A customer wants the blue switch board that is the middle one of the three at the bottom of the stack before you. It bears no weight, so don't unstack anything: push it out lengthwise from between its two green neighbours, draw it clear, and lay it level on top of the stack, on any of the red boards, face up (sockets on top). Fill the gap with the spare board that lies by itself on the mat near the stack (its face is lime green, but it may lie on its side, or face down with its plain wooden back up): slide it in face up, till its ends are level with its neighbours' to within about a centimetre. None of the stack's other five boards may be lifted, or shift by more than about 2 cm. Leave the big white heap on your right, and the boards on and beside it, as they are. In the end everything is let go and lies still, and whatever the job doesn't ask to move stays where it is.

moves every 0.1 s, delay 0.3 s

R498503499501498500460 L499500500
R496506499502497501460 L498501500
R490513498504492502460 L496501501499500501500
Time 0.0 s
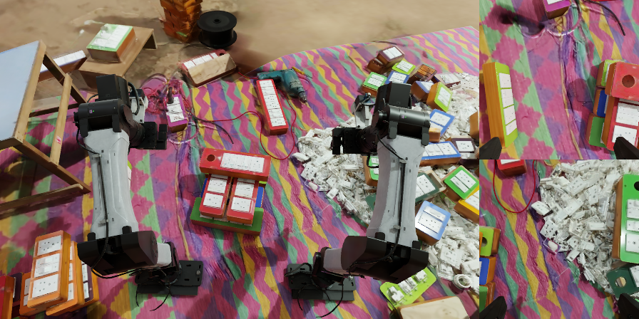C556 R573644358498590544600504496095 L435642364499589546600501501095

R484514497509488503460 L494502502
R476517496513482505460 L490503503498499502500
R472519498516478506474 L486503504498499503500
R479508504515482505491 L489502503498500503500
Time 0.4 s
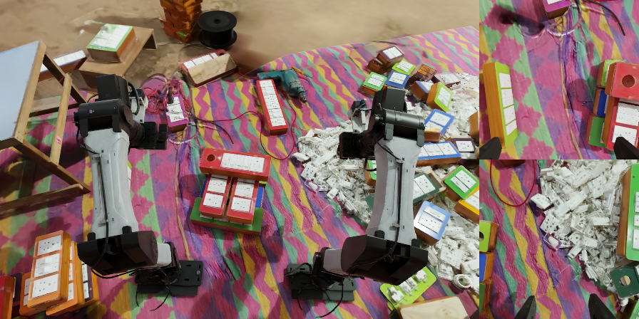C556 R572651356495591541600506500026 L435643364499589546600501501095

R478509506516481506500 L487501503498500504500
R475511507518480506500 L484500504498499505500
R478509504515483505500 L485499503499499505500
R476509503516481506500 L481499504498499506500
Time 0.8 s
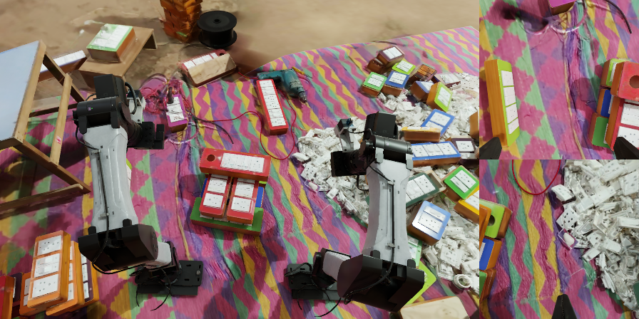C556 R566659353485588545598510514000 L432645365498590543600501502095

R475509505518479507500 L478499504498499507500
R478508503515483506500 L481499504498499506500
R476510502515481506500 L480500504498499506500
R474510503518479506500 L478500505498499507500
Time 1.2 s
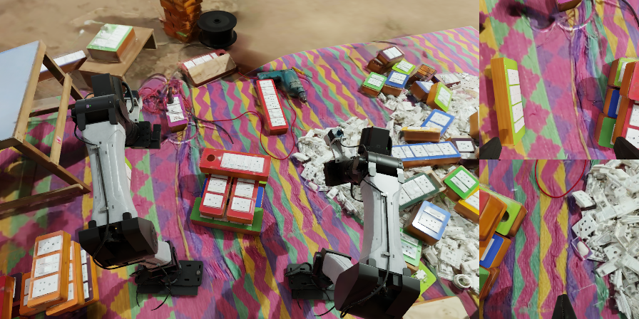C556 R561667352473583549595513530000 L428646366495591541600504504095

R477507502515482506500 L480498505499499506500
R475509501516481507500 L480498505498499506500
R474509503518479507500 L480498506498499506500
R477507501515482506500 L483497504499500506500
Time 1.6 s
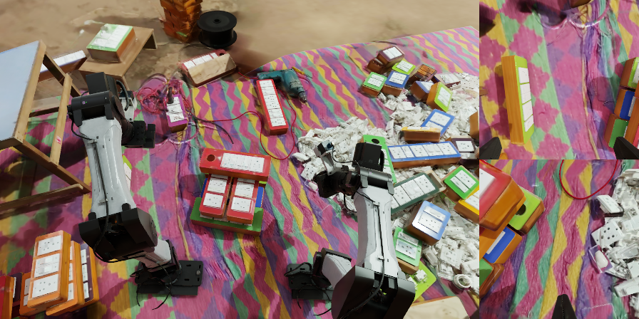C556 R554678349459578548587517547000 L422648367490592537599508506095

R475509500516481507500 L484498503499500506500
R473510501518478508500 L484498503499500506500
R476508500515482507500 L486498503499500505500
R475510499515480508500 L486498504499499504500
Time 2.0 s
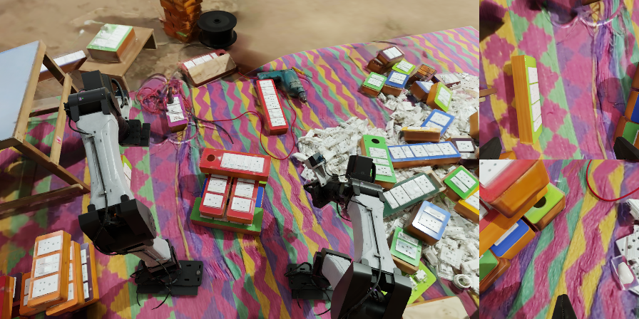C556 R549684349450572548579516558000 L419649368488593535599511507095

R472511500517478508500 L487497504499499504500
R475509499514481508500 L489495503500500504500
R473512497515480508500 L490496502500500504500
R471512499518478509500 L491496502500500504500
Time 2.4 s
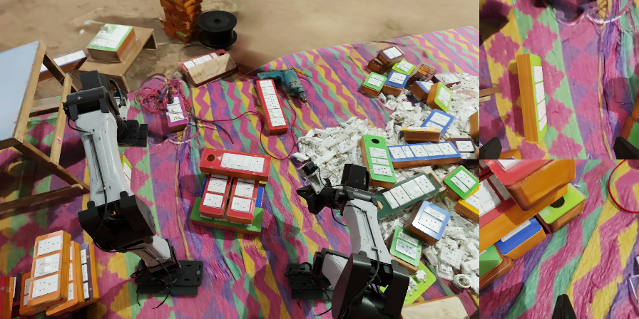C556 R544692347440566546569514571000 L416650369485593533599513508095

R475508499514482508500 L492496502500500503500
R476508499514483508500 L493496502500500503500
R477504503516485508500 L494495502
R479505501513486508500 L494495501
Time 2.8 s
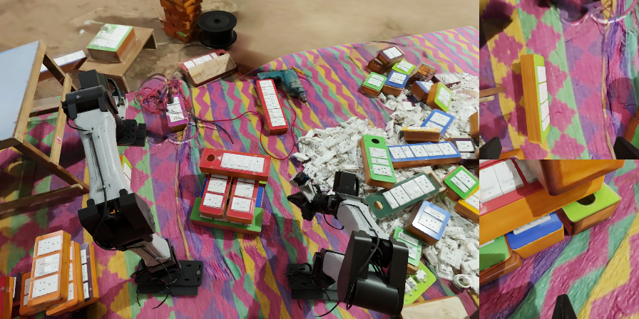C556 R538701345429560538556513582000 L415650369484593533599514508095

R480504502511488508500 L494495501
R483499506511491508500 L496497500
R483500504509491508500 L497499500
R485498502507493508500
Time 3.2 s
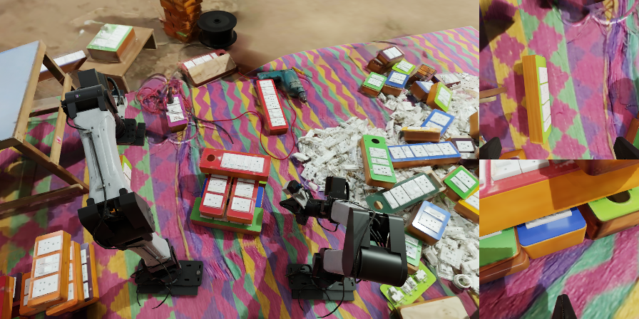C556 R533707345423554533544508589000 L414649370483593533598515508095

R487496503506494507500
R487496502505495507500
R487497500503495507500
R488498499502496508500
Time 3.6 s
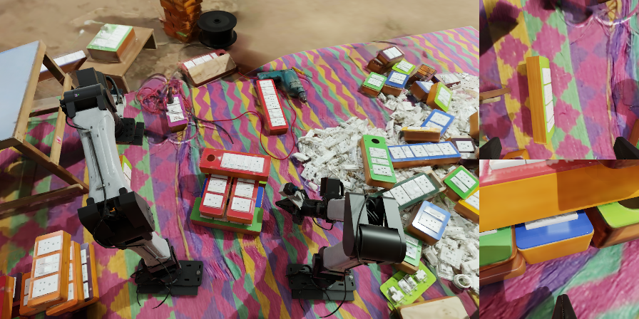C556 R530710346420551532540504592000 L413649370482593533598517508095

R489496499501496507500
R490495499501496507500
R489495498501496507500
R491495497501496507500
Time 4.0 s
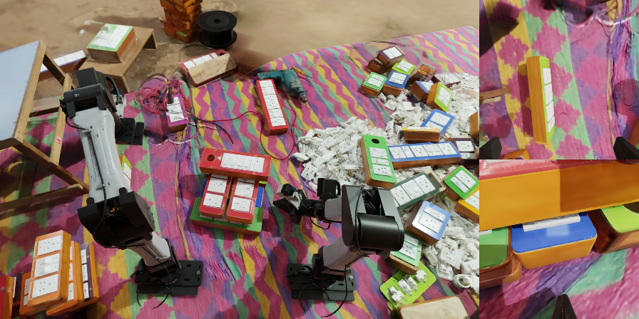C556 R528713347419550532538503592000 L413649370481593533598517508095

R492494496501497507500
R492493496500497507500
R493493496500497506500
R493493495499496506500
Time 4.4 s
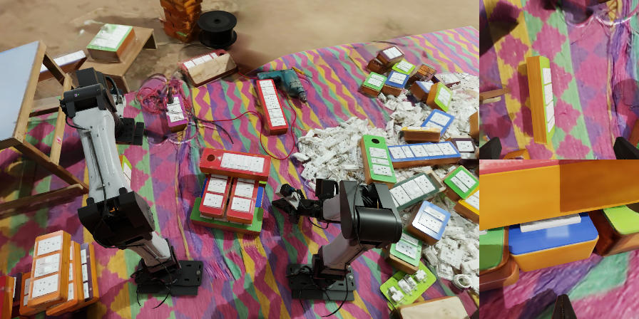C556 R527713348419549532538501593000 L413649370481593533598517508095

R493493495499496506500
R493494495499497505500
R495496497499498504500
R497497498
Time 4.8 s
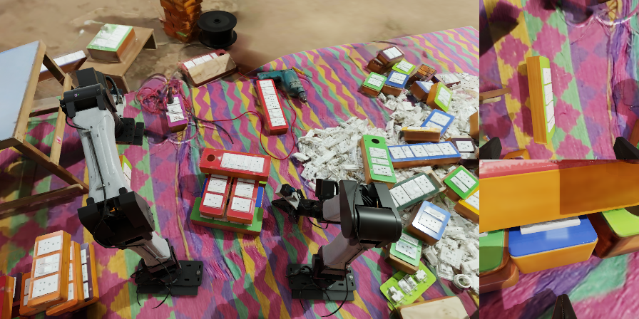C556 R527713348418547532537501593000 L413649370481593533598517508095

hold
hold
hold
hold
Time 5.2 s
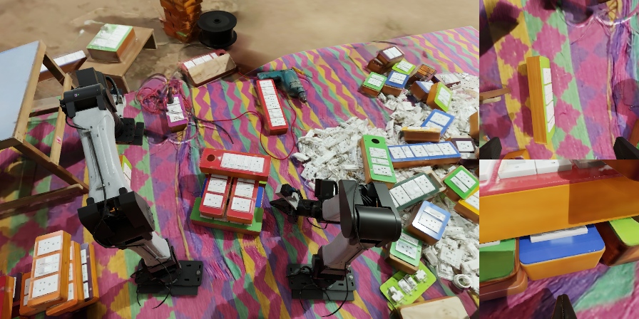C556 R525711347415544530535504594000 L413649370481593533598517508095

R501501500 L498504500500500499486
R500502501 L496509501500500499486
R498502501500499500500 L489521502499499497492
R497503502 L485533505498499495500
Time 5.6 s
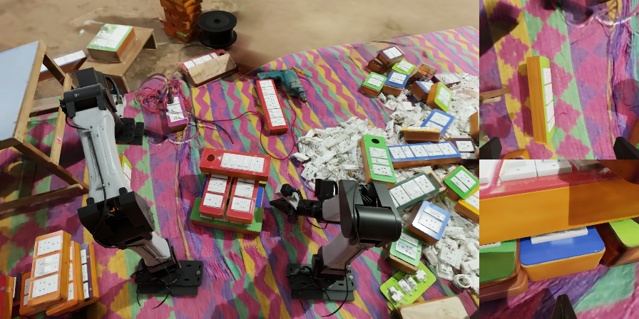C556 R525711347415543530535504594000 L413649370481593533598517508089

R496504502 L481540508498499494500
R496503504501499501500 L481543513500500493500
R496503505 L482542515501500493500
R496503505 L482541516501501493500
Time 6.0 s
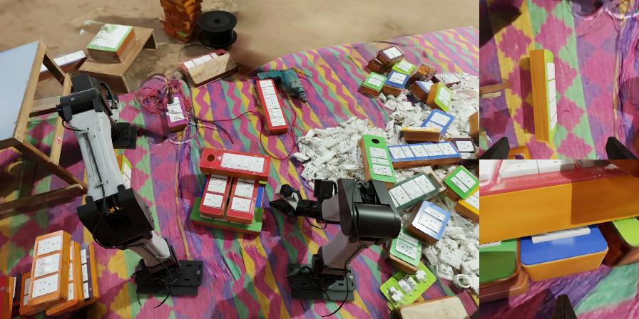C556 R525712346415543529534505594000 L408654368482594529598515512081

R495501505502499501500 L482540516502501494500
R495501505 L482541515501501494500
R496502504502499501500 L483543513501501493500
R496502504 L483543514501501493500
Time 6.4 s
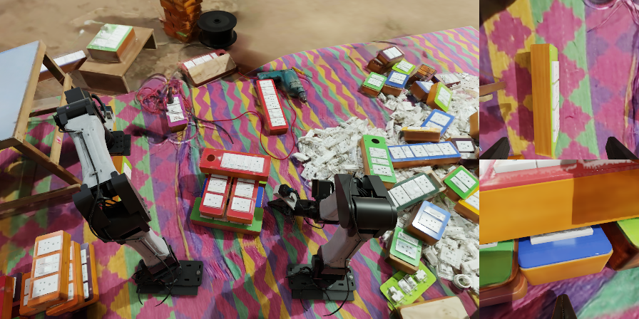C556 R523713347414542528533505594000 L400668370487596525598509515081

R497501504 L486539512501501494500
R497500503 L490535511502501495500
R498500503 L494531509502502496500
R499501502 L496527508502502496500
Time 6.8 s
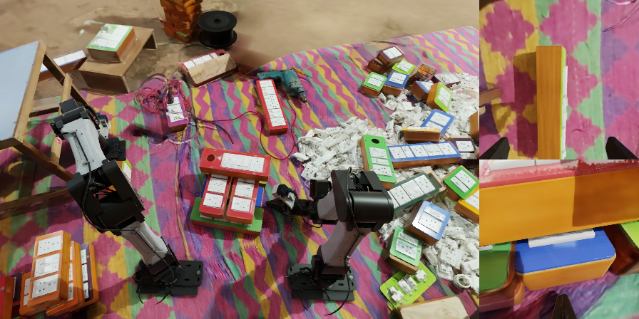C556 R522714348413542527532505595000 L393679372491597522598505518081

R500502502 L497525507502502496500
R500501501 L500519506502502496500
L502518504502502497500
L503517504501502497500
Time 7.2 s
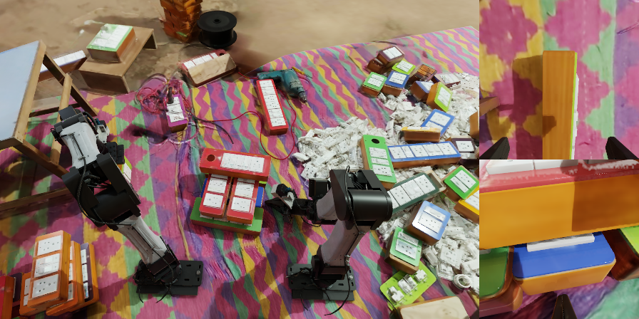C556 R521714348413541528532504595000 L389686373492597522598503519081

L503519503501502497500
L502519503501502497500
L503519502501502496500
L503518502501502496500
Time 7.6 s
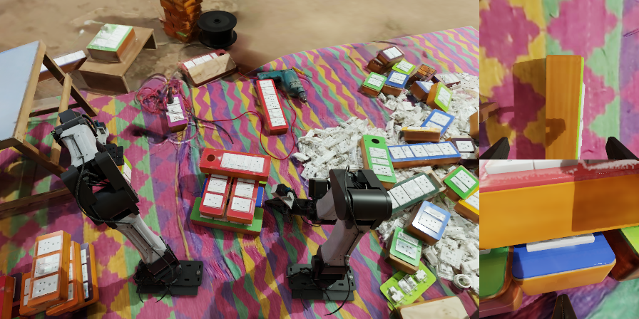C556 R521714348413541528532504595000 L388689374492597523598503519081

L504518502501502496500
L505515502500502497500
L506513501500502497500
L506511501500502497500
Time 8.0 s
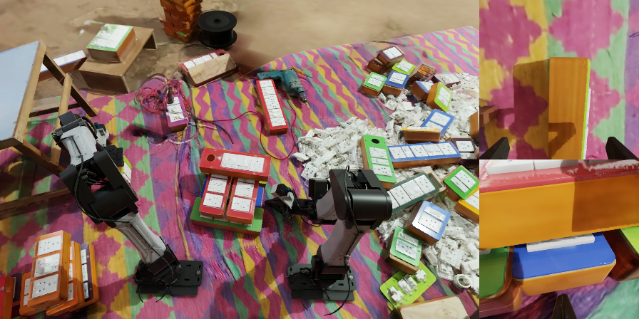C556 R521714348413541528532504595000 L387691374493597523598503519081

L506511501500502497500
L507511501500502497500
L507511501500502497500
L506510501500502497500
L505506501501502497500
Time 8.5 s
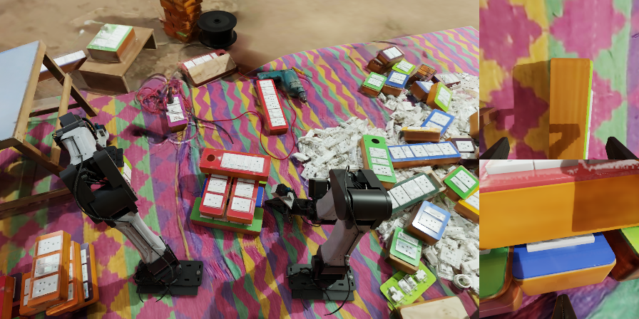C556 R521714348413541528532504595000 L387692374493597524598503519081

L503502502
L502500501
hold
hold
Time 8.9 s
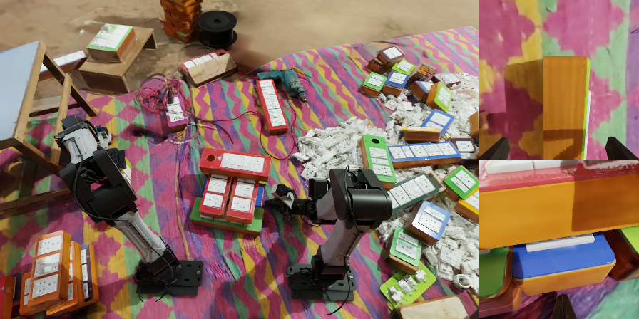C556 R521714348413541528532504595000 L388695374495597523598500517081

hold
hold
R498500501500499500500 L502503499
R496500501500498500500 L505506500
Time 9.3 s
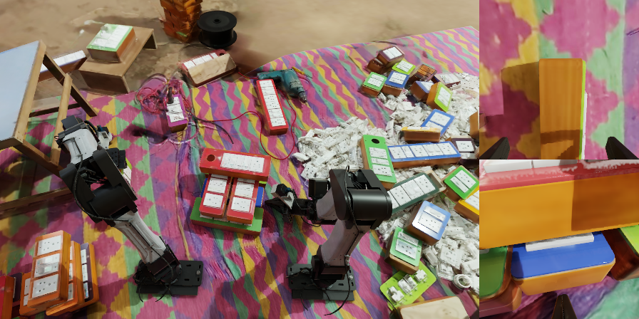C556 R521714348413541528532504595000 L388695375496597524599500517081

R491500502500496500500 L504508501500500501500
R487499505501495500500 L500506504
R482498508501494501500 L498504505502500503500
R480498510501493501500 L498505505
R477497511502492501500 L499508503
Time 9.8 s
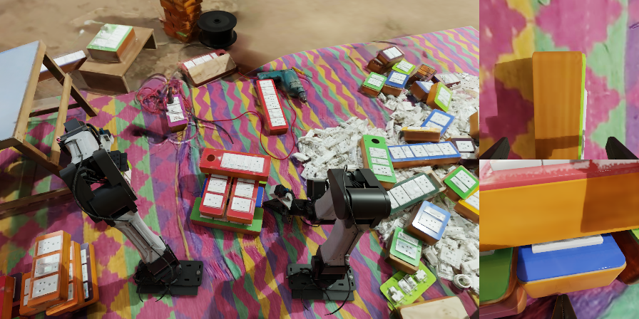C556 R519715347412541525529505596000 L389698374497597523599499517081

R477497510502492500500 L499507503
R479497509501493500500 L499508503
R481497508501494500500 L499509503
R486498507500496500500 L499510503
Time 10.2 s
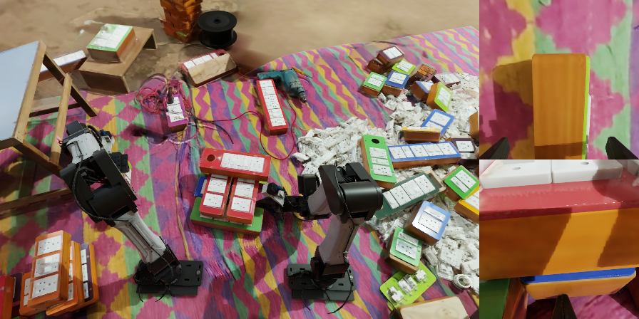C556 R513715349410541517521504598000 L389700374496597525599500517081

R490499505499497500500 L499510503
R497499504 L500511502
R501499503498501500500 L500511502
R511499501498504500500 L500510502
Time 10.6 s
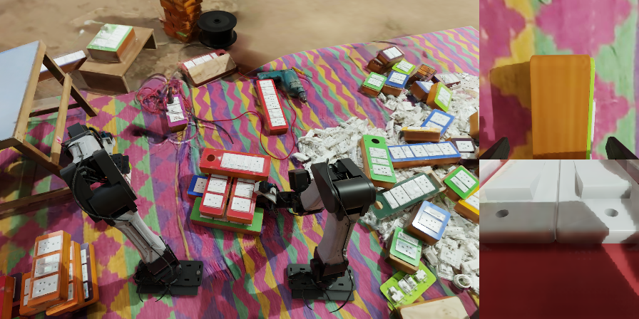C556 R507714350409541512514502599000 L389702374496597525599500517081

R521499499499507500500 L499510502
R532496496498511499500 L500510501499499500500
R537491494499512499500 L501510501
R533490494500510498500 L501509500
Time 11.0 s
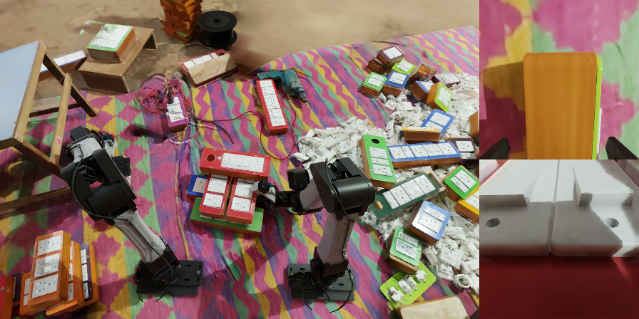C556 R507715350409541512514503599000 L389705374496597525599500517081

R526489494500507497500 L501506500
R520490491499504497500 L501503501
R517492490498503497500 L500502501
R515494489497503498500 L500502501
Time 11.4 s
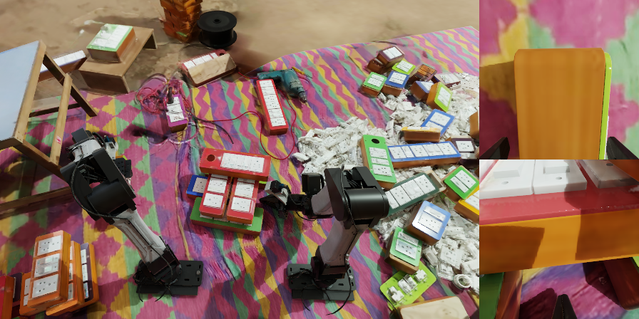C556 R518712350412542524528503596000 L389708374496597524599500517081

R513497489496502498500 L501502501
R510498490496502498500
R508497491497501498500
R508494493
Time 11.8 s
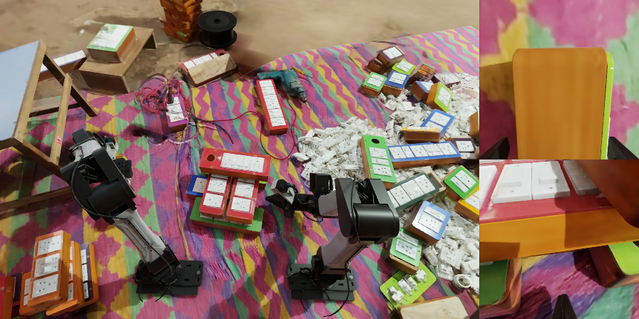C556 R523709349414544527531502595000 L389708374496597525599500517081

R509492495499501498500
R509492497
R507492499
R505493501
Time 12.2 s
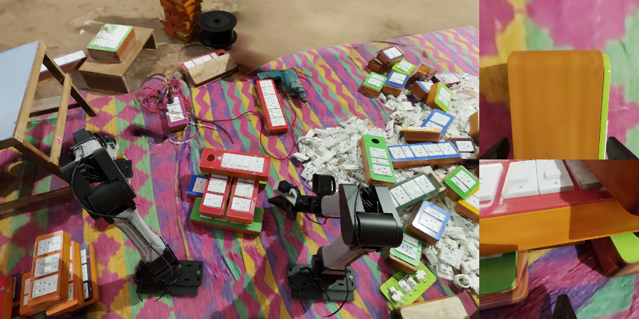C556 R524708347415546527532504595000 L390709374496597525599500516081

R504493502
R504493504
R504492504
R504492505
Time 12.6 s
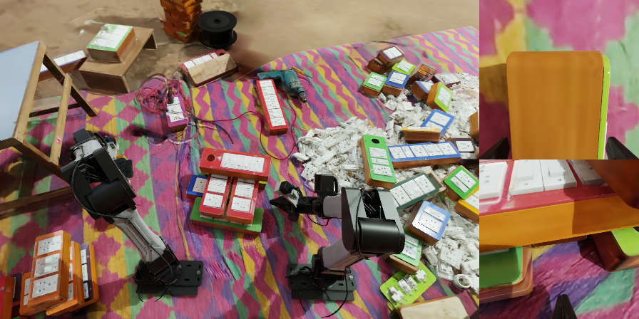C556 R525708346415547526532505595000 L390709374496597525599499517081

R503493504
R501497502
hold
hold
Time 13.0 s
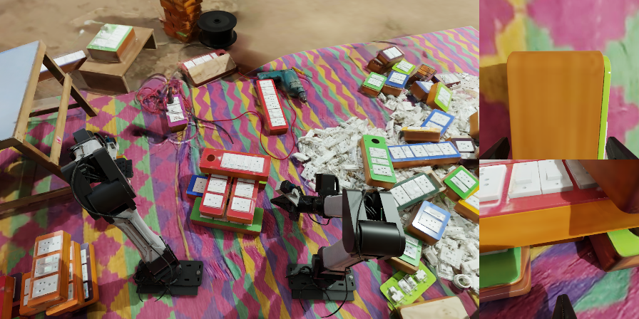C556 R526707347416547527532503595000 L390709374496597525599500517081

hold
hold
R500497500499501500540 L500500500500501500460
R501494501498501500540 L500500500500501500460
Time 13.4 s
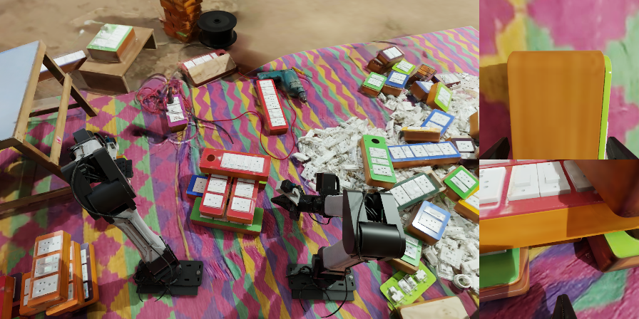C556 R526707347416547527532503595000 L390709374496597524599500517081

R501487502496503500540 L500500500500501500460
R502482503493504500540 L499500500500500500460
R503474503489505500540 L499500500500500500460
R503470503485507500528 L499499500500500500460
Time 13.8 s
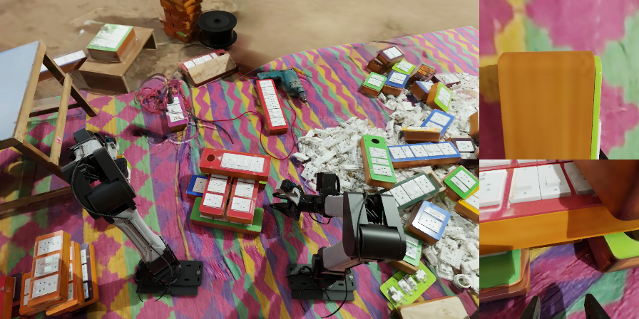C556 R526705347416547527532503595043 L390709374496597525599499517045

R502466501481508501512 L499496499
R500465499478509501505 L500492500
R499479495480507501500 L500492499
R497478495479507501500 L503481500
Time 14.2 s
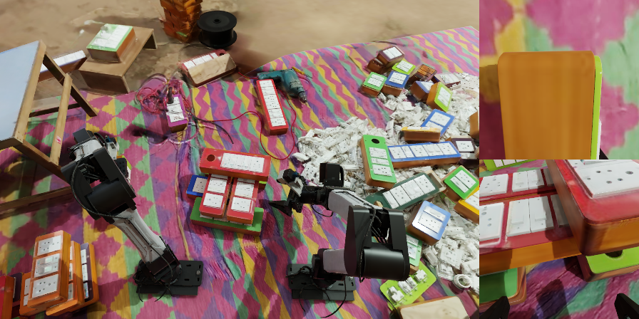C556 R527695351417548529536505593092 L390709374496597525599499517045

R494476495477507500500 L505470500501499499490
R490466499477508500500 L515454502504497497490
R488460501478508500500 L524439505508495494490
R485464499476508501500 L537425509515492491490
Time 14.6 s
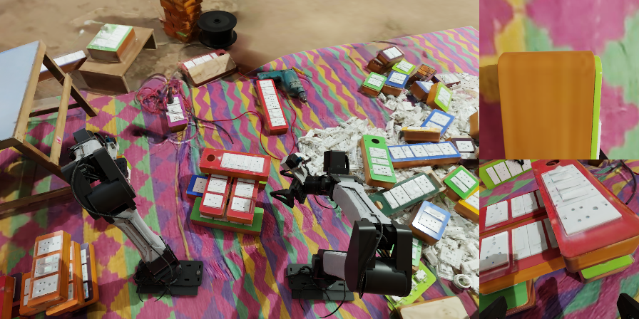C556 R527684352419551528543519588094 L390709374497597524599499517045

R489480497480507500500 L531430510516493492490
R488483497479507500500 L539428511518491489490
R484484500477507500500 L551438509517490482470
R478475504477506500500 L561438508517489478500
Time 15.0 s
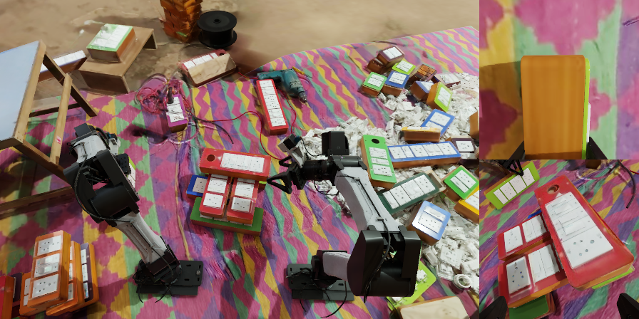C556 R523668355420554525547533582094 L395696376498595530598496521030

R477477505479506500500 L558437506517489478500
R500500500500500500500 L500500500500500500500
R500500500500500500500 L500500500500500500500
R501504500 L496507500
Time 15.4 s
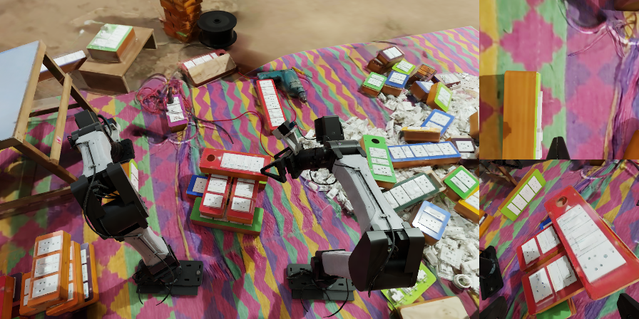C556 R517658356420557519549545574094 L409680380507589545594479527000

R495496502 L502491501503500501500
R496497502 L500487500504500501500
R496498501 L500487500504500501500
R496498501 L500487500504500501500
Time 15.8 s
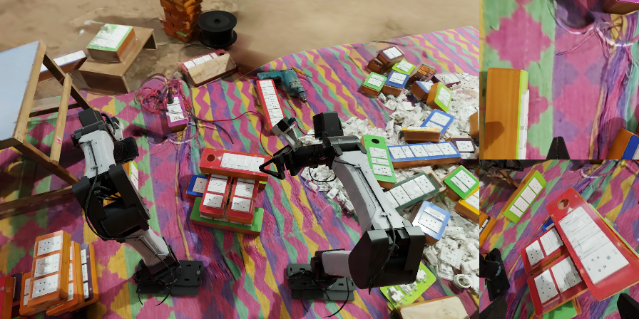C556 R518659355420558519551546573094 L409683379508591542594479528000

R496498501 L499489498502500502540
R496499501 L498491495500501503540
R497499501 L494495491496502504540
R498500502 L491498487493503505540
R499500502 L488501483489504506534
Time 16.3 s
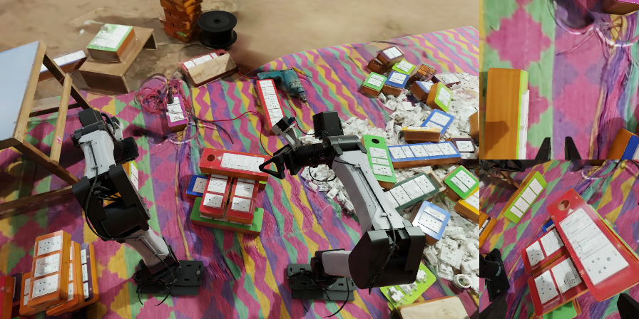C556 R518658356420557519550545574094 L409683379508591542594479528026

R499501502 L484505480486504507515
R499501502 L481510479483504507500
L481514477481504506500
L482515477481504505500
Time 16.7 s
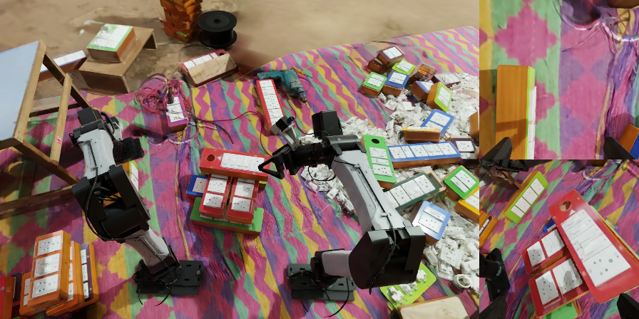C556 R517658355420557518550545574094 L406682377503593537596486526079

L482514478482504505500
L484515482486504505500
L486517487489503504500
L490520491492502502500
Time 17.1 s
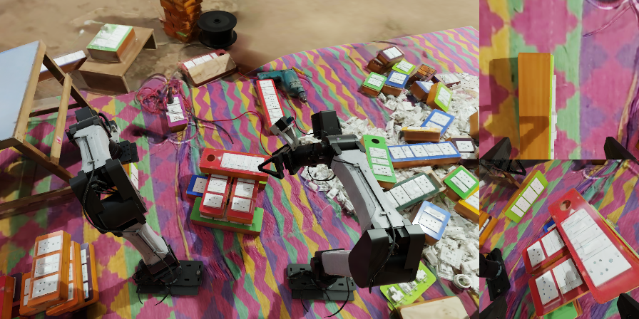C556 R517658356420557518550546574094 L402686374499597525597495525079

L493525494494501501500
L496529494495501500500
L497532496496500500500
L496530498
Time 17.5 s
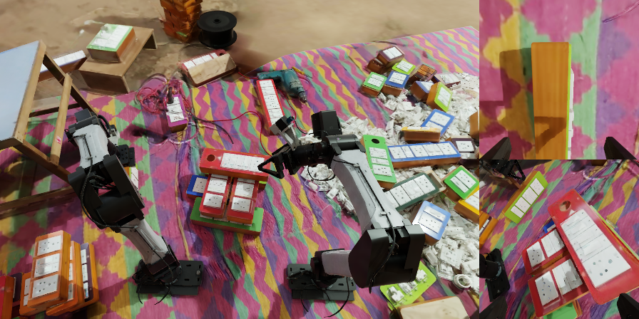C556 R517658356420557518550546574094 L398690371496598518597500523079

L495527500
L495521500
L496518500
L497517499
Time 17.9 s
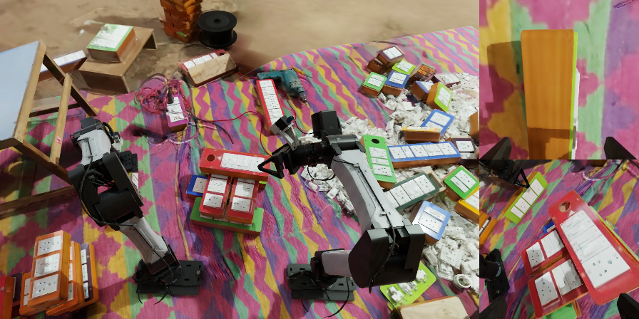C556 R517658356420557519550545574094 L399698370496599515597500523079

L497518497
L498516497497500499500
L498516497497500499500
L498516497497501499500
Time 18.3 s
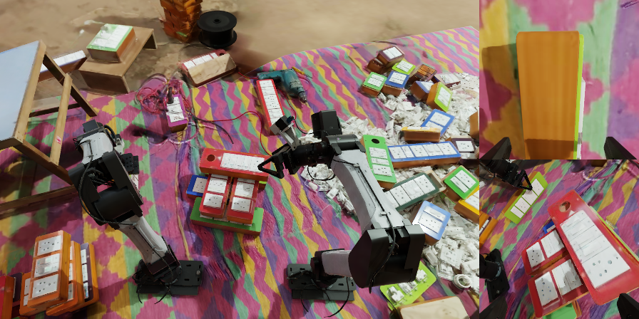C556 R517658356420557519550545574094 L398701371495599516597501523079

L499514496497501499500
L500514494496501499500
L500513494496501499500
L500512494496500499500
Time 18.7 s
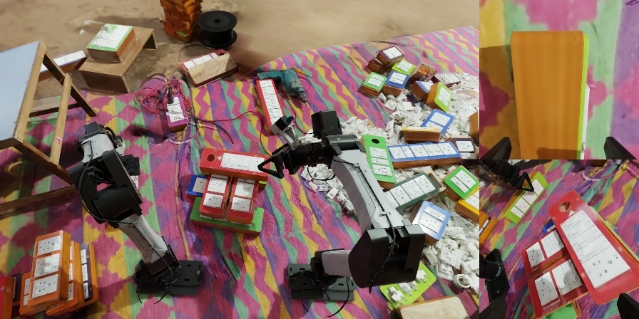C556 R517658356420557519550545574094 L398703371496599516597501523079

L500511494496500499500
L500510494497500499500
L500510494497501499500
L500510495497500499500
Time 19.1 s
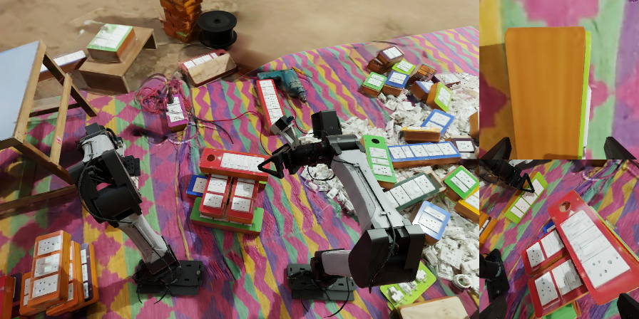C556 R517658356420557519550545574094 L398704371496599515597500523079

L499508496497500499500
L499505497
L498502498
L499499498
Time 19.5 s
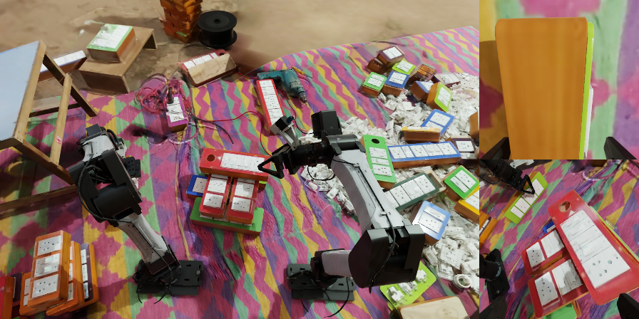C556 R517658356420557519550545574094 L399706370497599514597500523079

hold
hold
hold
L501502498500501500460
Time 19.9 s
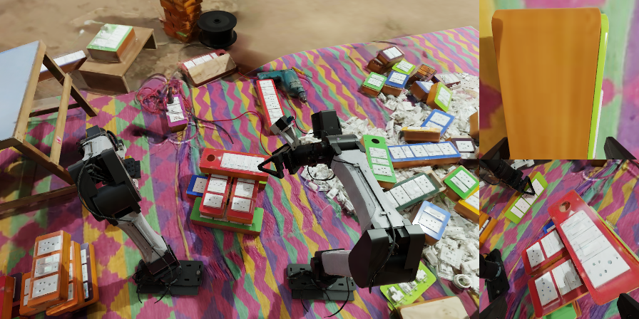C556 R517658356420557519550545574094 L398707369497599512597500523079

L501505497499501499460
L501507496499501499460
L501509496499500499460
L501510495499500499460
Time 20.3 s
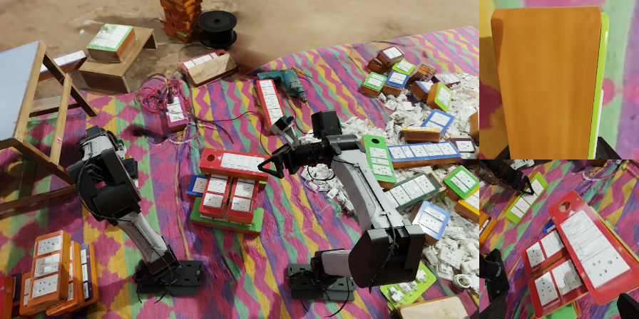C556 R517658356420557519550545574094 L398707369497599512597500523045

L501510495499500499460
L501510495
L501510495
L501510495
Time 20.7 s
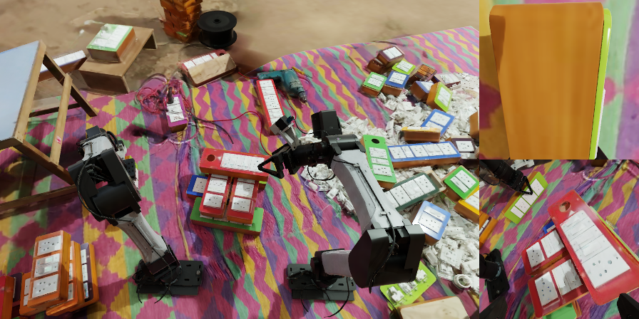C556 R517658356420557519550545574094 L398707369497599512597500523045

L501510495
L501510495
L501510495
L501510495
L501510495
L501510495
L501509496
L501510495
R499500500 L501506496
R498499500499500500500 L501503496
R494498501497500500500 L502494497
R491497502495500500500 L502485497
R487494503493501499500 L506472501501500499490
R485492503492502499500 L510459503503499498490
R484492503490502498500 L517448507506498495490
R485494503488503497500 L522440512510496494490
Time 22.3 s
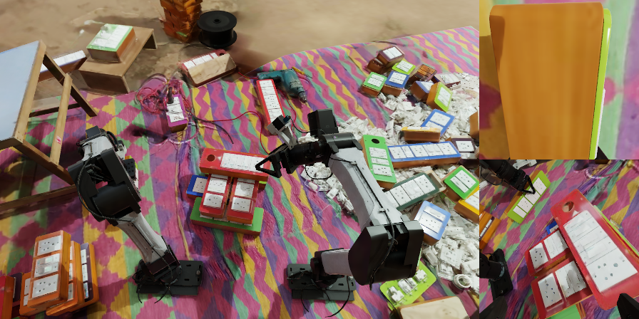C556 R514657356419557515548549573094 L398707369498599512597500523045

R489497503488504496500 L525441513512495493490
R490499501487504495500 L533439514514494491490
R490500500487504495500 L538439514516493488490
R489499501487504495500 L540440514516493487490
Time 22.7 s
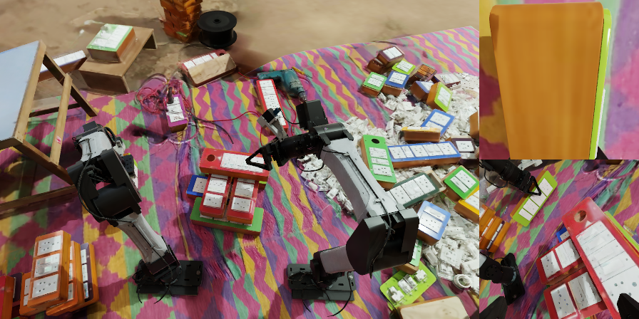C556 R508654358418557510546554571094 L400701369500599512597497524045

R488499501487504494500 L542438515517492486490
R488499501487504494500 L543436515518492485490
R488499501487504494500 L543436515518492485490
R489500500487504494500 L544435513518492484490
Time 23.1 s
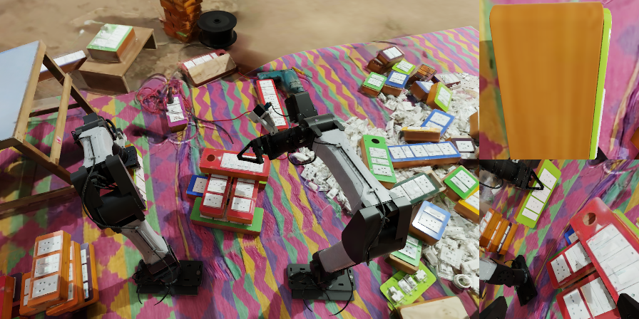C556 R502652359419558505547560565094 L408691372507598520595487528045

R490501501486504494500 L546435513518492483490
R491501501487504494500 L546436511518492482490
R492502500488503494500 L548436510519492481490
R493502499489503494500 L549435509519492480490
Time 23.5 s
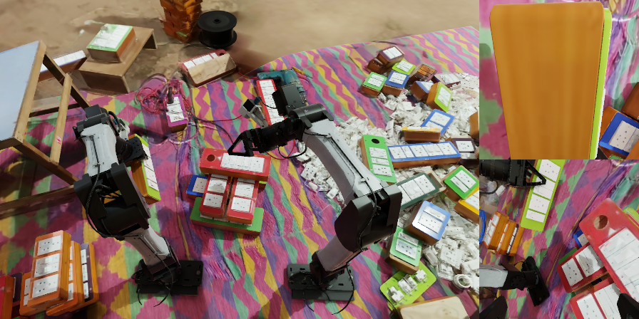C556 R495649360420559498548567557094 L418680375517594531590473533045

R494502499490503495500 L549436508518493480490
R496502499491503495500 L552439505517493479490
R497503499491503495500 L554443503516492478490
R498503499492502495500 L553445502515492478490
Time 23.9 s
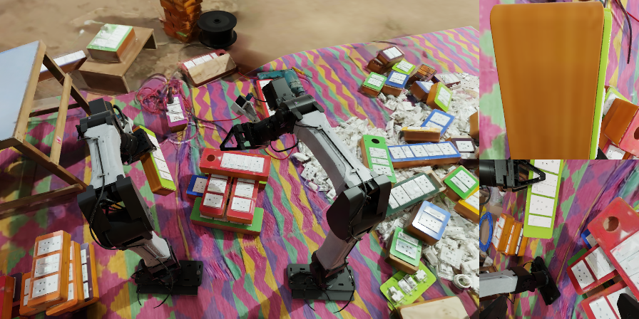C556 R491647361420560494549570552094 L427671376524589540584461537045

R499504498493502495500 L556452502513492479490
R501504498494502495500 L554457504511492480490
R502504497495502496500 L551461505511492481490
R503504498497502496500 L538463506511493484490
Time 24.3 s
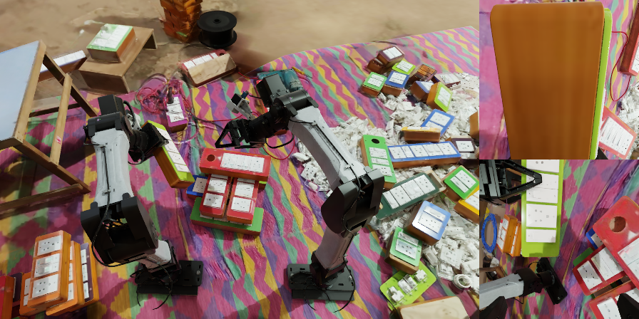C556 R488647361421560491550573547094 L439662375532583546575448541045

R504505498497501496500 L531465507511493486490
R504505498498501496500 L528466508511494488490
R504505499498501496500 L528468508510496489490
R504505499498501496500 L526469507510496491490
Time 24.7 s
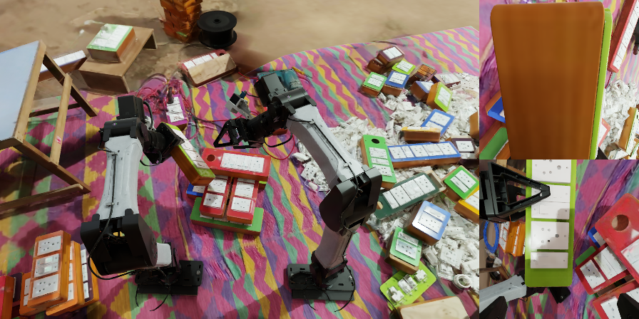C556 R487646361421560490551574545094 L452660373538580547564441549045

R503504500498501497500 L521468508511496492490
R503504500 L518468508512497493490
R502503500 L517468508512497493490
R501502500 L517469508513498494490
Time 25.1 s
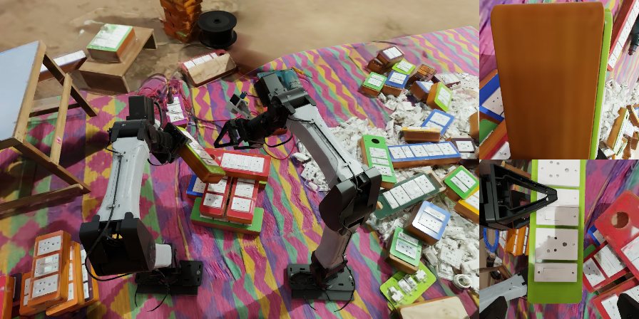C556 R488647361422561489552574543094 L458661373540580545559440554045

L518469508512498494490
L516469508512499494490
L513467509513499494490
L511467509514499494490
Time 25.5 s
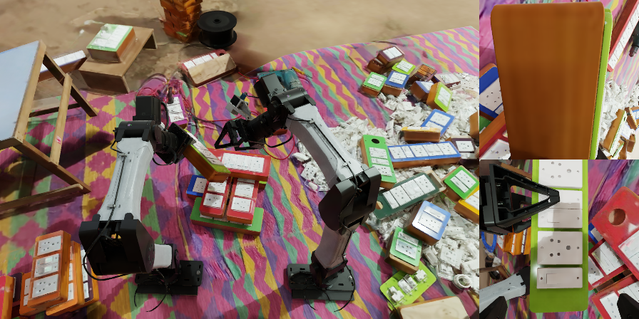C556 R488647361423563489553573542094 L461662373540580544557441557045

L510467509514500494490
L510467509515500494490
L510467509515501494490
L510466509515501495490
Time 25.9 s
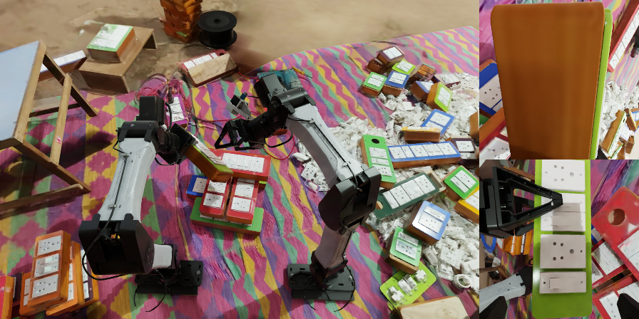C556 R488648361423563489553573542094 L461662373540581544556441558045

L510468508514502495490
L509475508511502495490
L507483508507502496490
L504489507505501498490
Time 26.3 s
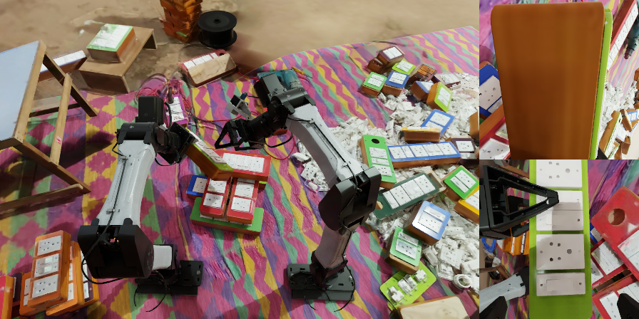C556 R488648361423563489553573542094 L462658373540577549555437555045

L502492505503501499490
L501494504
L500496503
L500499502
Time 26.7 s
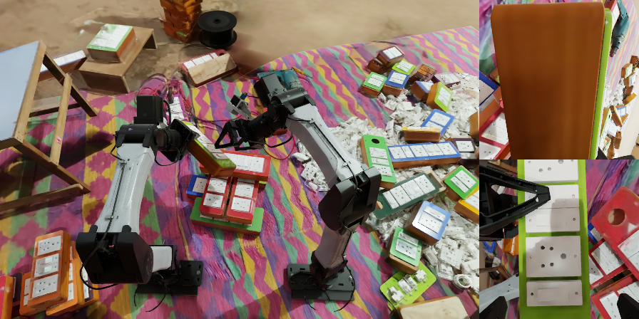C556 R488648361423563489553573542094 L464655374543573552553432551045

hold
L499502500
L499502500
L499502500
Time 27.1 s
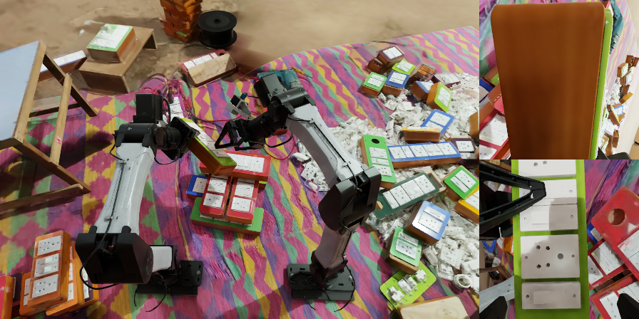C556 R488648361423563489554573542094 L464653375544572554553431549045

L499502500
L499502500
L499502500
L499502500
L499502500
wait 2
R497498499501500500500
R495497498
R492497496502500499500
R492496496
R492500499504501499500
R492503502504502499500
R492506503504502499500
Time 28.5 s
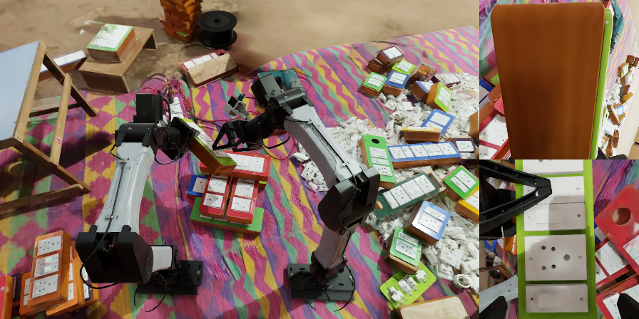C556 R486648359423563488553573543094 L464654375544572553553431550045

R491503502505502500500
R490502502505502500500
R490502501505502500500
R491499502505502501500
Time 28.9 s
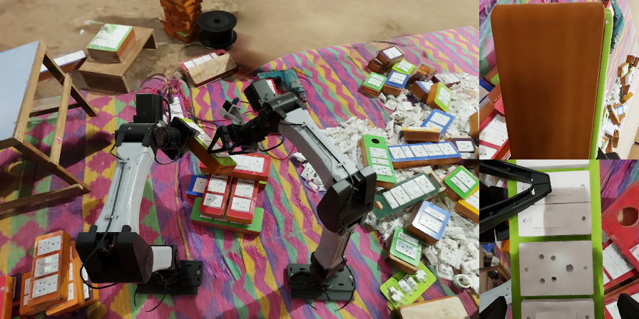C556 R483651359424564488554573542094 L464654375544572553553431550045

R492498502505502501500
R494496502505502501500
R495495501504502501500
R496496500504501501500
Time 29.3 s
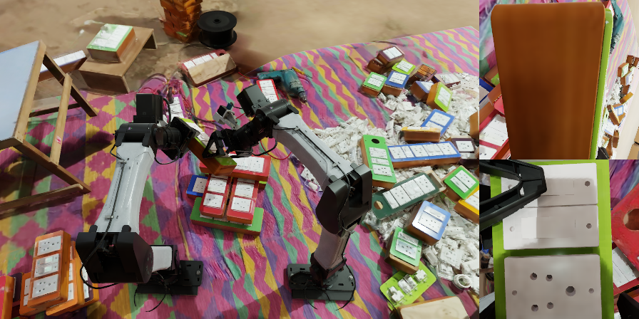C556 R479655358424564488555572542094 L464654375544572553553431550045

R496496499503501501500
R496496499503501501500
R498494500503501501500
R500492501504501501500
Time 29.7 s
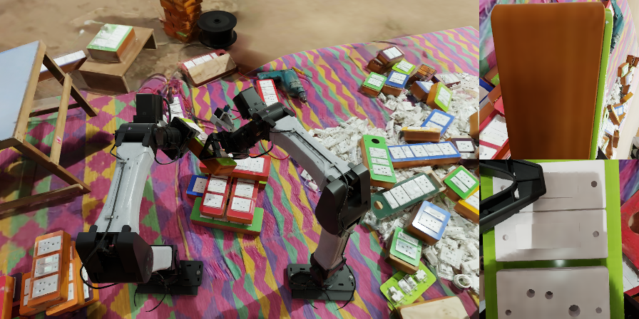C556 R477657357424564488554572542094 L464654375544572553553431549045

R501492502504501501500
R502492502504501501500
R502492501504501501500
R502492501503501500500
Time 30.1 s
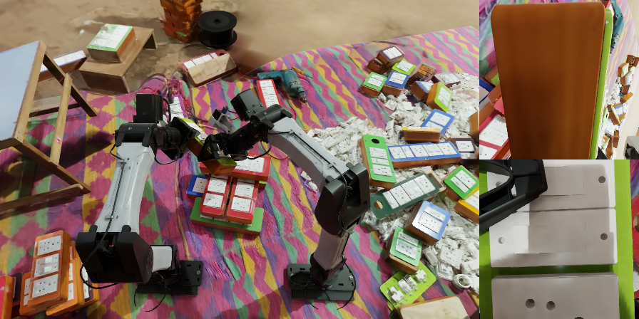C556 R476657357424564487554573542094 L464654375544572553553431549045

R502493501
R501495501
R500497501
R500497501
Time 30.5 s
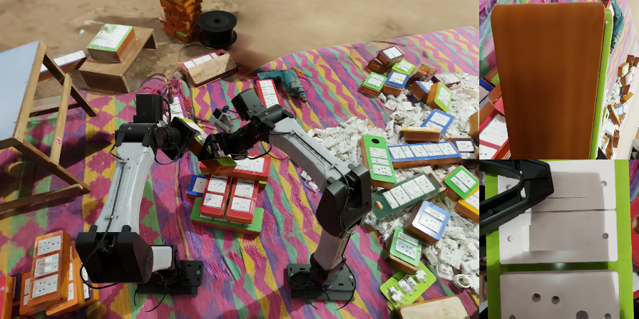C556 R476656357424564489554572543094 L464654375544572553553431550045

R500497500
R500497500
R500497500
R500497500
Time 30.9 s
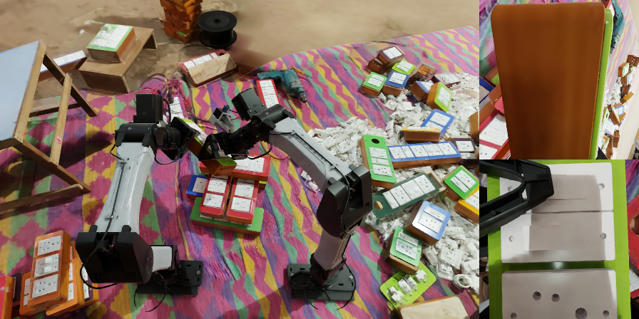C556 R476656357424564490555572544094 L464654375544572553553431550045

R500497500
hold
hold
hold
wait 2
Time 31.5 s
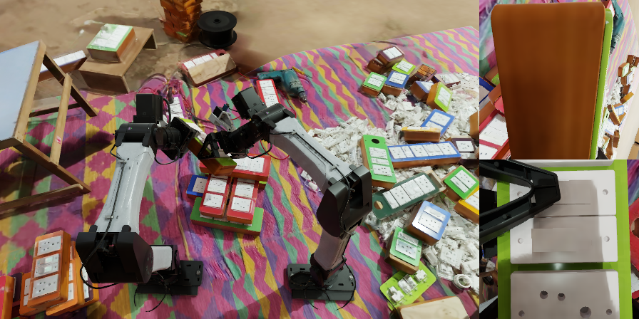C556 R476655357424564490554571544094 L464654375544572553553431550045

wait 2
R500501499500500500460
R500501499500500500460
R500501499500500500460
R500500499500500501460
R500500499500500501460
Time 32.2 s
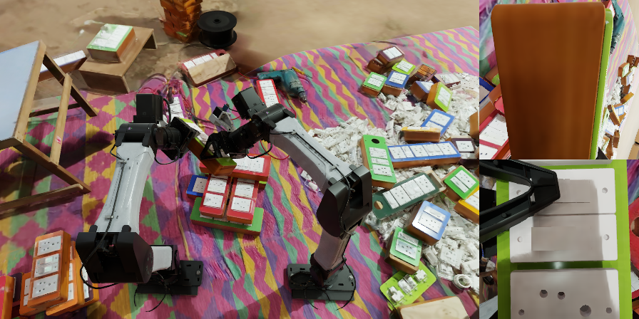C556 R476655357424564490554571544075 L464654375544572553553431550045

R500500499500500500460
hold
hold
hold
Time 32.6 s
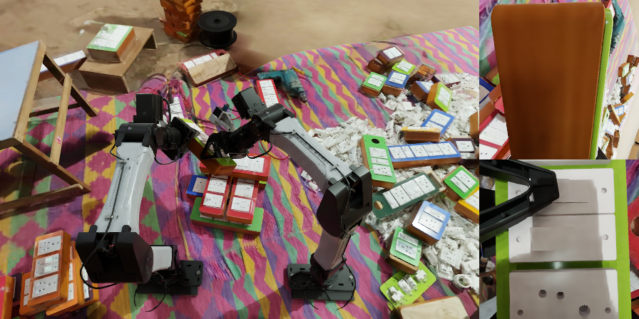C556 R476655357424564490555571544074 L464654375544572553553431550045

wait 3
L500500500500500500540
L500500500500499500540
L500501500500499500540
R496493502502499503490 L499506498498499500513
R494489504504498505490 L499508496497499500508
R493489504504498505490 L499508496497499500500
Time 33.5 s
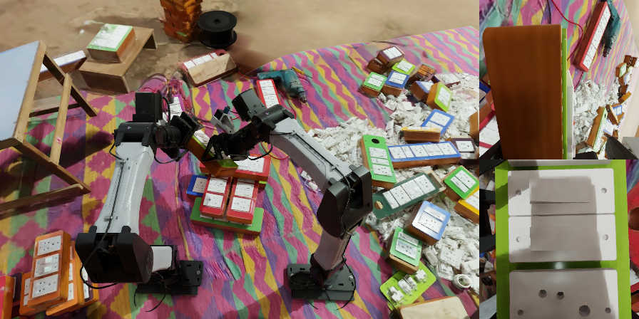C556 R478658356427567489559570540074 L464652376544571555553430548086

R494489504504498505490 L500508496497499500500
R494490504504498505490 L499508496497500500500
R494490504503498505490 L499507497
R495491503503498505490 L498501495
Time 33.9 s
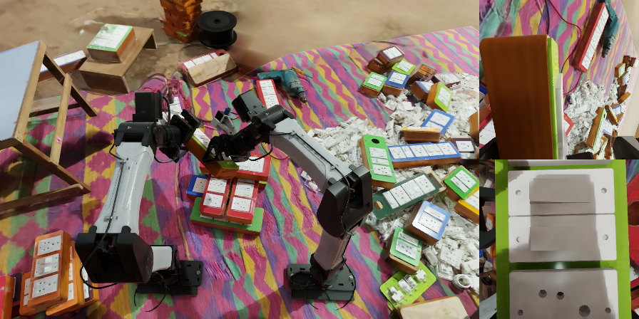C556 R478658356427567489559570540074 L464652376544571555553430548093

R496492502502499503490 L497497493
R498494502502499502490 L492489487
R499496502 L488481481
R504498502502500500490 L482471474498500500500
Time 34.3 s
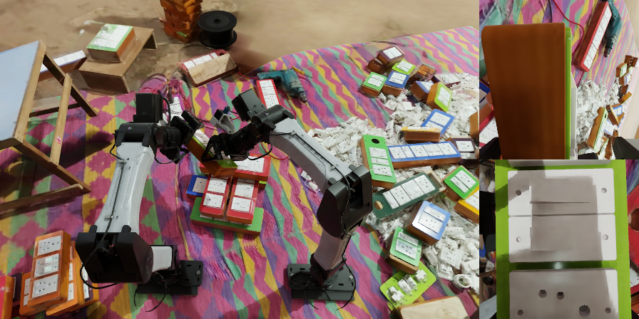C556 R477657357425565490556571542074 L464653376544571554553430549093

R510499503503500498490 L480465469498501500500
R511500503503501498490 L485473471497502500500
R524497506505501496490 L482485468492501498500
R538495509507502494490 L478495466487500497500
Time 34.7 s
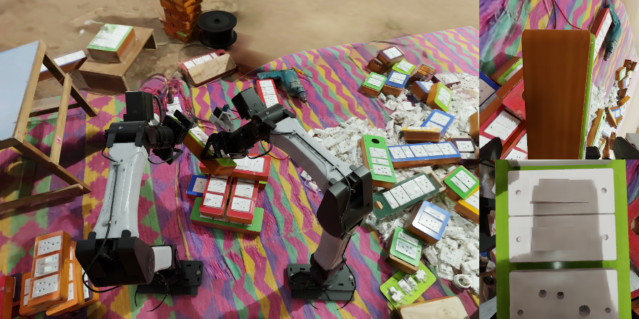C556 R476655357424564490554571545074 L458646372541572556550431551093

R540495508507503493490 L480497470487499497500
R546494505508503492490 L482507474485500496500
R548495501508502490490 L483518477483500494500
R554497500508502489490 L478524478481498493500
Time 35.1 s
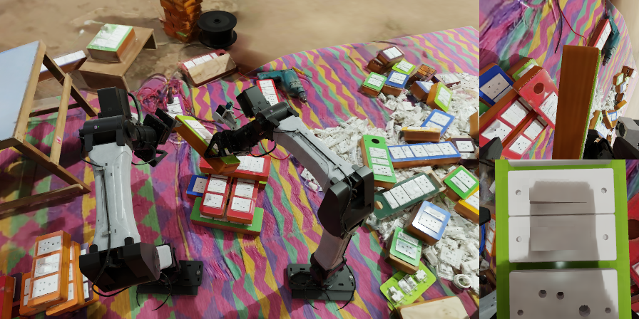C556 R481655360424565493554569549074 L449641366539574556547433557093

R544501499505502489490 L486517483486500495500
R545504497505502489490 L491520486486501495500
R546506495504500488490 L491525488485500494500
R553506493505500488490 L485534489482498493500
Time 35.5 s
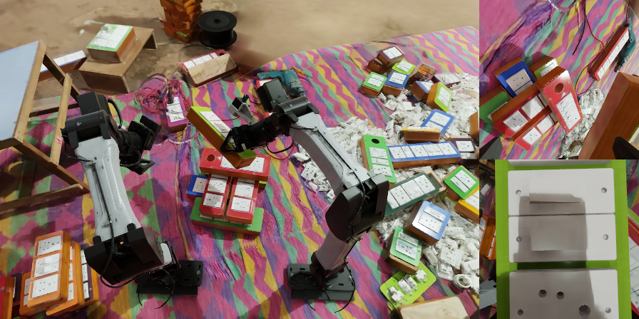C556 R494651364426568503558560555074 L439647360537580547540441570093

R544507493502501489490 L489530490484498494500
R545508491502501489490 L493534491483499495500
R545511487501499488490 L495537492482499495500
R551512486501499488490 L492545493479497495500
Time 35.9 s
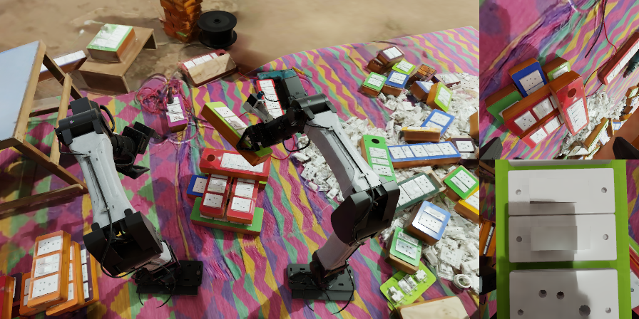C556 R506649366430571510561552561074 L435654360539583540536447577093

R543512486498500489490 L492537495483497496500
R543515484498499489490 L494535498483496497500
R543517481497498489490 L496536502483495498500
R549517479498497489490 L498543504480495497500
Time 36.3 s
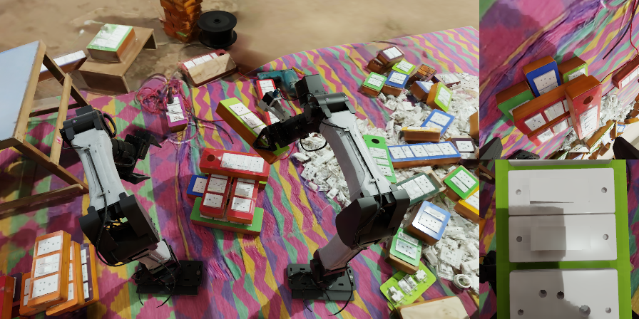C556 R516648366434573515562543565074 L434663359542586529533455583093

R541517479495499491490 L499536501483496497500
R539521476494498491490 L504534503483496498500
R539524473493496491490 L508533504482495498500
R545527471493495491490 L513540506479495497500
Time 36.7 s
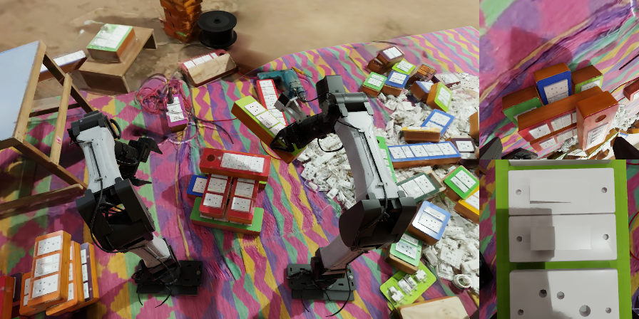C556 R528648367438576520564533569074 L432674360543588520528466590093

R536525472491498493490 L509533502482496497500
R534527470490496493490 L511531502483495498500
R533528467490494494490 L514528502483495499500
R538530464490494494490 L520533504480496498500
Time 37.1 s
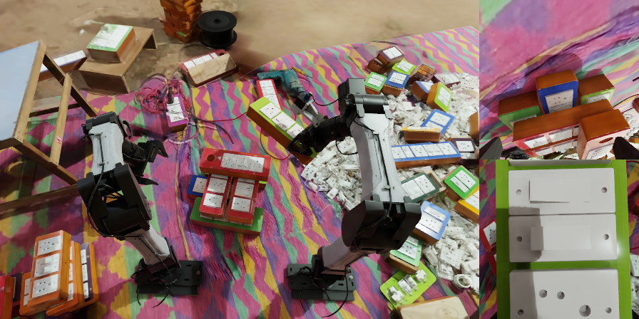C556 R543650367444579526565522573074 L435684364545589508525479595093

R529527466488496496490 L515528500483496498500
R525530464488495496490 L513524498485496499500
R524532462489493497490 L513520497488496500500
R529537459488492497490 L517524495487498499500
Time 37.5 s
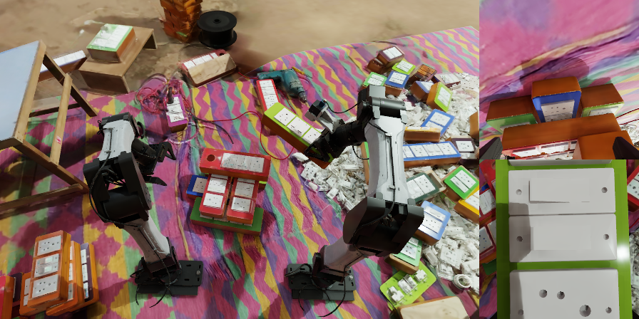C556 R553653365449581527563514576074 L440691366546589501522488597093

R532541458488491496490 L516526492487498499500
R527544457489489496490 L513524490489498499500
R521547457488488498490 L511520489491498499500
R515550458489487498490 L509517490492499499500
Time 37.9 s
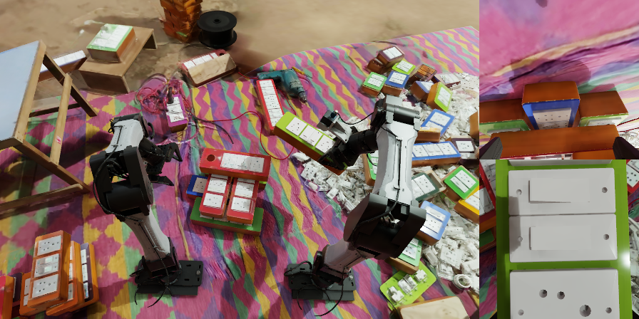C556 R564659362453584528559506580074 L444696368546589497520493598093

R511551460490486499490 L508513491492499499500
R506552460489486499490 L507511491492500499500
R499553460489486500490 L506510490492500499500
R493554460488486501490 L505509488492500499500
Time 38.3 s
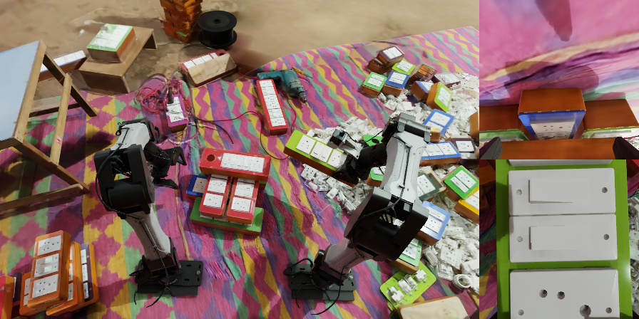C556 R574671356458587525548498588074 L446700368546589496519495598093

R489553460488487502490 L504509488491500499500
R484553461487489503490 L503507488491500499500
R481550463486490504490 L503507488491500499500
R480542464486493505490 L503507488492500499500
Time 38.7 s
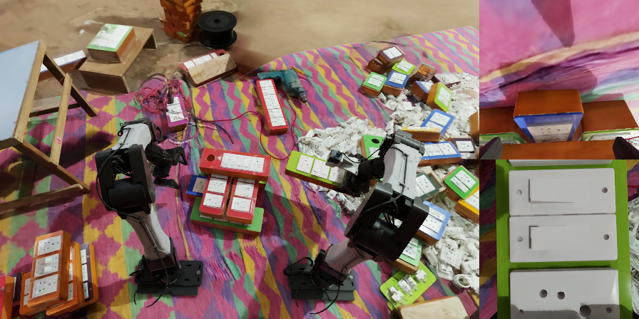C556 R577683353460589522535493593074 L447701368545589496519495598093

R478537466485495505490 L503506489492500499500
R475535467483497507490 L502503489493500499500
R473534465482498507490 L502501490494500499500
R476529464481499508490 L501500492496500500500
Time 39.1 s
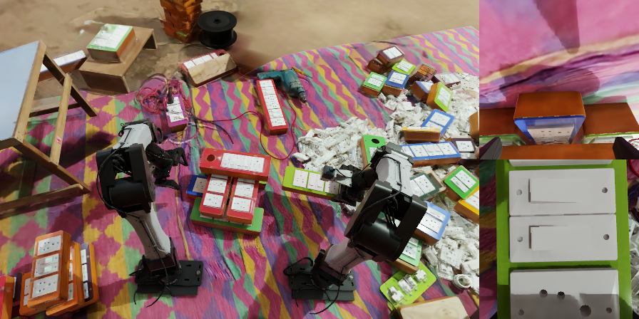C556 R576695351462590521524488596074 L447702368546589494519497598093

R478527463480500508490 L501499495
R479526463480501508490 L500499497
R477527461479501509490 L500499498
R476528459478501509490
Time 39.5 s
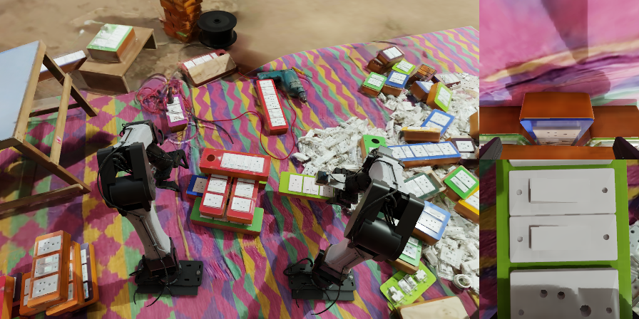C556 R574699352462590521520485597074 L448703366546588491519501598093

R477527459477501509490
R477527460478501509490
R478527459477502509490
R479525458477502509490
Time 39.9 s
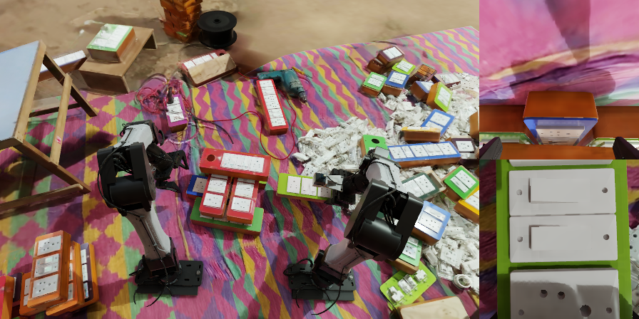C556 R572702352462590522517484597074 L448703365546588489519502598093

R480522458477503509490
R481520458477503509490
R481520458477503509490
R480520457477503509490
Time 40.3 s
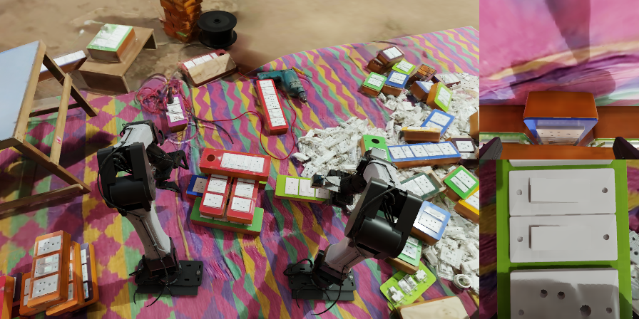C556 R571703353462590521516484597074 L448703365546588489519502598093

R480520457477503509490
R482516460478503508490
R486508468482503507490
R489501474486502506490
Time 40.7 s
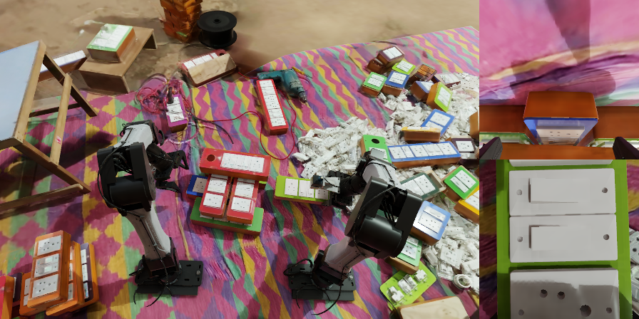C556 R570706350461590518516488598074 L448703365546588489519502598093

R489499478489501505490
R490498480491500505490
R492499484493500504490
R494498487495500503490
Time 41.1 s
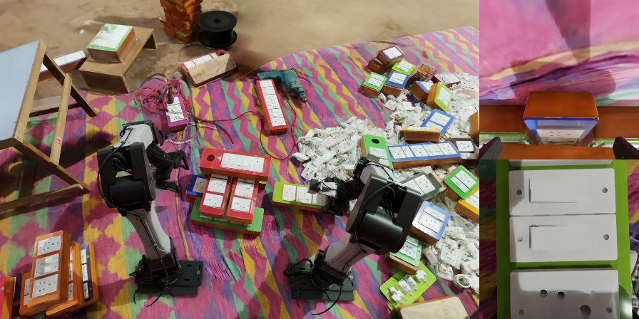C556 R569708347459591511519496598074 L448703365546588489519502598093

R496498492496500502490
R498498495
R499498498
hold
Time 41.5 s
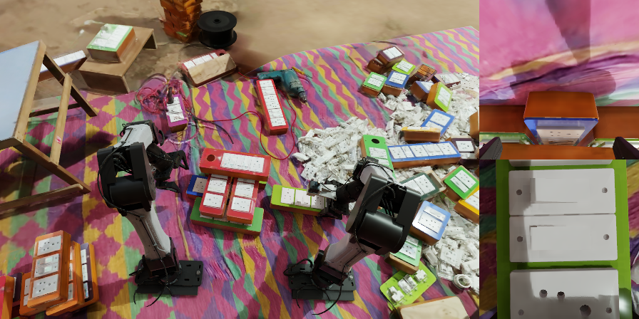C556 R567708343457590506519503598074 L448703365546588489519502598093

hold
R501499502
R501499502
R501499502
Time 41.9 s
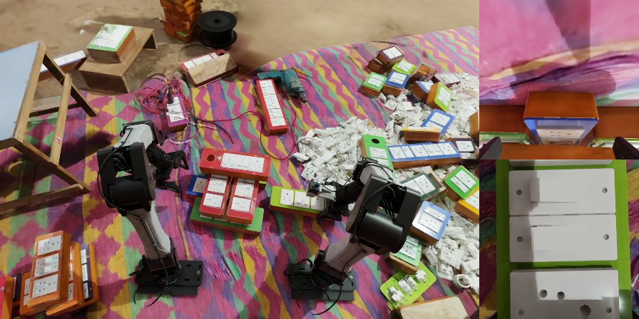C556 R566708342455589504519505598074 L448703365546588489519502598093

R501499502
R501499502
R501499502
R501499502
R501500503 L500501502
R501501505502501499490 L501503503501499500500
R499504506 L504506503
R497507507 L506509504
R494509508 L508513506503500500500
R492512509 L509515507504499500500
R489512507 L510517507504499499500
R487512507 L510516508504499499500
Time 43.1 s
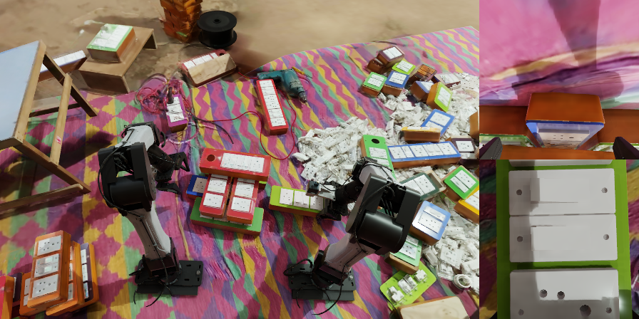C556 R566708342456590504520505598074 L449705364546588488518504598093

R486511507 L511515509504499499500
R487509508503501501490 L512515509504499499500
R491507508503502501490 L510514507
R493506508504502501490 L510515504
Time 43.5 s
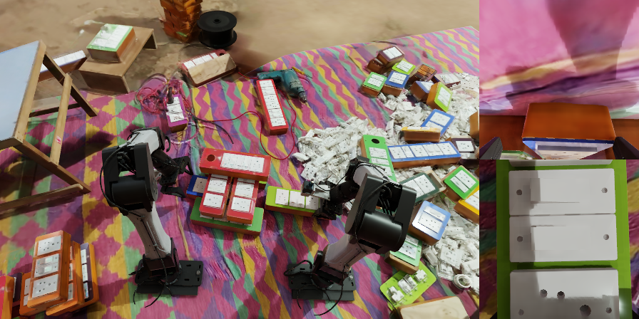C556 R562710343456590503519506598074 L452709363546588488518504598093

R493506508504501501490 L510515502
R492506507504500501490 L509514502
R492507507504500501490 L508512503
R494508507504500501490 L507512503500500499500
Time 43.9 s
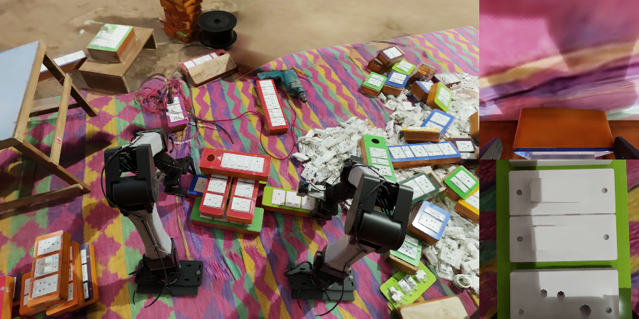C556 R559712343457590502520507598074 L455711364546588491518501598093

R495507507504500501490 L506511503
R496506506504499501490 L505510503
R496506505504499501490 L504509502499501499500
R496506504503499501490 L503508502
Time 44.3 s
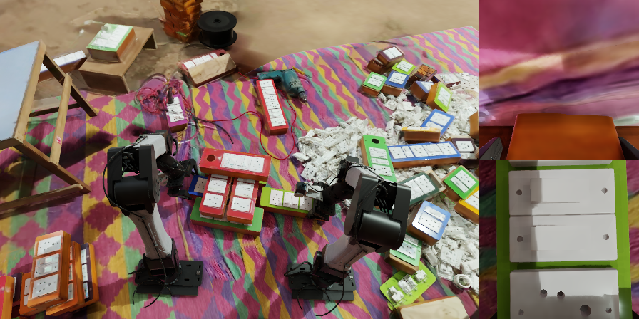C556 R558713343457590502520507598074 L456713363546588490518501598093

R497506504503499501490 L503508502
R497505505503499501490 L502508502
R498505505504499501490 L502508502
R498505505504499501490 L502508502
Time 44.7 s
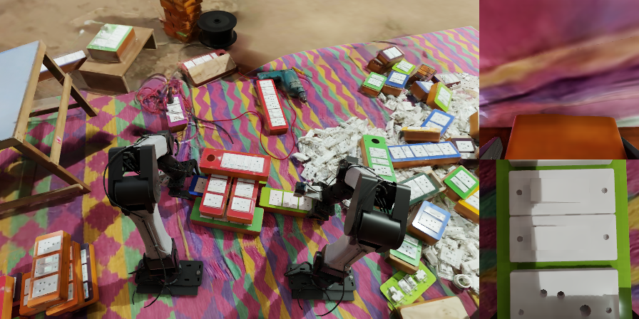C556 R558713343457590502519507598074 L457713363546589490519501598093

R498505504503500501490 L502508502
R499504503 L502508502
R500503503 L502506503
R500502502 L501503503
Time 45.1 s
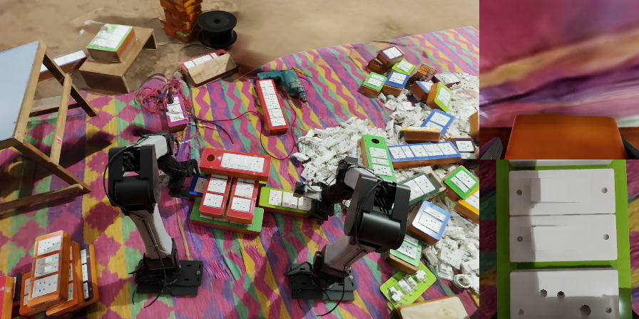C556 R557714344456590504519505598074 L457714363546588490519502598093

L501500503
L501499502
L501499502
L501498501
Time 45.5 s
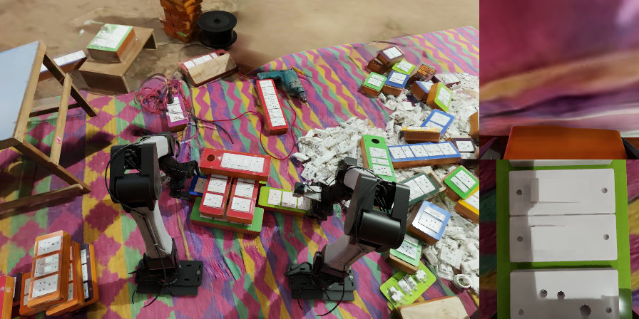C556 R557714344456589505519504598074 L457715363546588489519503598093

L501498501
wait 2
R501501499500499499521 L500499501500500500460
R501501498499499499521 L500499501500500500460
R505501496499499498519 L500499500500500500460
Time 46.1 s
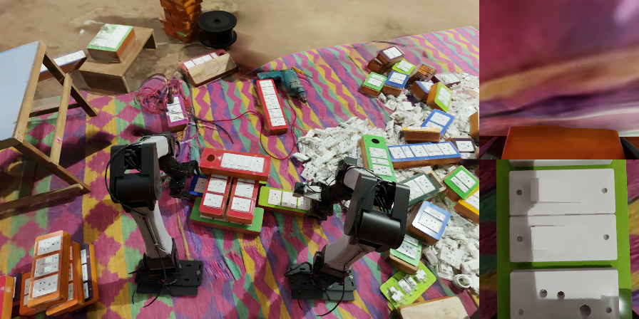C556 R557714344456589505519504598074 L458715363546588489519502598093

R509499493498499496500 L500499500500500500460
R519496490497498493500 L498499500500500500460
R526494488496498490500 L496499501
R538491485495498487500 L491499502
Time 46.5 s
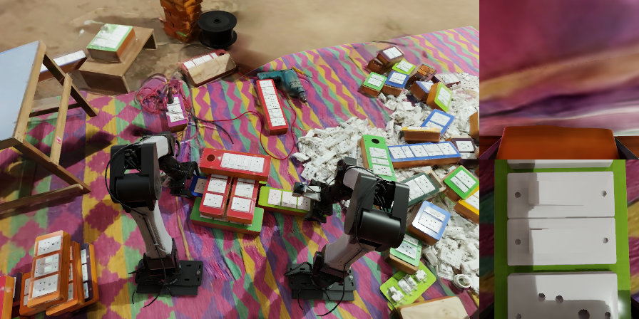C556 R556714345455589505519504598094 L458715364546588489519502598081

R545487485495498484500 L486499503
R537488486495497486500 L488499502
R534489484495497486500 L484499501
R531490483494497487500 L483499500
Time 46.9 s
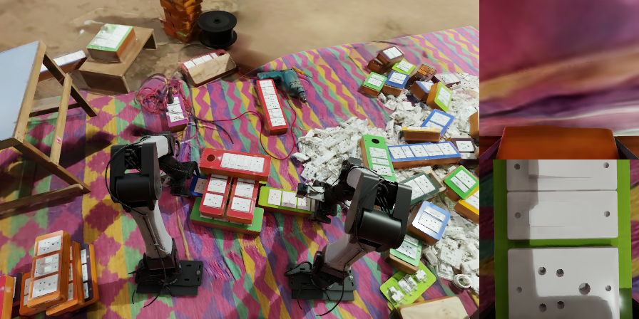C556 R562714344459591505519504598094 L457715364546588489519502598081

R533489484495498487500 L482499500
R529488487496498488500 L485499499
R526489488496498489500 L487499498
R524490488496498490500 L489499498
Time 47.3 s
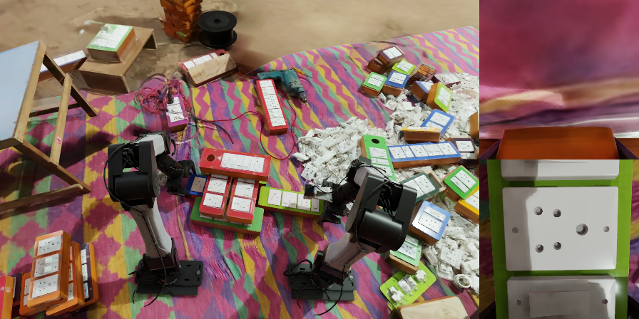C556 R569713343467594503519504598094 L454715365547588490518501598081

R523490489496499490500 L488499497
R523490489496499490500 L488499497
R521490488496499491500 L488499497
R520490489496499492500 L490499497
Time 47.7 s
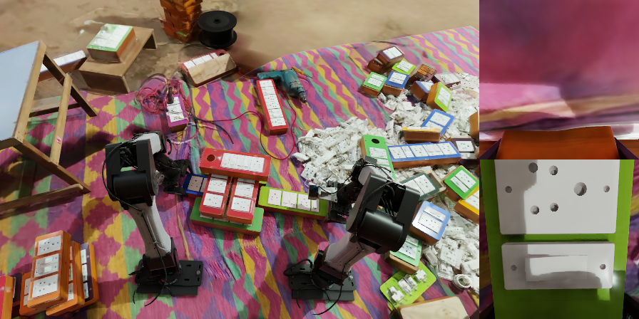C556 R574713342472596502519503598094 L451715366547588491518501598081

R519490489497500492500 L490499497
R519490490497500493500 L490499497
R517490490497500493500 L490499496
R515490490497500493500 L492499496
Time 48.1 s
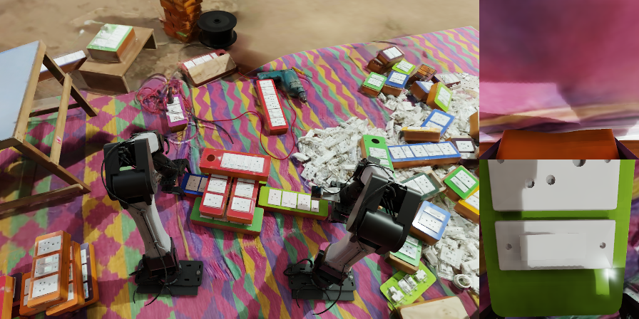C556 R577713342475597502519503598094 L450715367547588491518501598081

R513490491497499494500 L493499496
R512490491497499494500 L494499496
R512490491497499494500 L494499496
R512490491497499494500 L495499496
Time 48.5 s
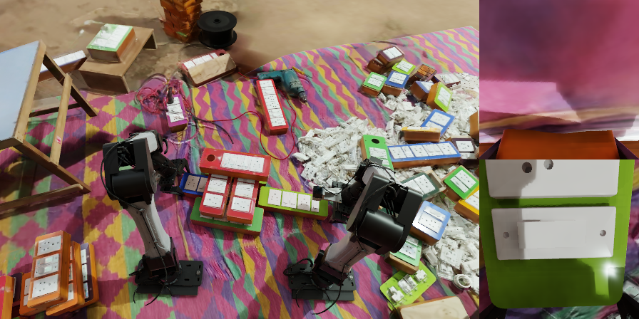C556 R578713342476597502520502598094 L449715367547588491518501598081

R510491492497500495500 L497499496
R506494493497500497500 L498499497
R503498494497500498500 L499499497
R501500496 L500499497
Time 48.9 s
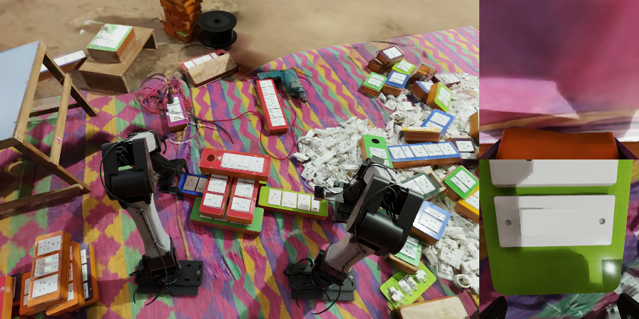C556 R580711341479598502520502598094 L447715367547588490519501598081

L500499498
hold
hold
hold
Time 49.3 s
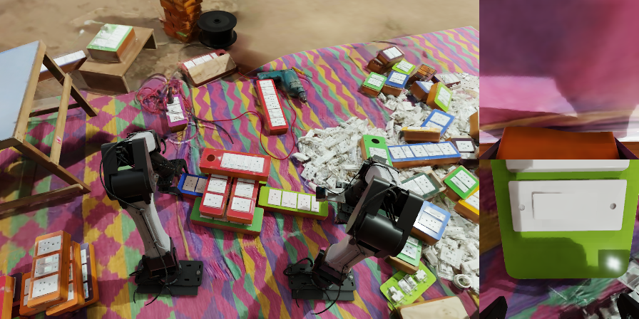C556 R581710339481598499519505598094 L447715366546588490519501598081

R499500501501500501460 L501500500500499500514
R499500501501500501460 L501500500500499500514
R499501501501500501465 L502500501500499500512
R499501502501500501485 L504500502
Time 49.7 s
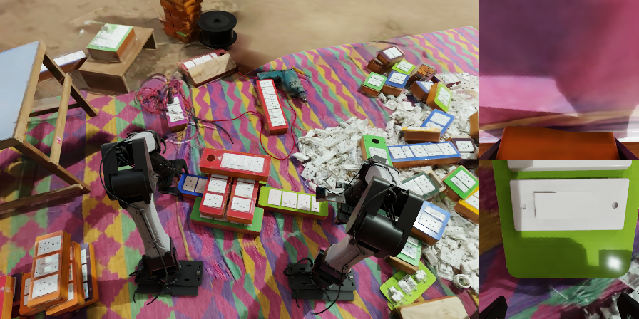C556 R581710339482598499519505598085 L447715366546588489519502598081

R498502502501500501492 L509500502
R497503502 L513500501501497500500
R496505502501500502500 L518500500
R495506503 L519500499501497500500
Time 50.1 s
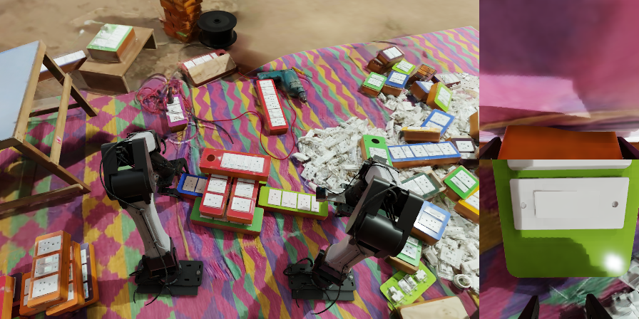C556 R581710339482598499519505598041 L447715366546588489520502598093

R495507503501500503500 L518500501503496500500
R495507503501500503500 L513498505505496500500
R494507503501500503500 L511498506505496499500
R494508503501500503500 L512499506505497499500
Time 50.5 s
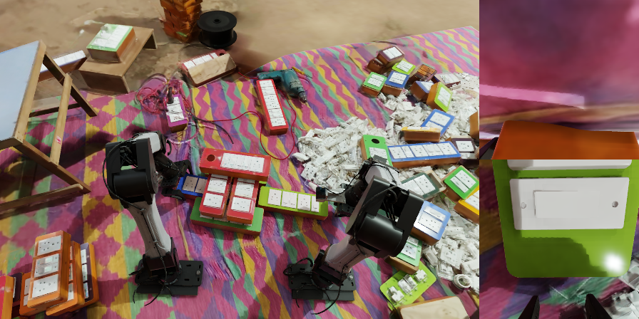C556 R581710339481598499519505598040 L452716363546588485521506598093

R494509503501500503500 L513499505505497499500
R494509503501500503500 L513499506505497499500
R494510502501500503500 L512498505505497499500
R493510502501500504500 L511498504505498499500
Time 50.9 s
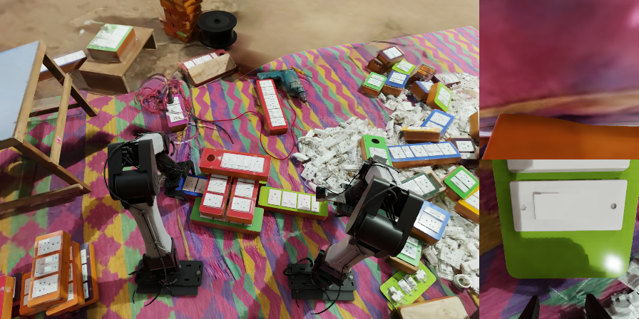C556 R581710339481598499519504598040 L454716363545588485520506598093

R493510501500500504500 L509498505505498499500
R494510501500500503500 L507498505505497498500
R494510501500500503500 L506498506505497498500
R495509500 L506498506505497498500
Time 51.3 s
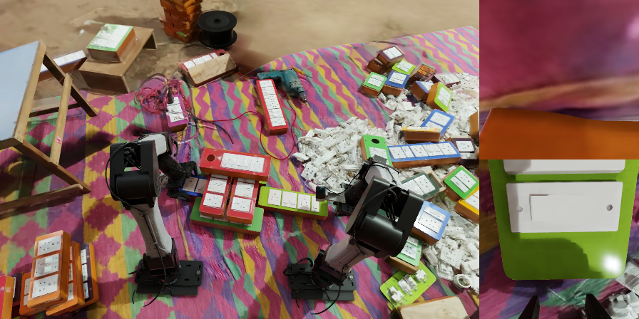C556 R581710340481598500519504598040 L455716362545588485521506598093

R496506501 L506498506504497498500
R498502501 L506498506504497498500
L505498506504497499500
L504499505504498499500
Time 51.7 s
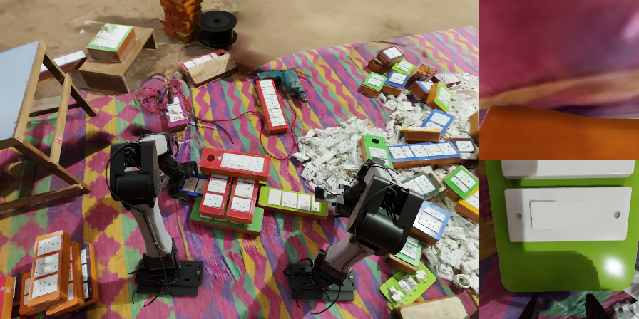C556 R580712340478598500520504598040 L456716362545588485521506598093

L502500504
L500500503
L500501502
hold
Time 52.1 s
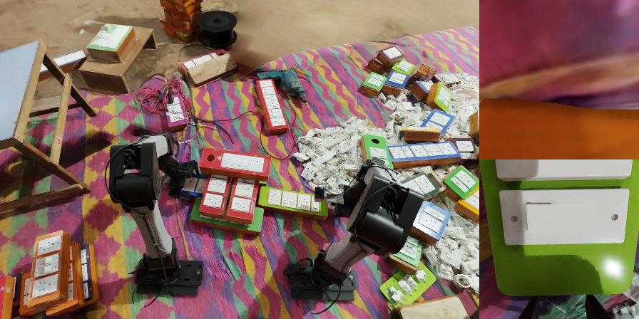C556 R580713340478598501520504598040 L457715363546588489519502598093

hold
hold
hold
L500500499499501500460
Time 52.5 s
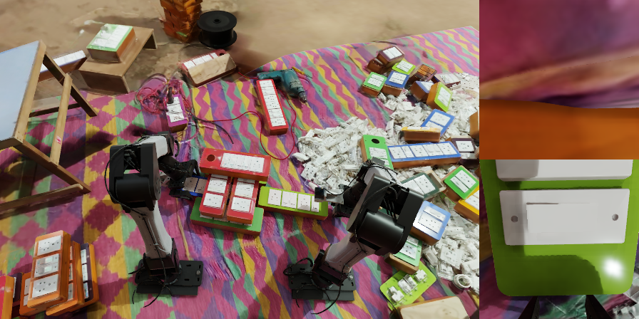C556 R580713340478598501520504598040 L457715364547588490518501598093

L500500499499501500460
L500500500500501500460
L500500500500501500460
L500500500499501500460
R499500500 L499500499
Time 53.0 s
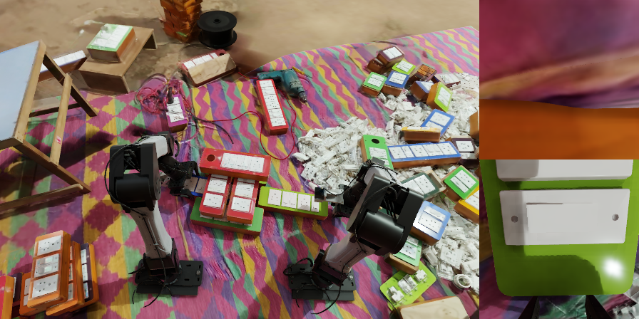C556 R580713340478598501520504598040 L457715364547588490518501598082

hold
R497500501500500502500 L497500498
R495500501 L495500498499502501490
R490500503501501505500 L488500498
R485500504502501507500 L483499499
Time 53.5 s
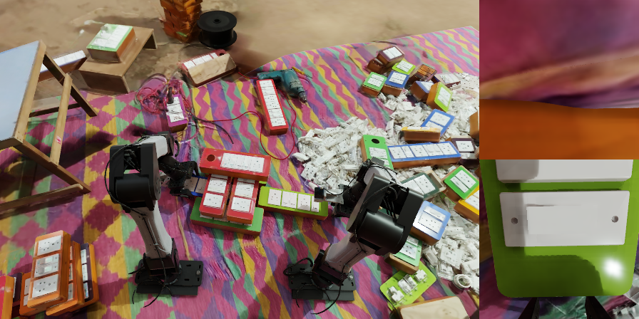C556 R580713340478598501520504598040 L457715364547588490518501598082

R478500505503501510500 L474499500498503501490
R473499507503501512500 L467500500497502500490
R466498510504501515500 L462500500497502500490
R461498512505501518500 L460500499497502500490
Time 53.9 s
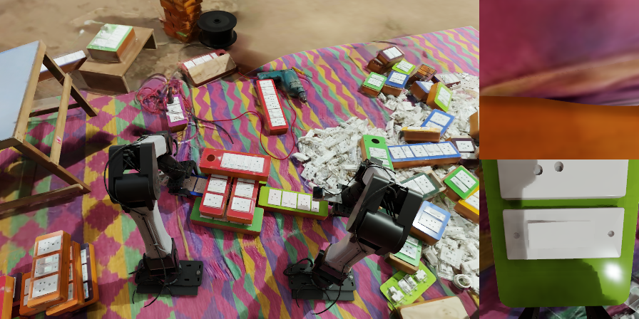C556 R577713341474597501520504598040 L455715365546588491519500598082

R458498512506501520500 L460499499497503500490
R457497513506502521500 L460499499496503500490
R456496515507502521500 L460499498496503499490
R456495517507502521500 L460499497495503499490
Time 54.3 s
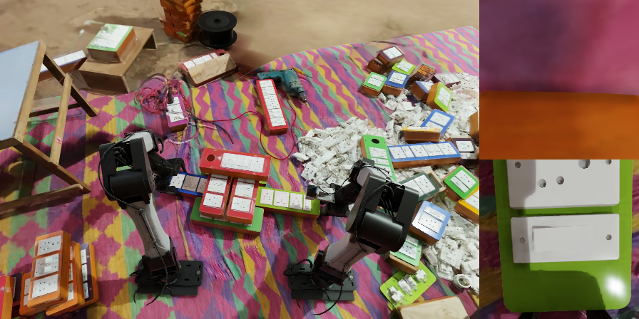C556 R567713342461592503519505598040 L442715368546589492518500598082

R456494517507502522500 L461497495495503498490
R457493518508502522500 L463495494494503498490
R457492519508502522500 L468487492495503497490
R457492519508502522500 L473479489495502497490
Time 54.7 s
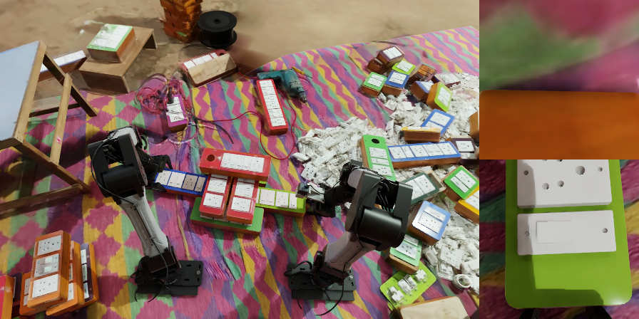C556 R556713343448585505518505598040 L430715371545589492519499598082

R457491520508503522500 L484467484496503495490
R458491520509503523500 L493458479496503493490
R461490520509503521500 L502454474497503492490
R467489520508502519500 L506452472499503492490
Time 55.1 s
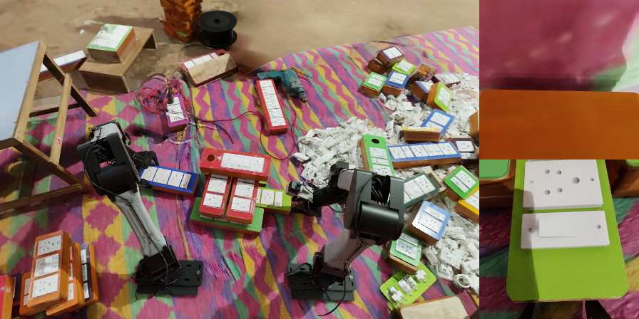C556 R541714346432573508518506598040 L416711374543590495520496598082

R473488519508502516500 L508450474501502493490
R482489518507501512500 L508456480501501495490
R485490514507501510500 L509459484502501495490
R487491513506501509500 L509463485502501495490
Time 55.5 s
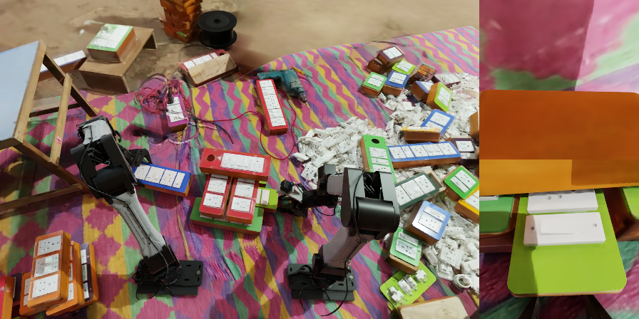C556 R532714347423562511518506598040 L415705370545589493523497597082

R487492510506500509500 L509465485502500495490
R488492510506500508500 L508465486502499495490
R489492509505499507500 L508466487502499495490
R491492509505499506500 L508470489501499494490
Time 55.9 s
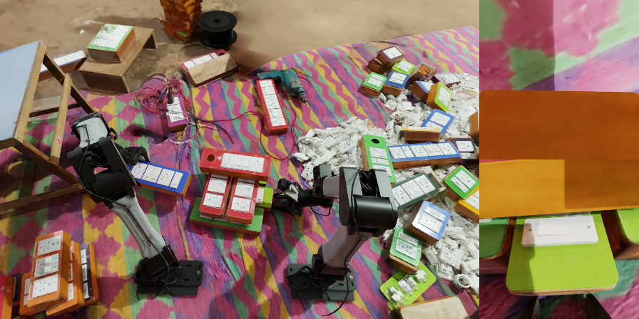C556 R528713349419557513520506598040 L415698368545589494525494597082

R491493508505499506500 L508471489501498495490
R490494507505499505500 L507471490502498496490
R490494506505499505500 L507472490502498496490
R491494506505499504500 L507473491502498496490
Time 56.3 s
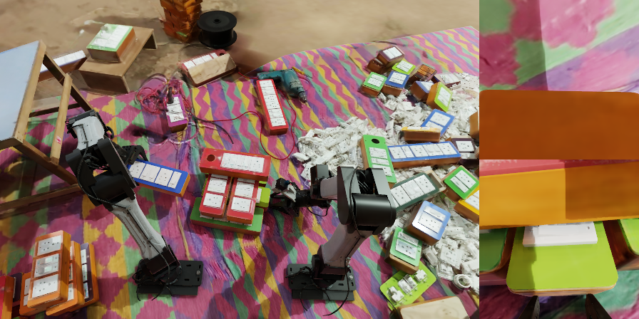C556 R525713349417554513520507598040 L414694367545589495526493596082

R493495505505499504500 L508476491501498495490
R495495505505499504500 L508478491501498495490
R496494505505498503500 L508478491501498495490
R496494506504498503500 L508478491501498495490
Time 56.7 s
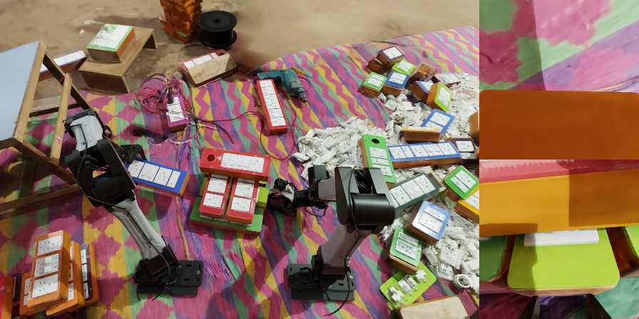C556 R524714349416553513519507598040 L414693367544590496526492596082

R496494506504498503500 L508480492500498496490
R497494506505498503500 L509486493499499496490
R497493507505498503500 L509493492497499496490
R497493506505499503500 L508498491495500495490
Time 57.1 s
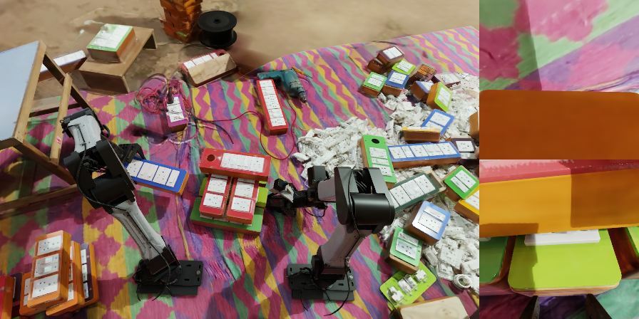C556 R523714349416553513520507598040 L414690367545589499525489596082

R497493507505499503500 L507499491495500496490
R498494507504499502500 L507499490494500496490
R499496505503500501500 L506499490494500497490
R500497504 L506499490494500497490
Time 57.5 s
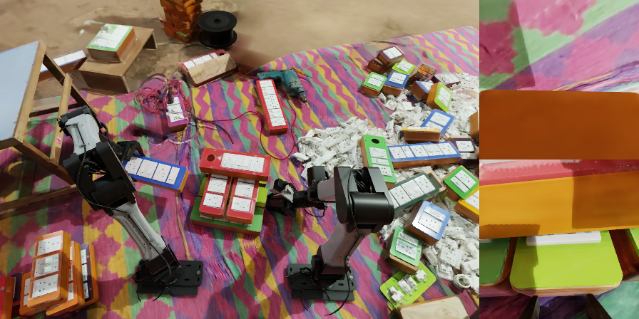C556 R523713349415551513519507598040 L414687367545589502525486596082

R500498503 L506499490494500497490
R501499502 L506499490494500497490
L506499490494500497490
L506499490494500497490
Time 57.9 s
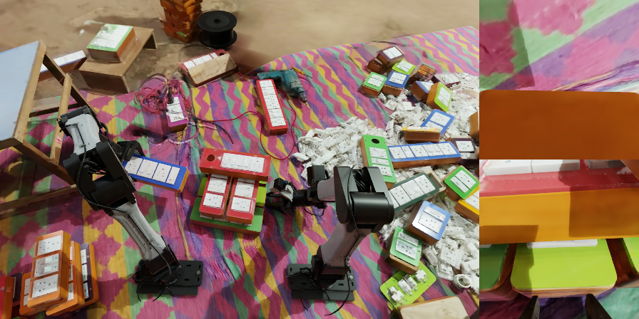C556 R522713350414550513518505598040 L414687367545589502525486596082

L506499490494500497490
L506499490494500497490
L506499490494500497490
L506499490494500497490
L506499490494500497490
L506499490495500497490
L506499490495500497490
L506499490495500497490
L506499490495500497490
L506499490495500497490
R503499500500500499540 L509497489495500496490
R505498500500500499540 L512495488496499495490
R511495498500500499535 L519491483497499494490
R517493494498500498515 L527487477498498493490
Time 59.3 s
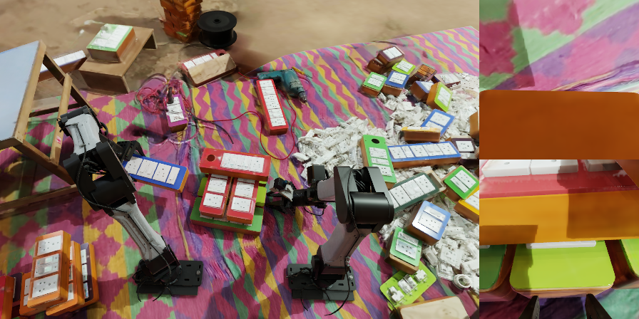C556 R522712350414550514518504598050 L414687367545589502525486596082

R525488490497500497508 L538482473499497493490
R527483486496499496500 L544474474501496494490
R519488483495498496500 L538475483502496495490
R517487479493497495500 L541482487500496495490
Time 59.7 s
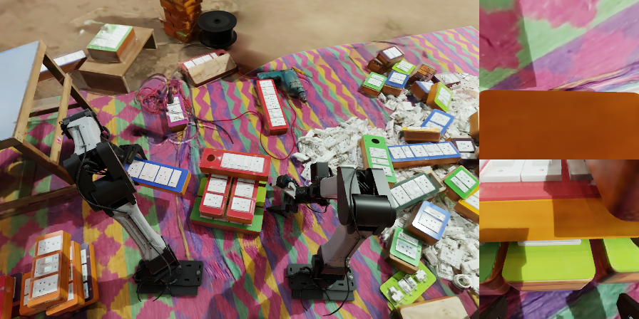C556 R525710353415550516519501598094 L417689363548588498524489596082

R517486477491497494500 L543489486498495496490
R518486480491498494500 L543493486497495496490
R517486481492498494500 L544491490499495498490
R514489478491498494500 L543492493500494499490
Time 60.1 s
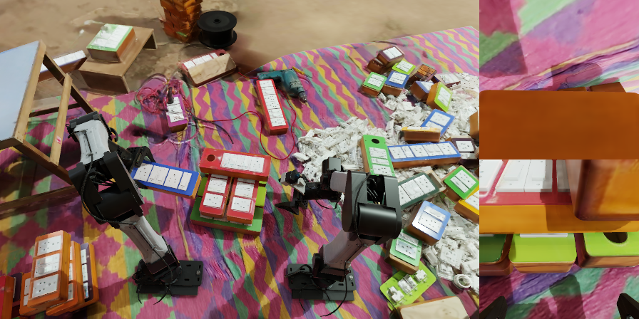C556 R532703353417552517519498598094 L428684358550587498523489597082

R513490479491498494500 L543495494500495499490
R510492481491498495500 L543496497501495499490
R507495482492498497500 L543497500502494500490
R505499482492499498500 L541498502503494500490
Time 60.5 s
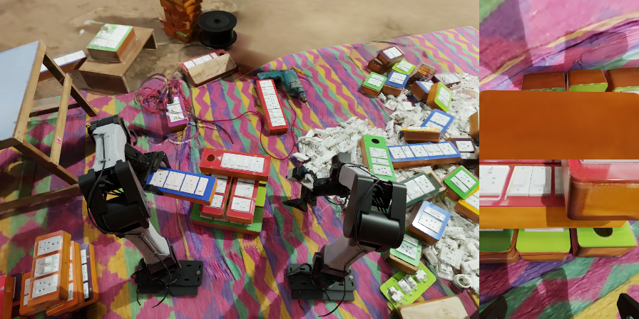C556 R538697352419557517519497598094 L441683351550586491523497597082

R504501484492499498500 L542500505505494500490
R503502486493499498500 L542502509507494500490
R502502488494499498500 L536503513509494500490
R502503489494499499500 L535506517511494500490
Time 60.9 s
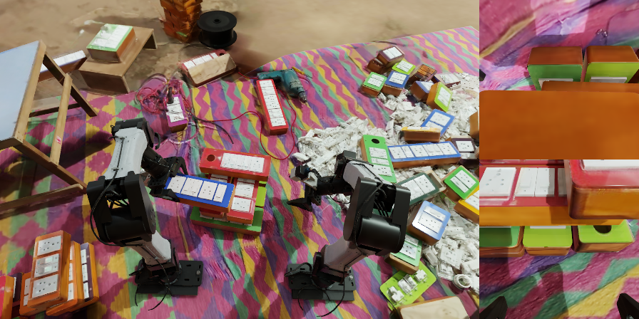C556 R540694351421559515518499598094 L455682345549586482524507597082

R502503489494499499500 L532507520513494499490
R502503489495499499500 L529507522514496499490
R501503491495500499500 L525508524515496498490
R501502493496500500500 L521509526516497498490
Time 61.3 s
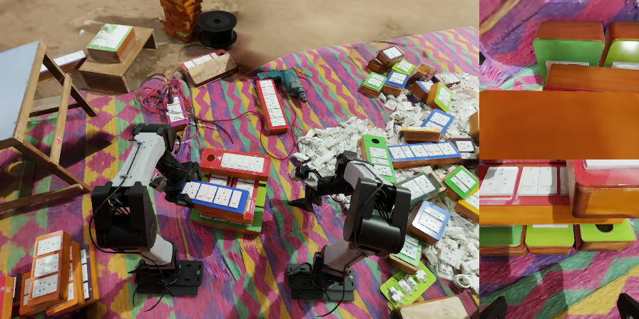C556 R540694350421560514518500598094 L467684340544587477523514596082

R500501495 L519509526517498497490
R500501497 L516508526517498496490
L513507527517498496490
L512507527517499495490
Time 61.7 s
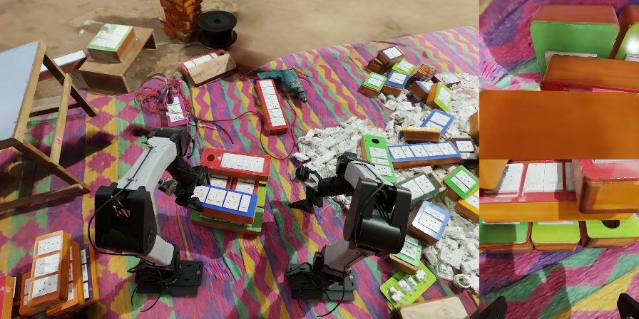C556 R540694348422561512517503598094 L472687338542587476522516596082

L512507527517500495490
L511508526517500495490
L510506526516500495490
L510504525516500495490
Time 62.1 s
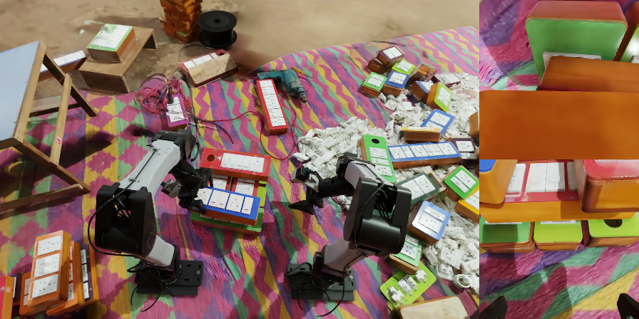C556 R540694348422561512517504598094 L473689338542588476522516596082

L509503525516500495490
L509503525515500495490
L510503525515500495490
L509503525515500495490
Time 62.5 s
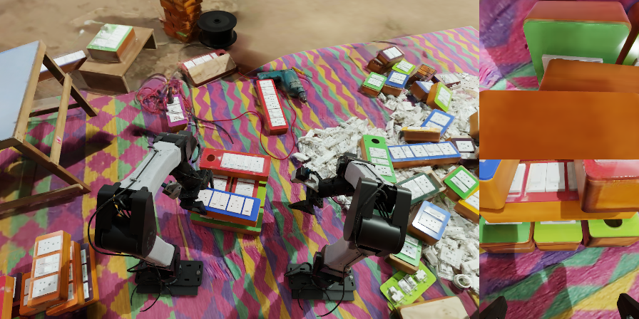C556 R540694348422561512517504598094 L473690337542588476522516596082

L509503525515500495490
L510503525515500495490
L509503525515500496490
L508502525514500496490
L507502525513500497490
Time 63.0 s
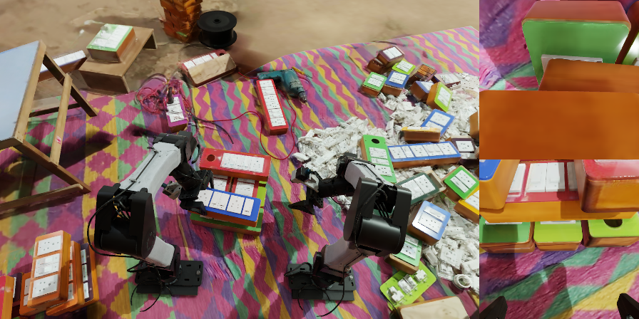C556 R540694348422561512517504598094 L473690337543588477522515596082

L505501524511499497490
L504501521510499498490
L503500517508499499490
L502499511505500499490
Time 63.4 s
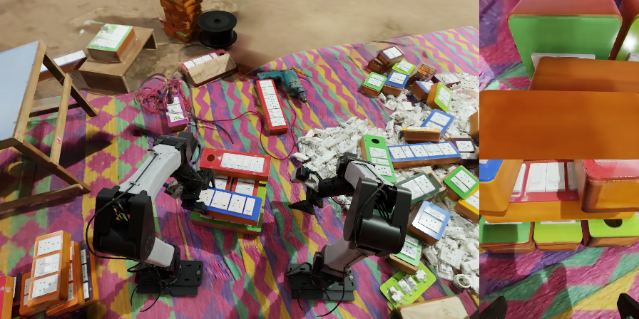C556 R540694348422561512517504598094 L475691339544588481523510597082

L501499506
L500499503
hold
hold
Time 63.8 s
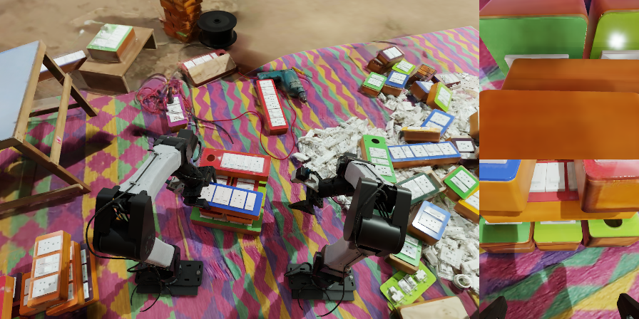C556 R540694348422561512517504598094 L476691343546588487522503598082

hold
L500499501500500500514
L500500501500500500514
L500500501500500500512
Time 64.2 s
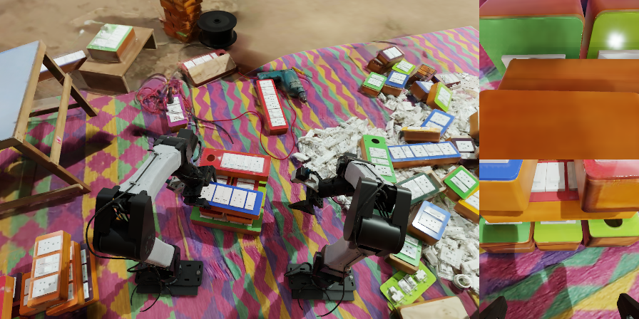C556 R540694348422561511517504598094 L476691344546588488522502598082

L498501501
L495499502
L494496502
L490490502
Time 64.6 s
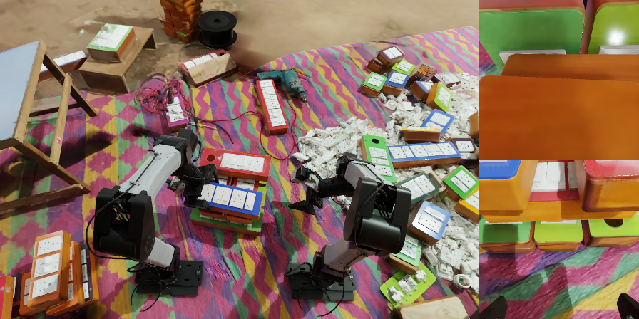C556 R540694348422561511517504598094 L476691344547587488522502598093

L486486500
L479480499498501503500
L474476498498501503500
L467477497496502503500
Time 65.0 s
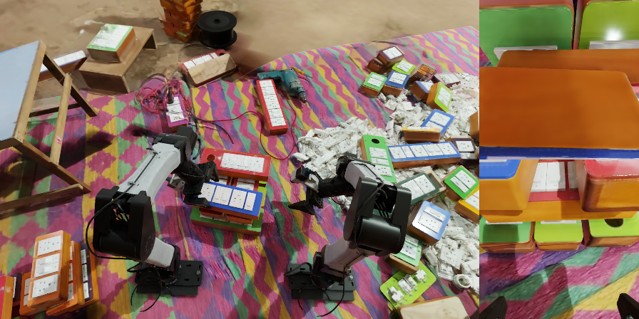C556 R540695348422561511517504598094 L476688346548587490521499598093

L462481494494503503500
L465489490492504503500
L472497487491505503500
L480502485491505503500
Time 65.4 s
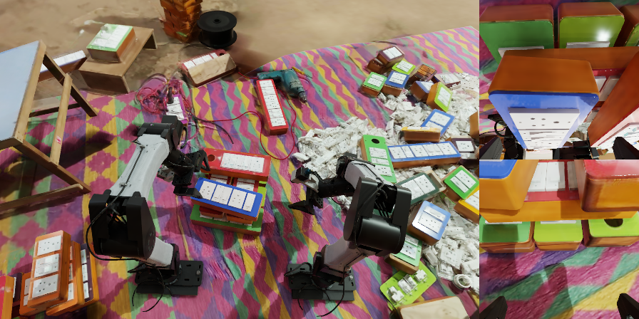C556 R540695348422561511517504598094 L469679350549587496519494598093

L483503487492504504500
L484503489492504504500
L486504490492503504500
L486504490492503504500
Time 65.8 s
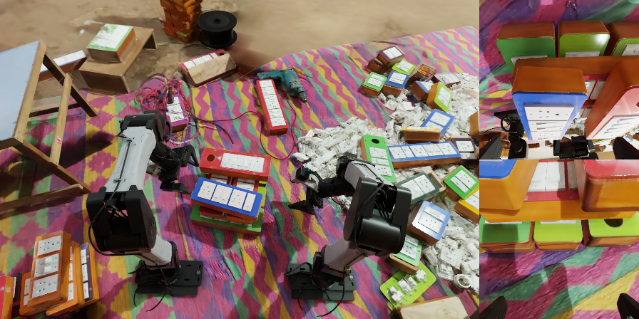C556 R540695348422561511517504598094 L461675351549587495520494598093

L486504490492502504500
L485504491493502504500
L488505490493502503500
L491506489492502503500
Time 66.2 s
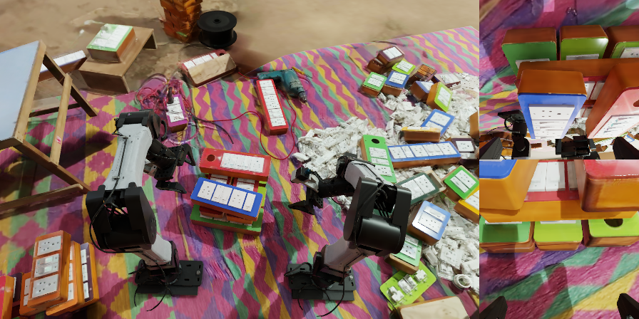C556 R540695348422561511517504598094 L459674351549587494521495598093

L493507489492502503500
L493507490492502503500
L493507490492502503500
L493507491492502503500
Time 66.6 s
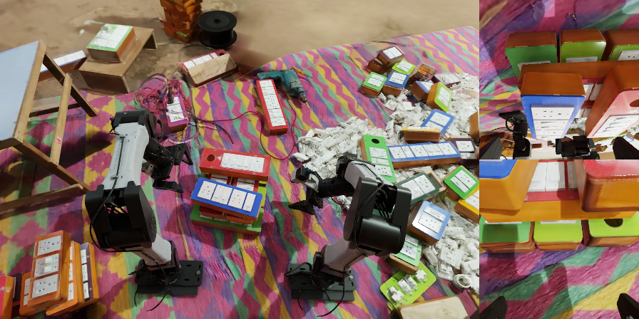C556 R540695348422561511517504598094 L457673351549587495521495598093

L495505492494501503500
L497503494496501502500
L498500494
L499500495
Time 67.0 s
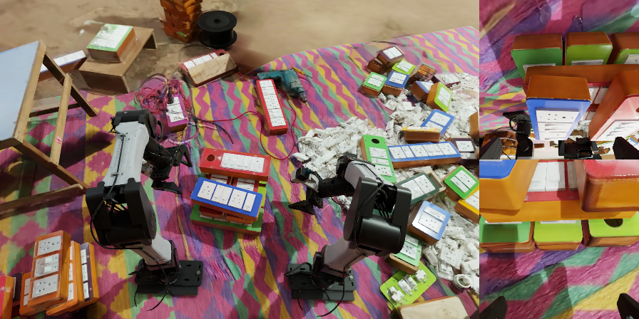C556 R540695348422561511517504598094 L456674350547588491522499598093

L500499496
L501499496
L501499496
L502499496
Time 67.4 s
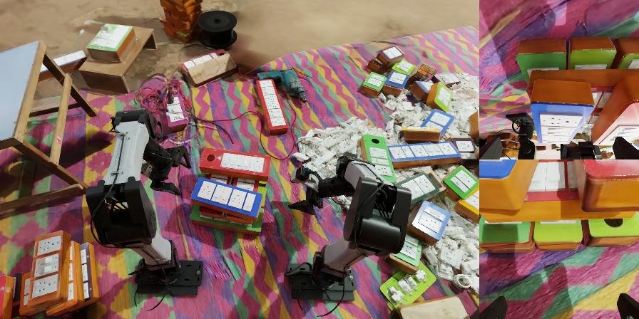C556 R540695348422561511517504598094 L455675349546588489523500597093

L502499496
L501499496
L501499496
L501499496
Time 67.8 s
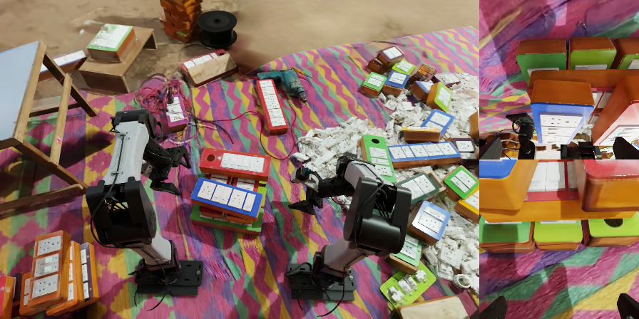C556 R540695348422561511517504598094 L455675349546588489523500597093

L501499496
L501499496
L501499496
L501499496
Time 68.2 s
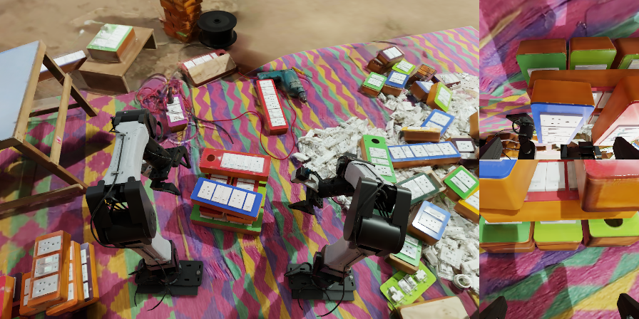C556 R540695348422561511517504598094 L455675349546588489523500597093

L501499496
L501499496
L501499496
L501499496
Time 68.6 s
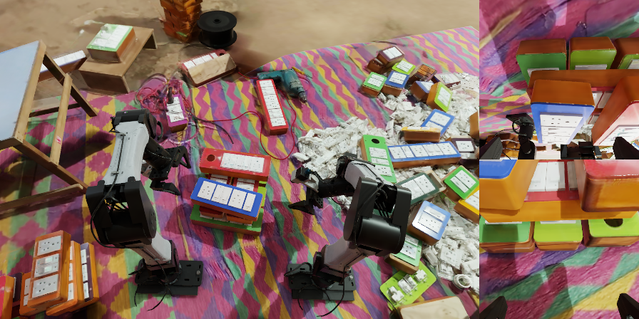C556 R540695348422561511517504598094 L455675349546588489523500597093

L501499496
L501499496
L501499496
L501499496
L501499496
L501499496
L501499496
L501499496
L501499496
done
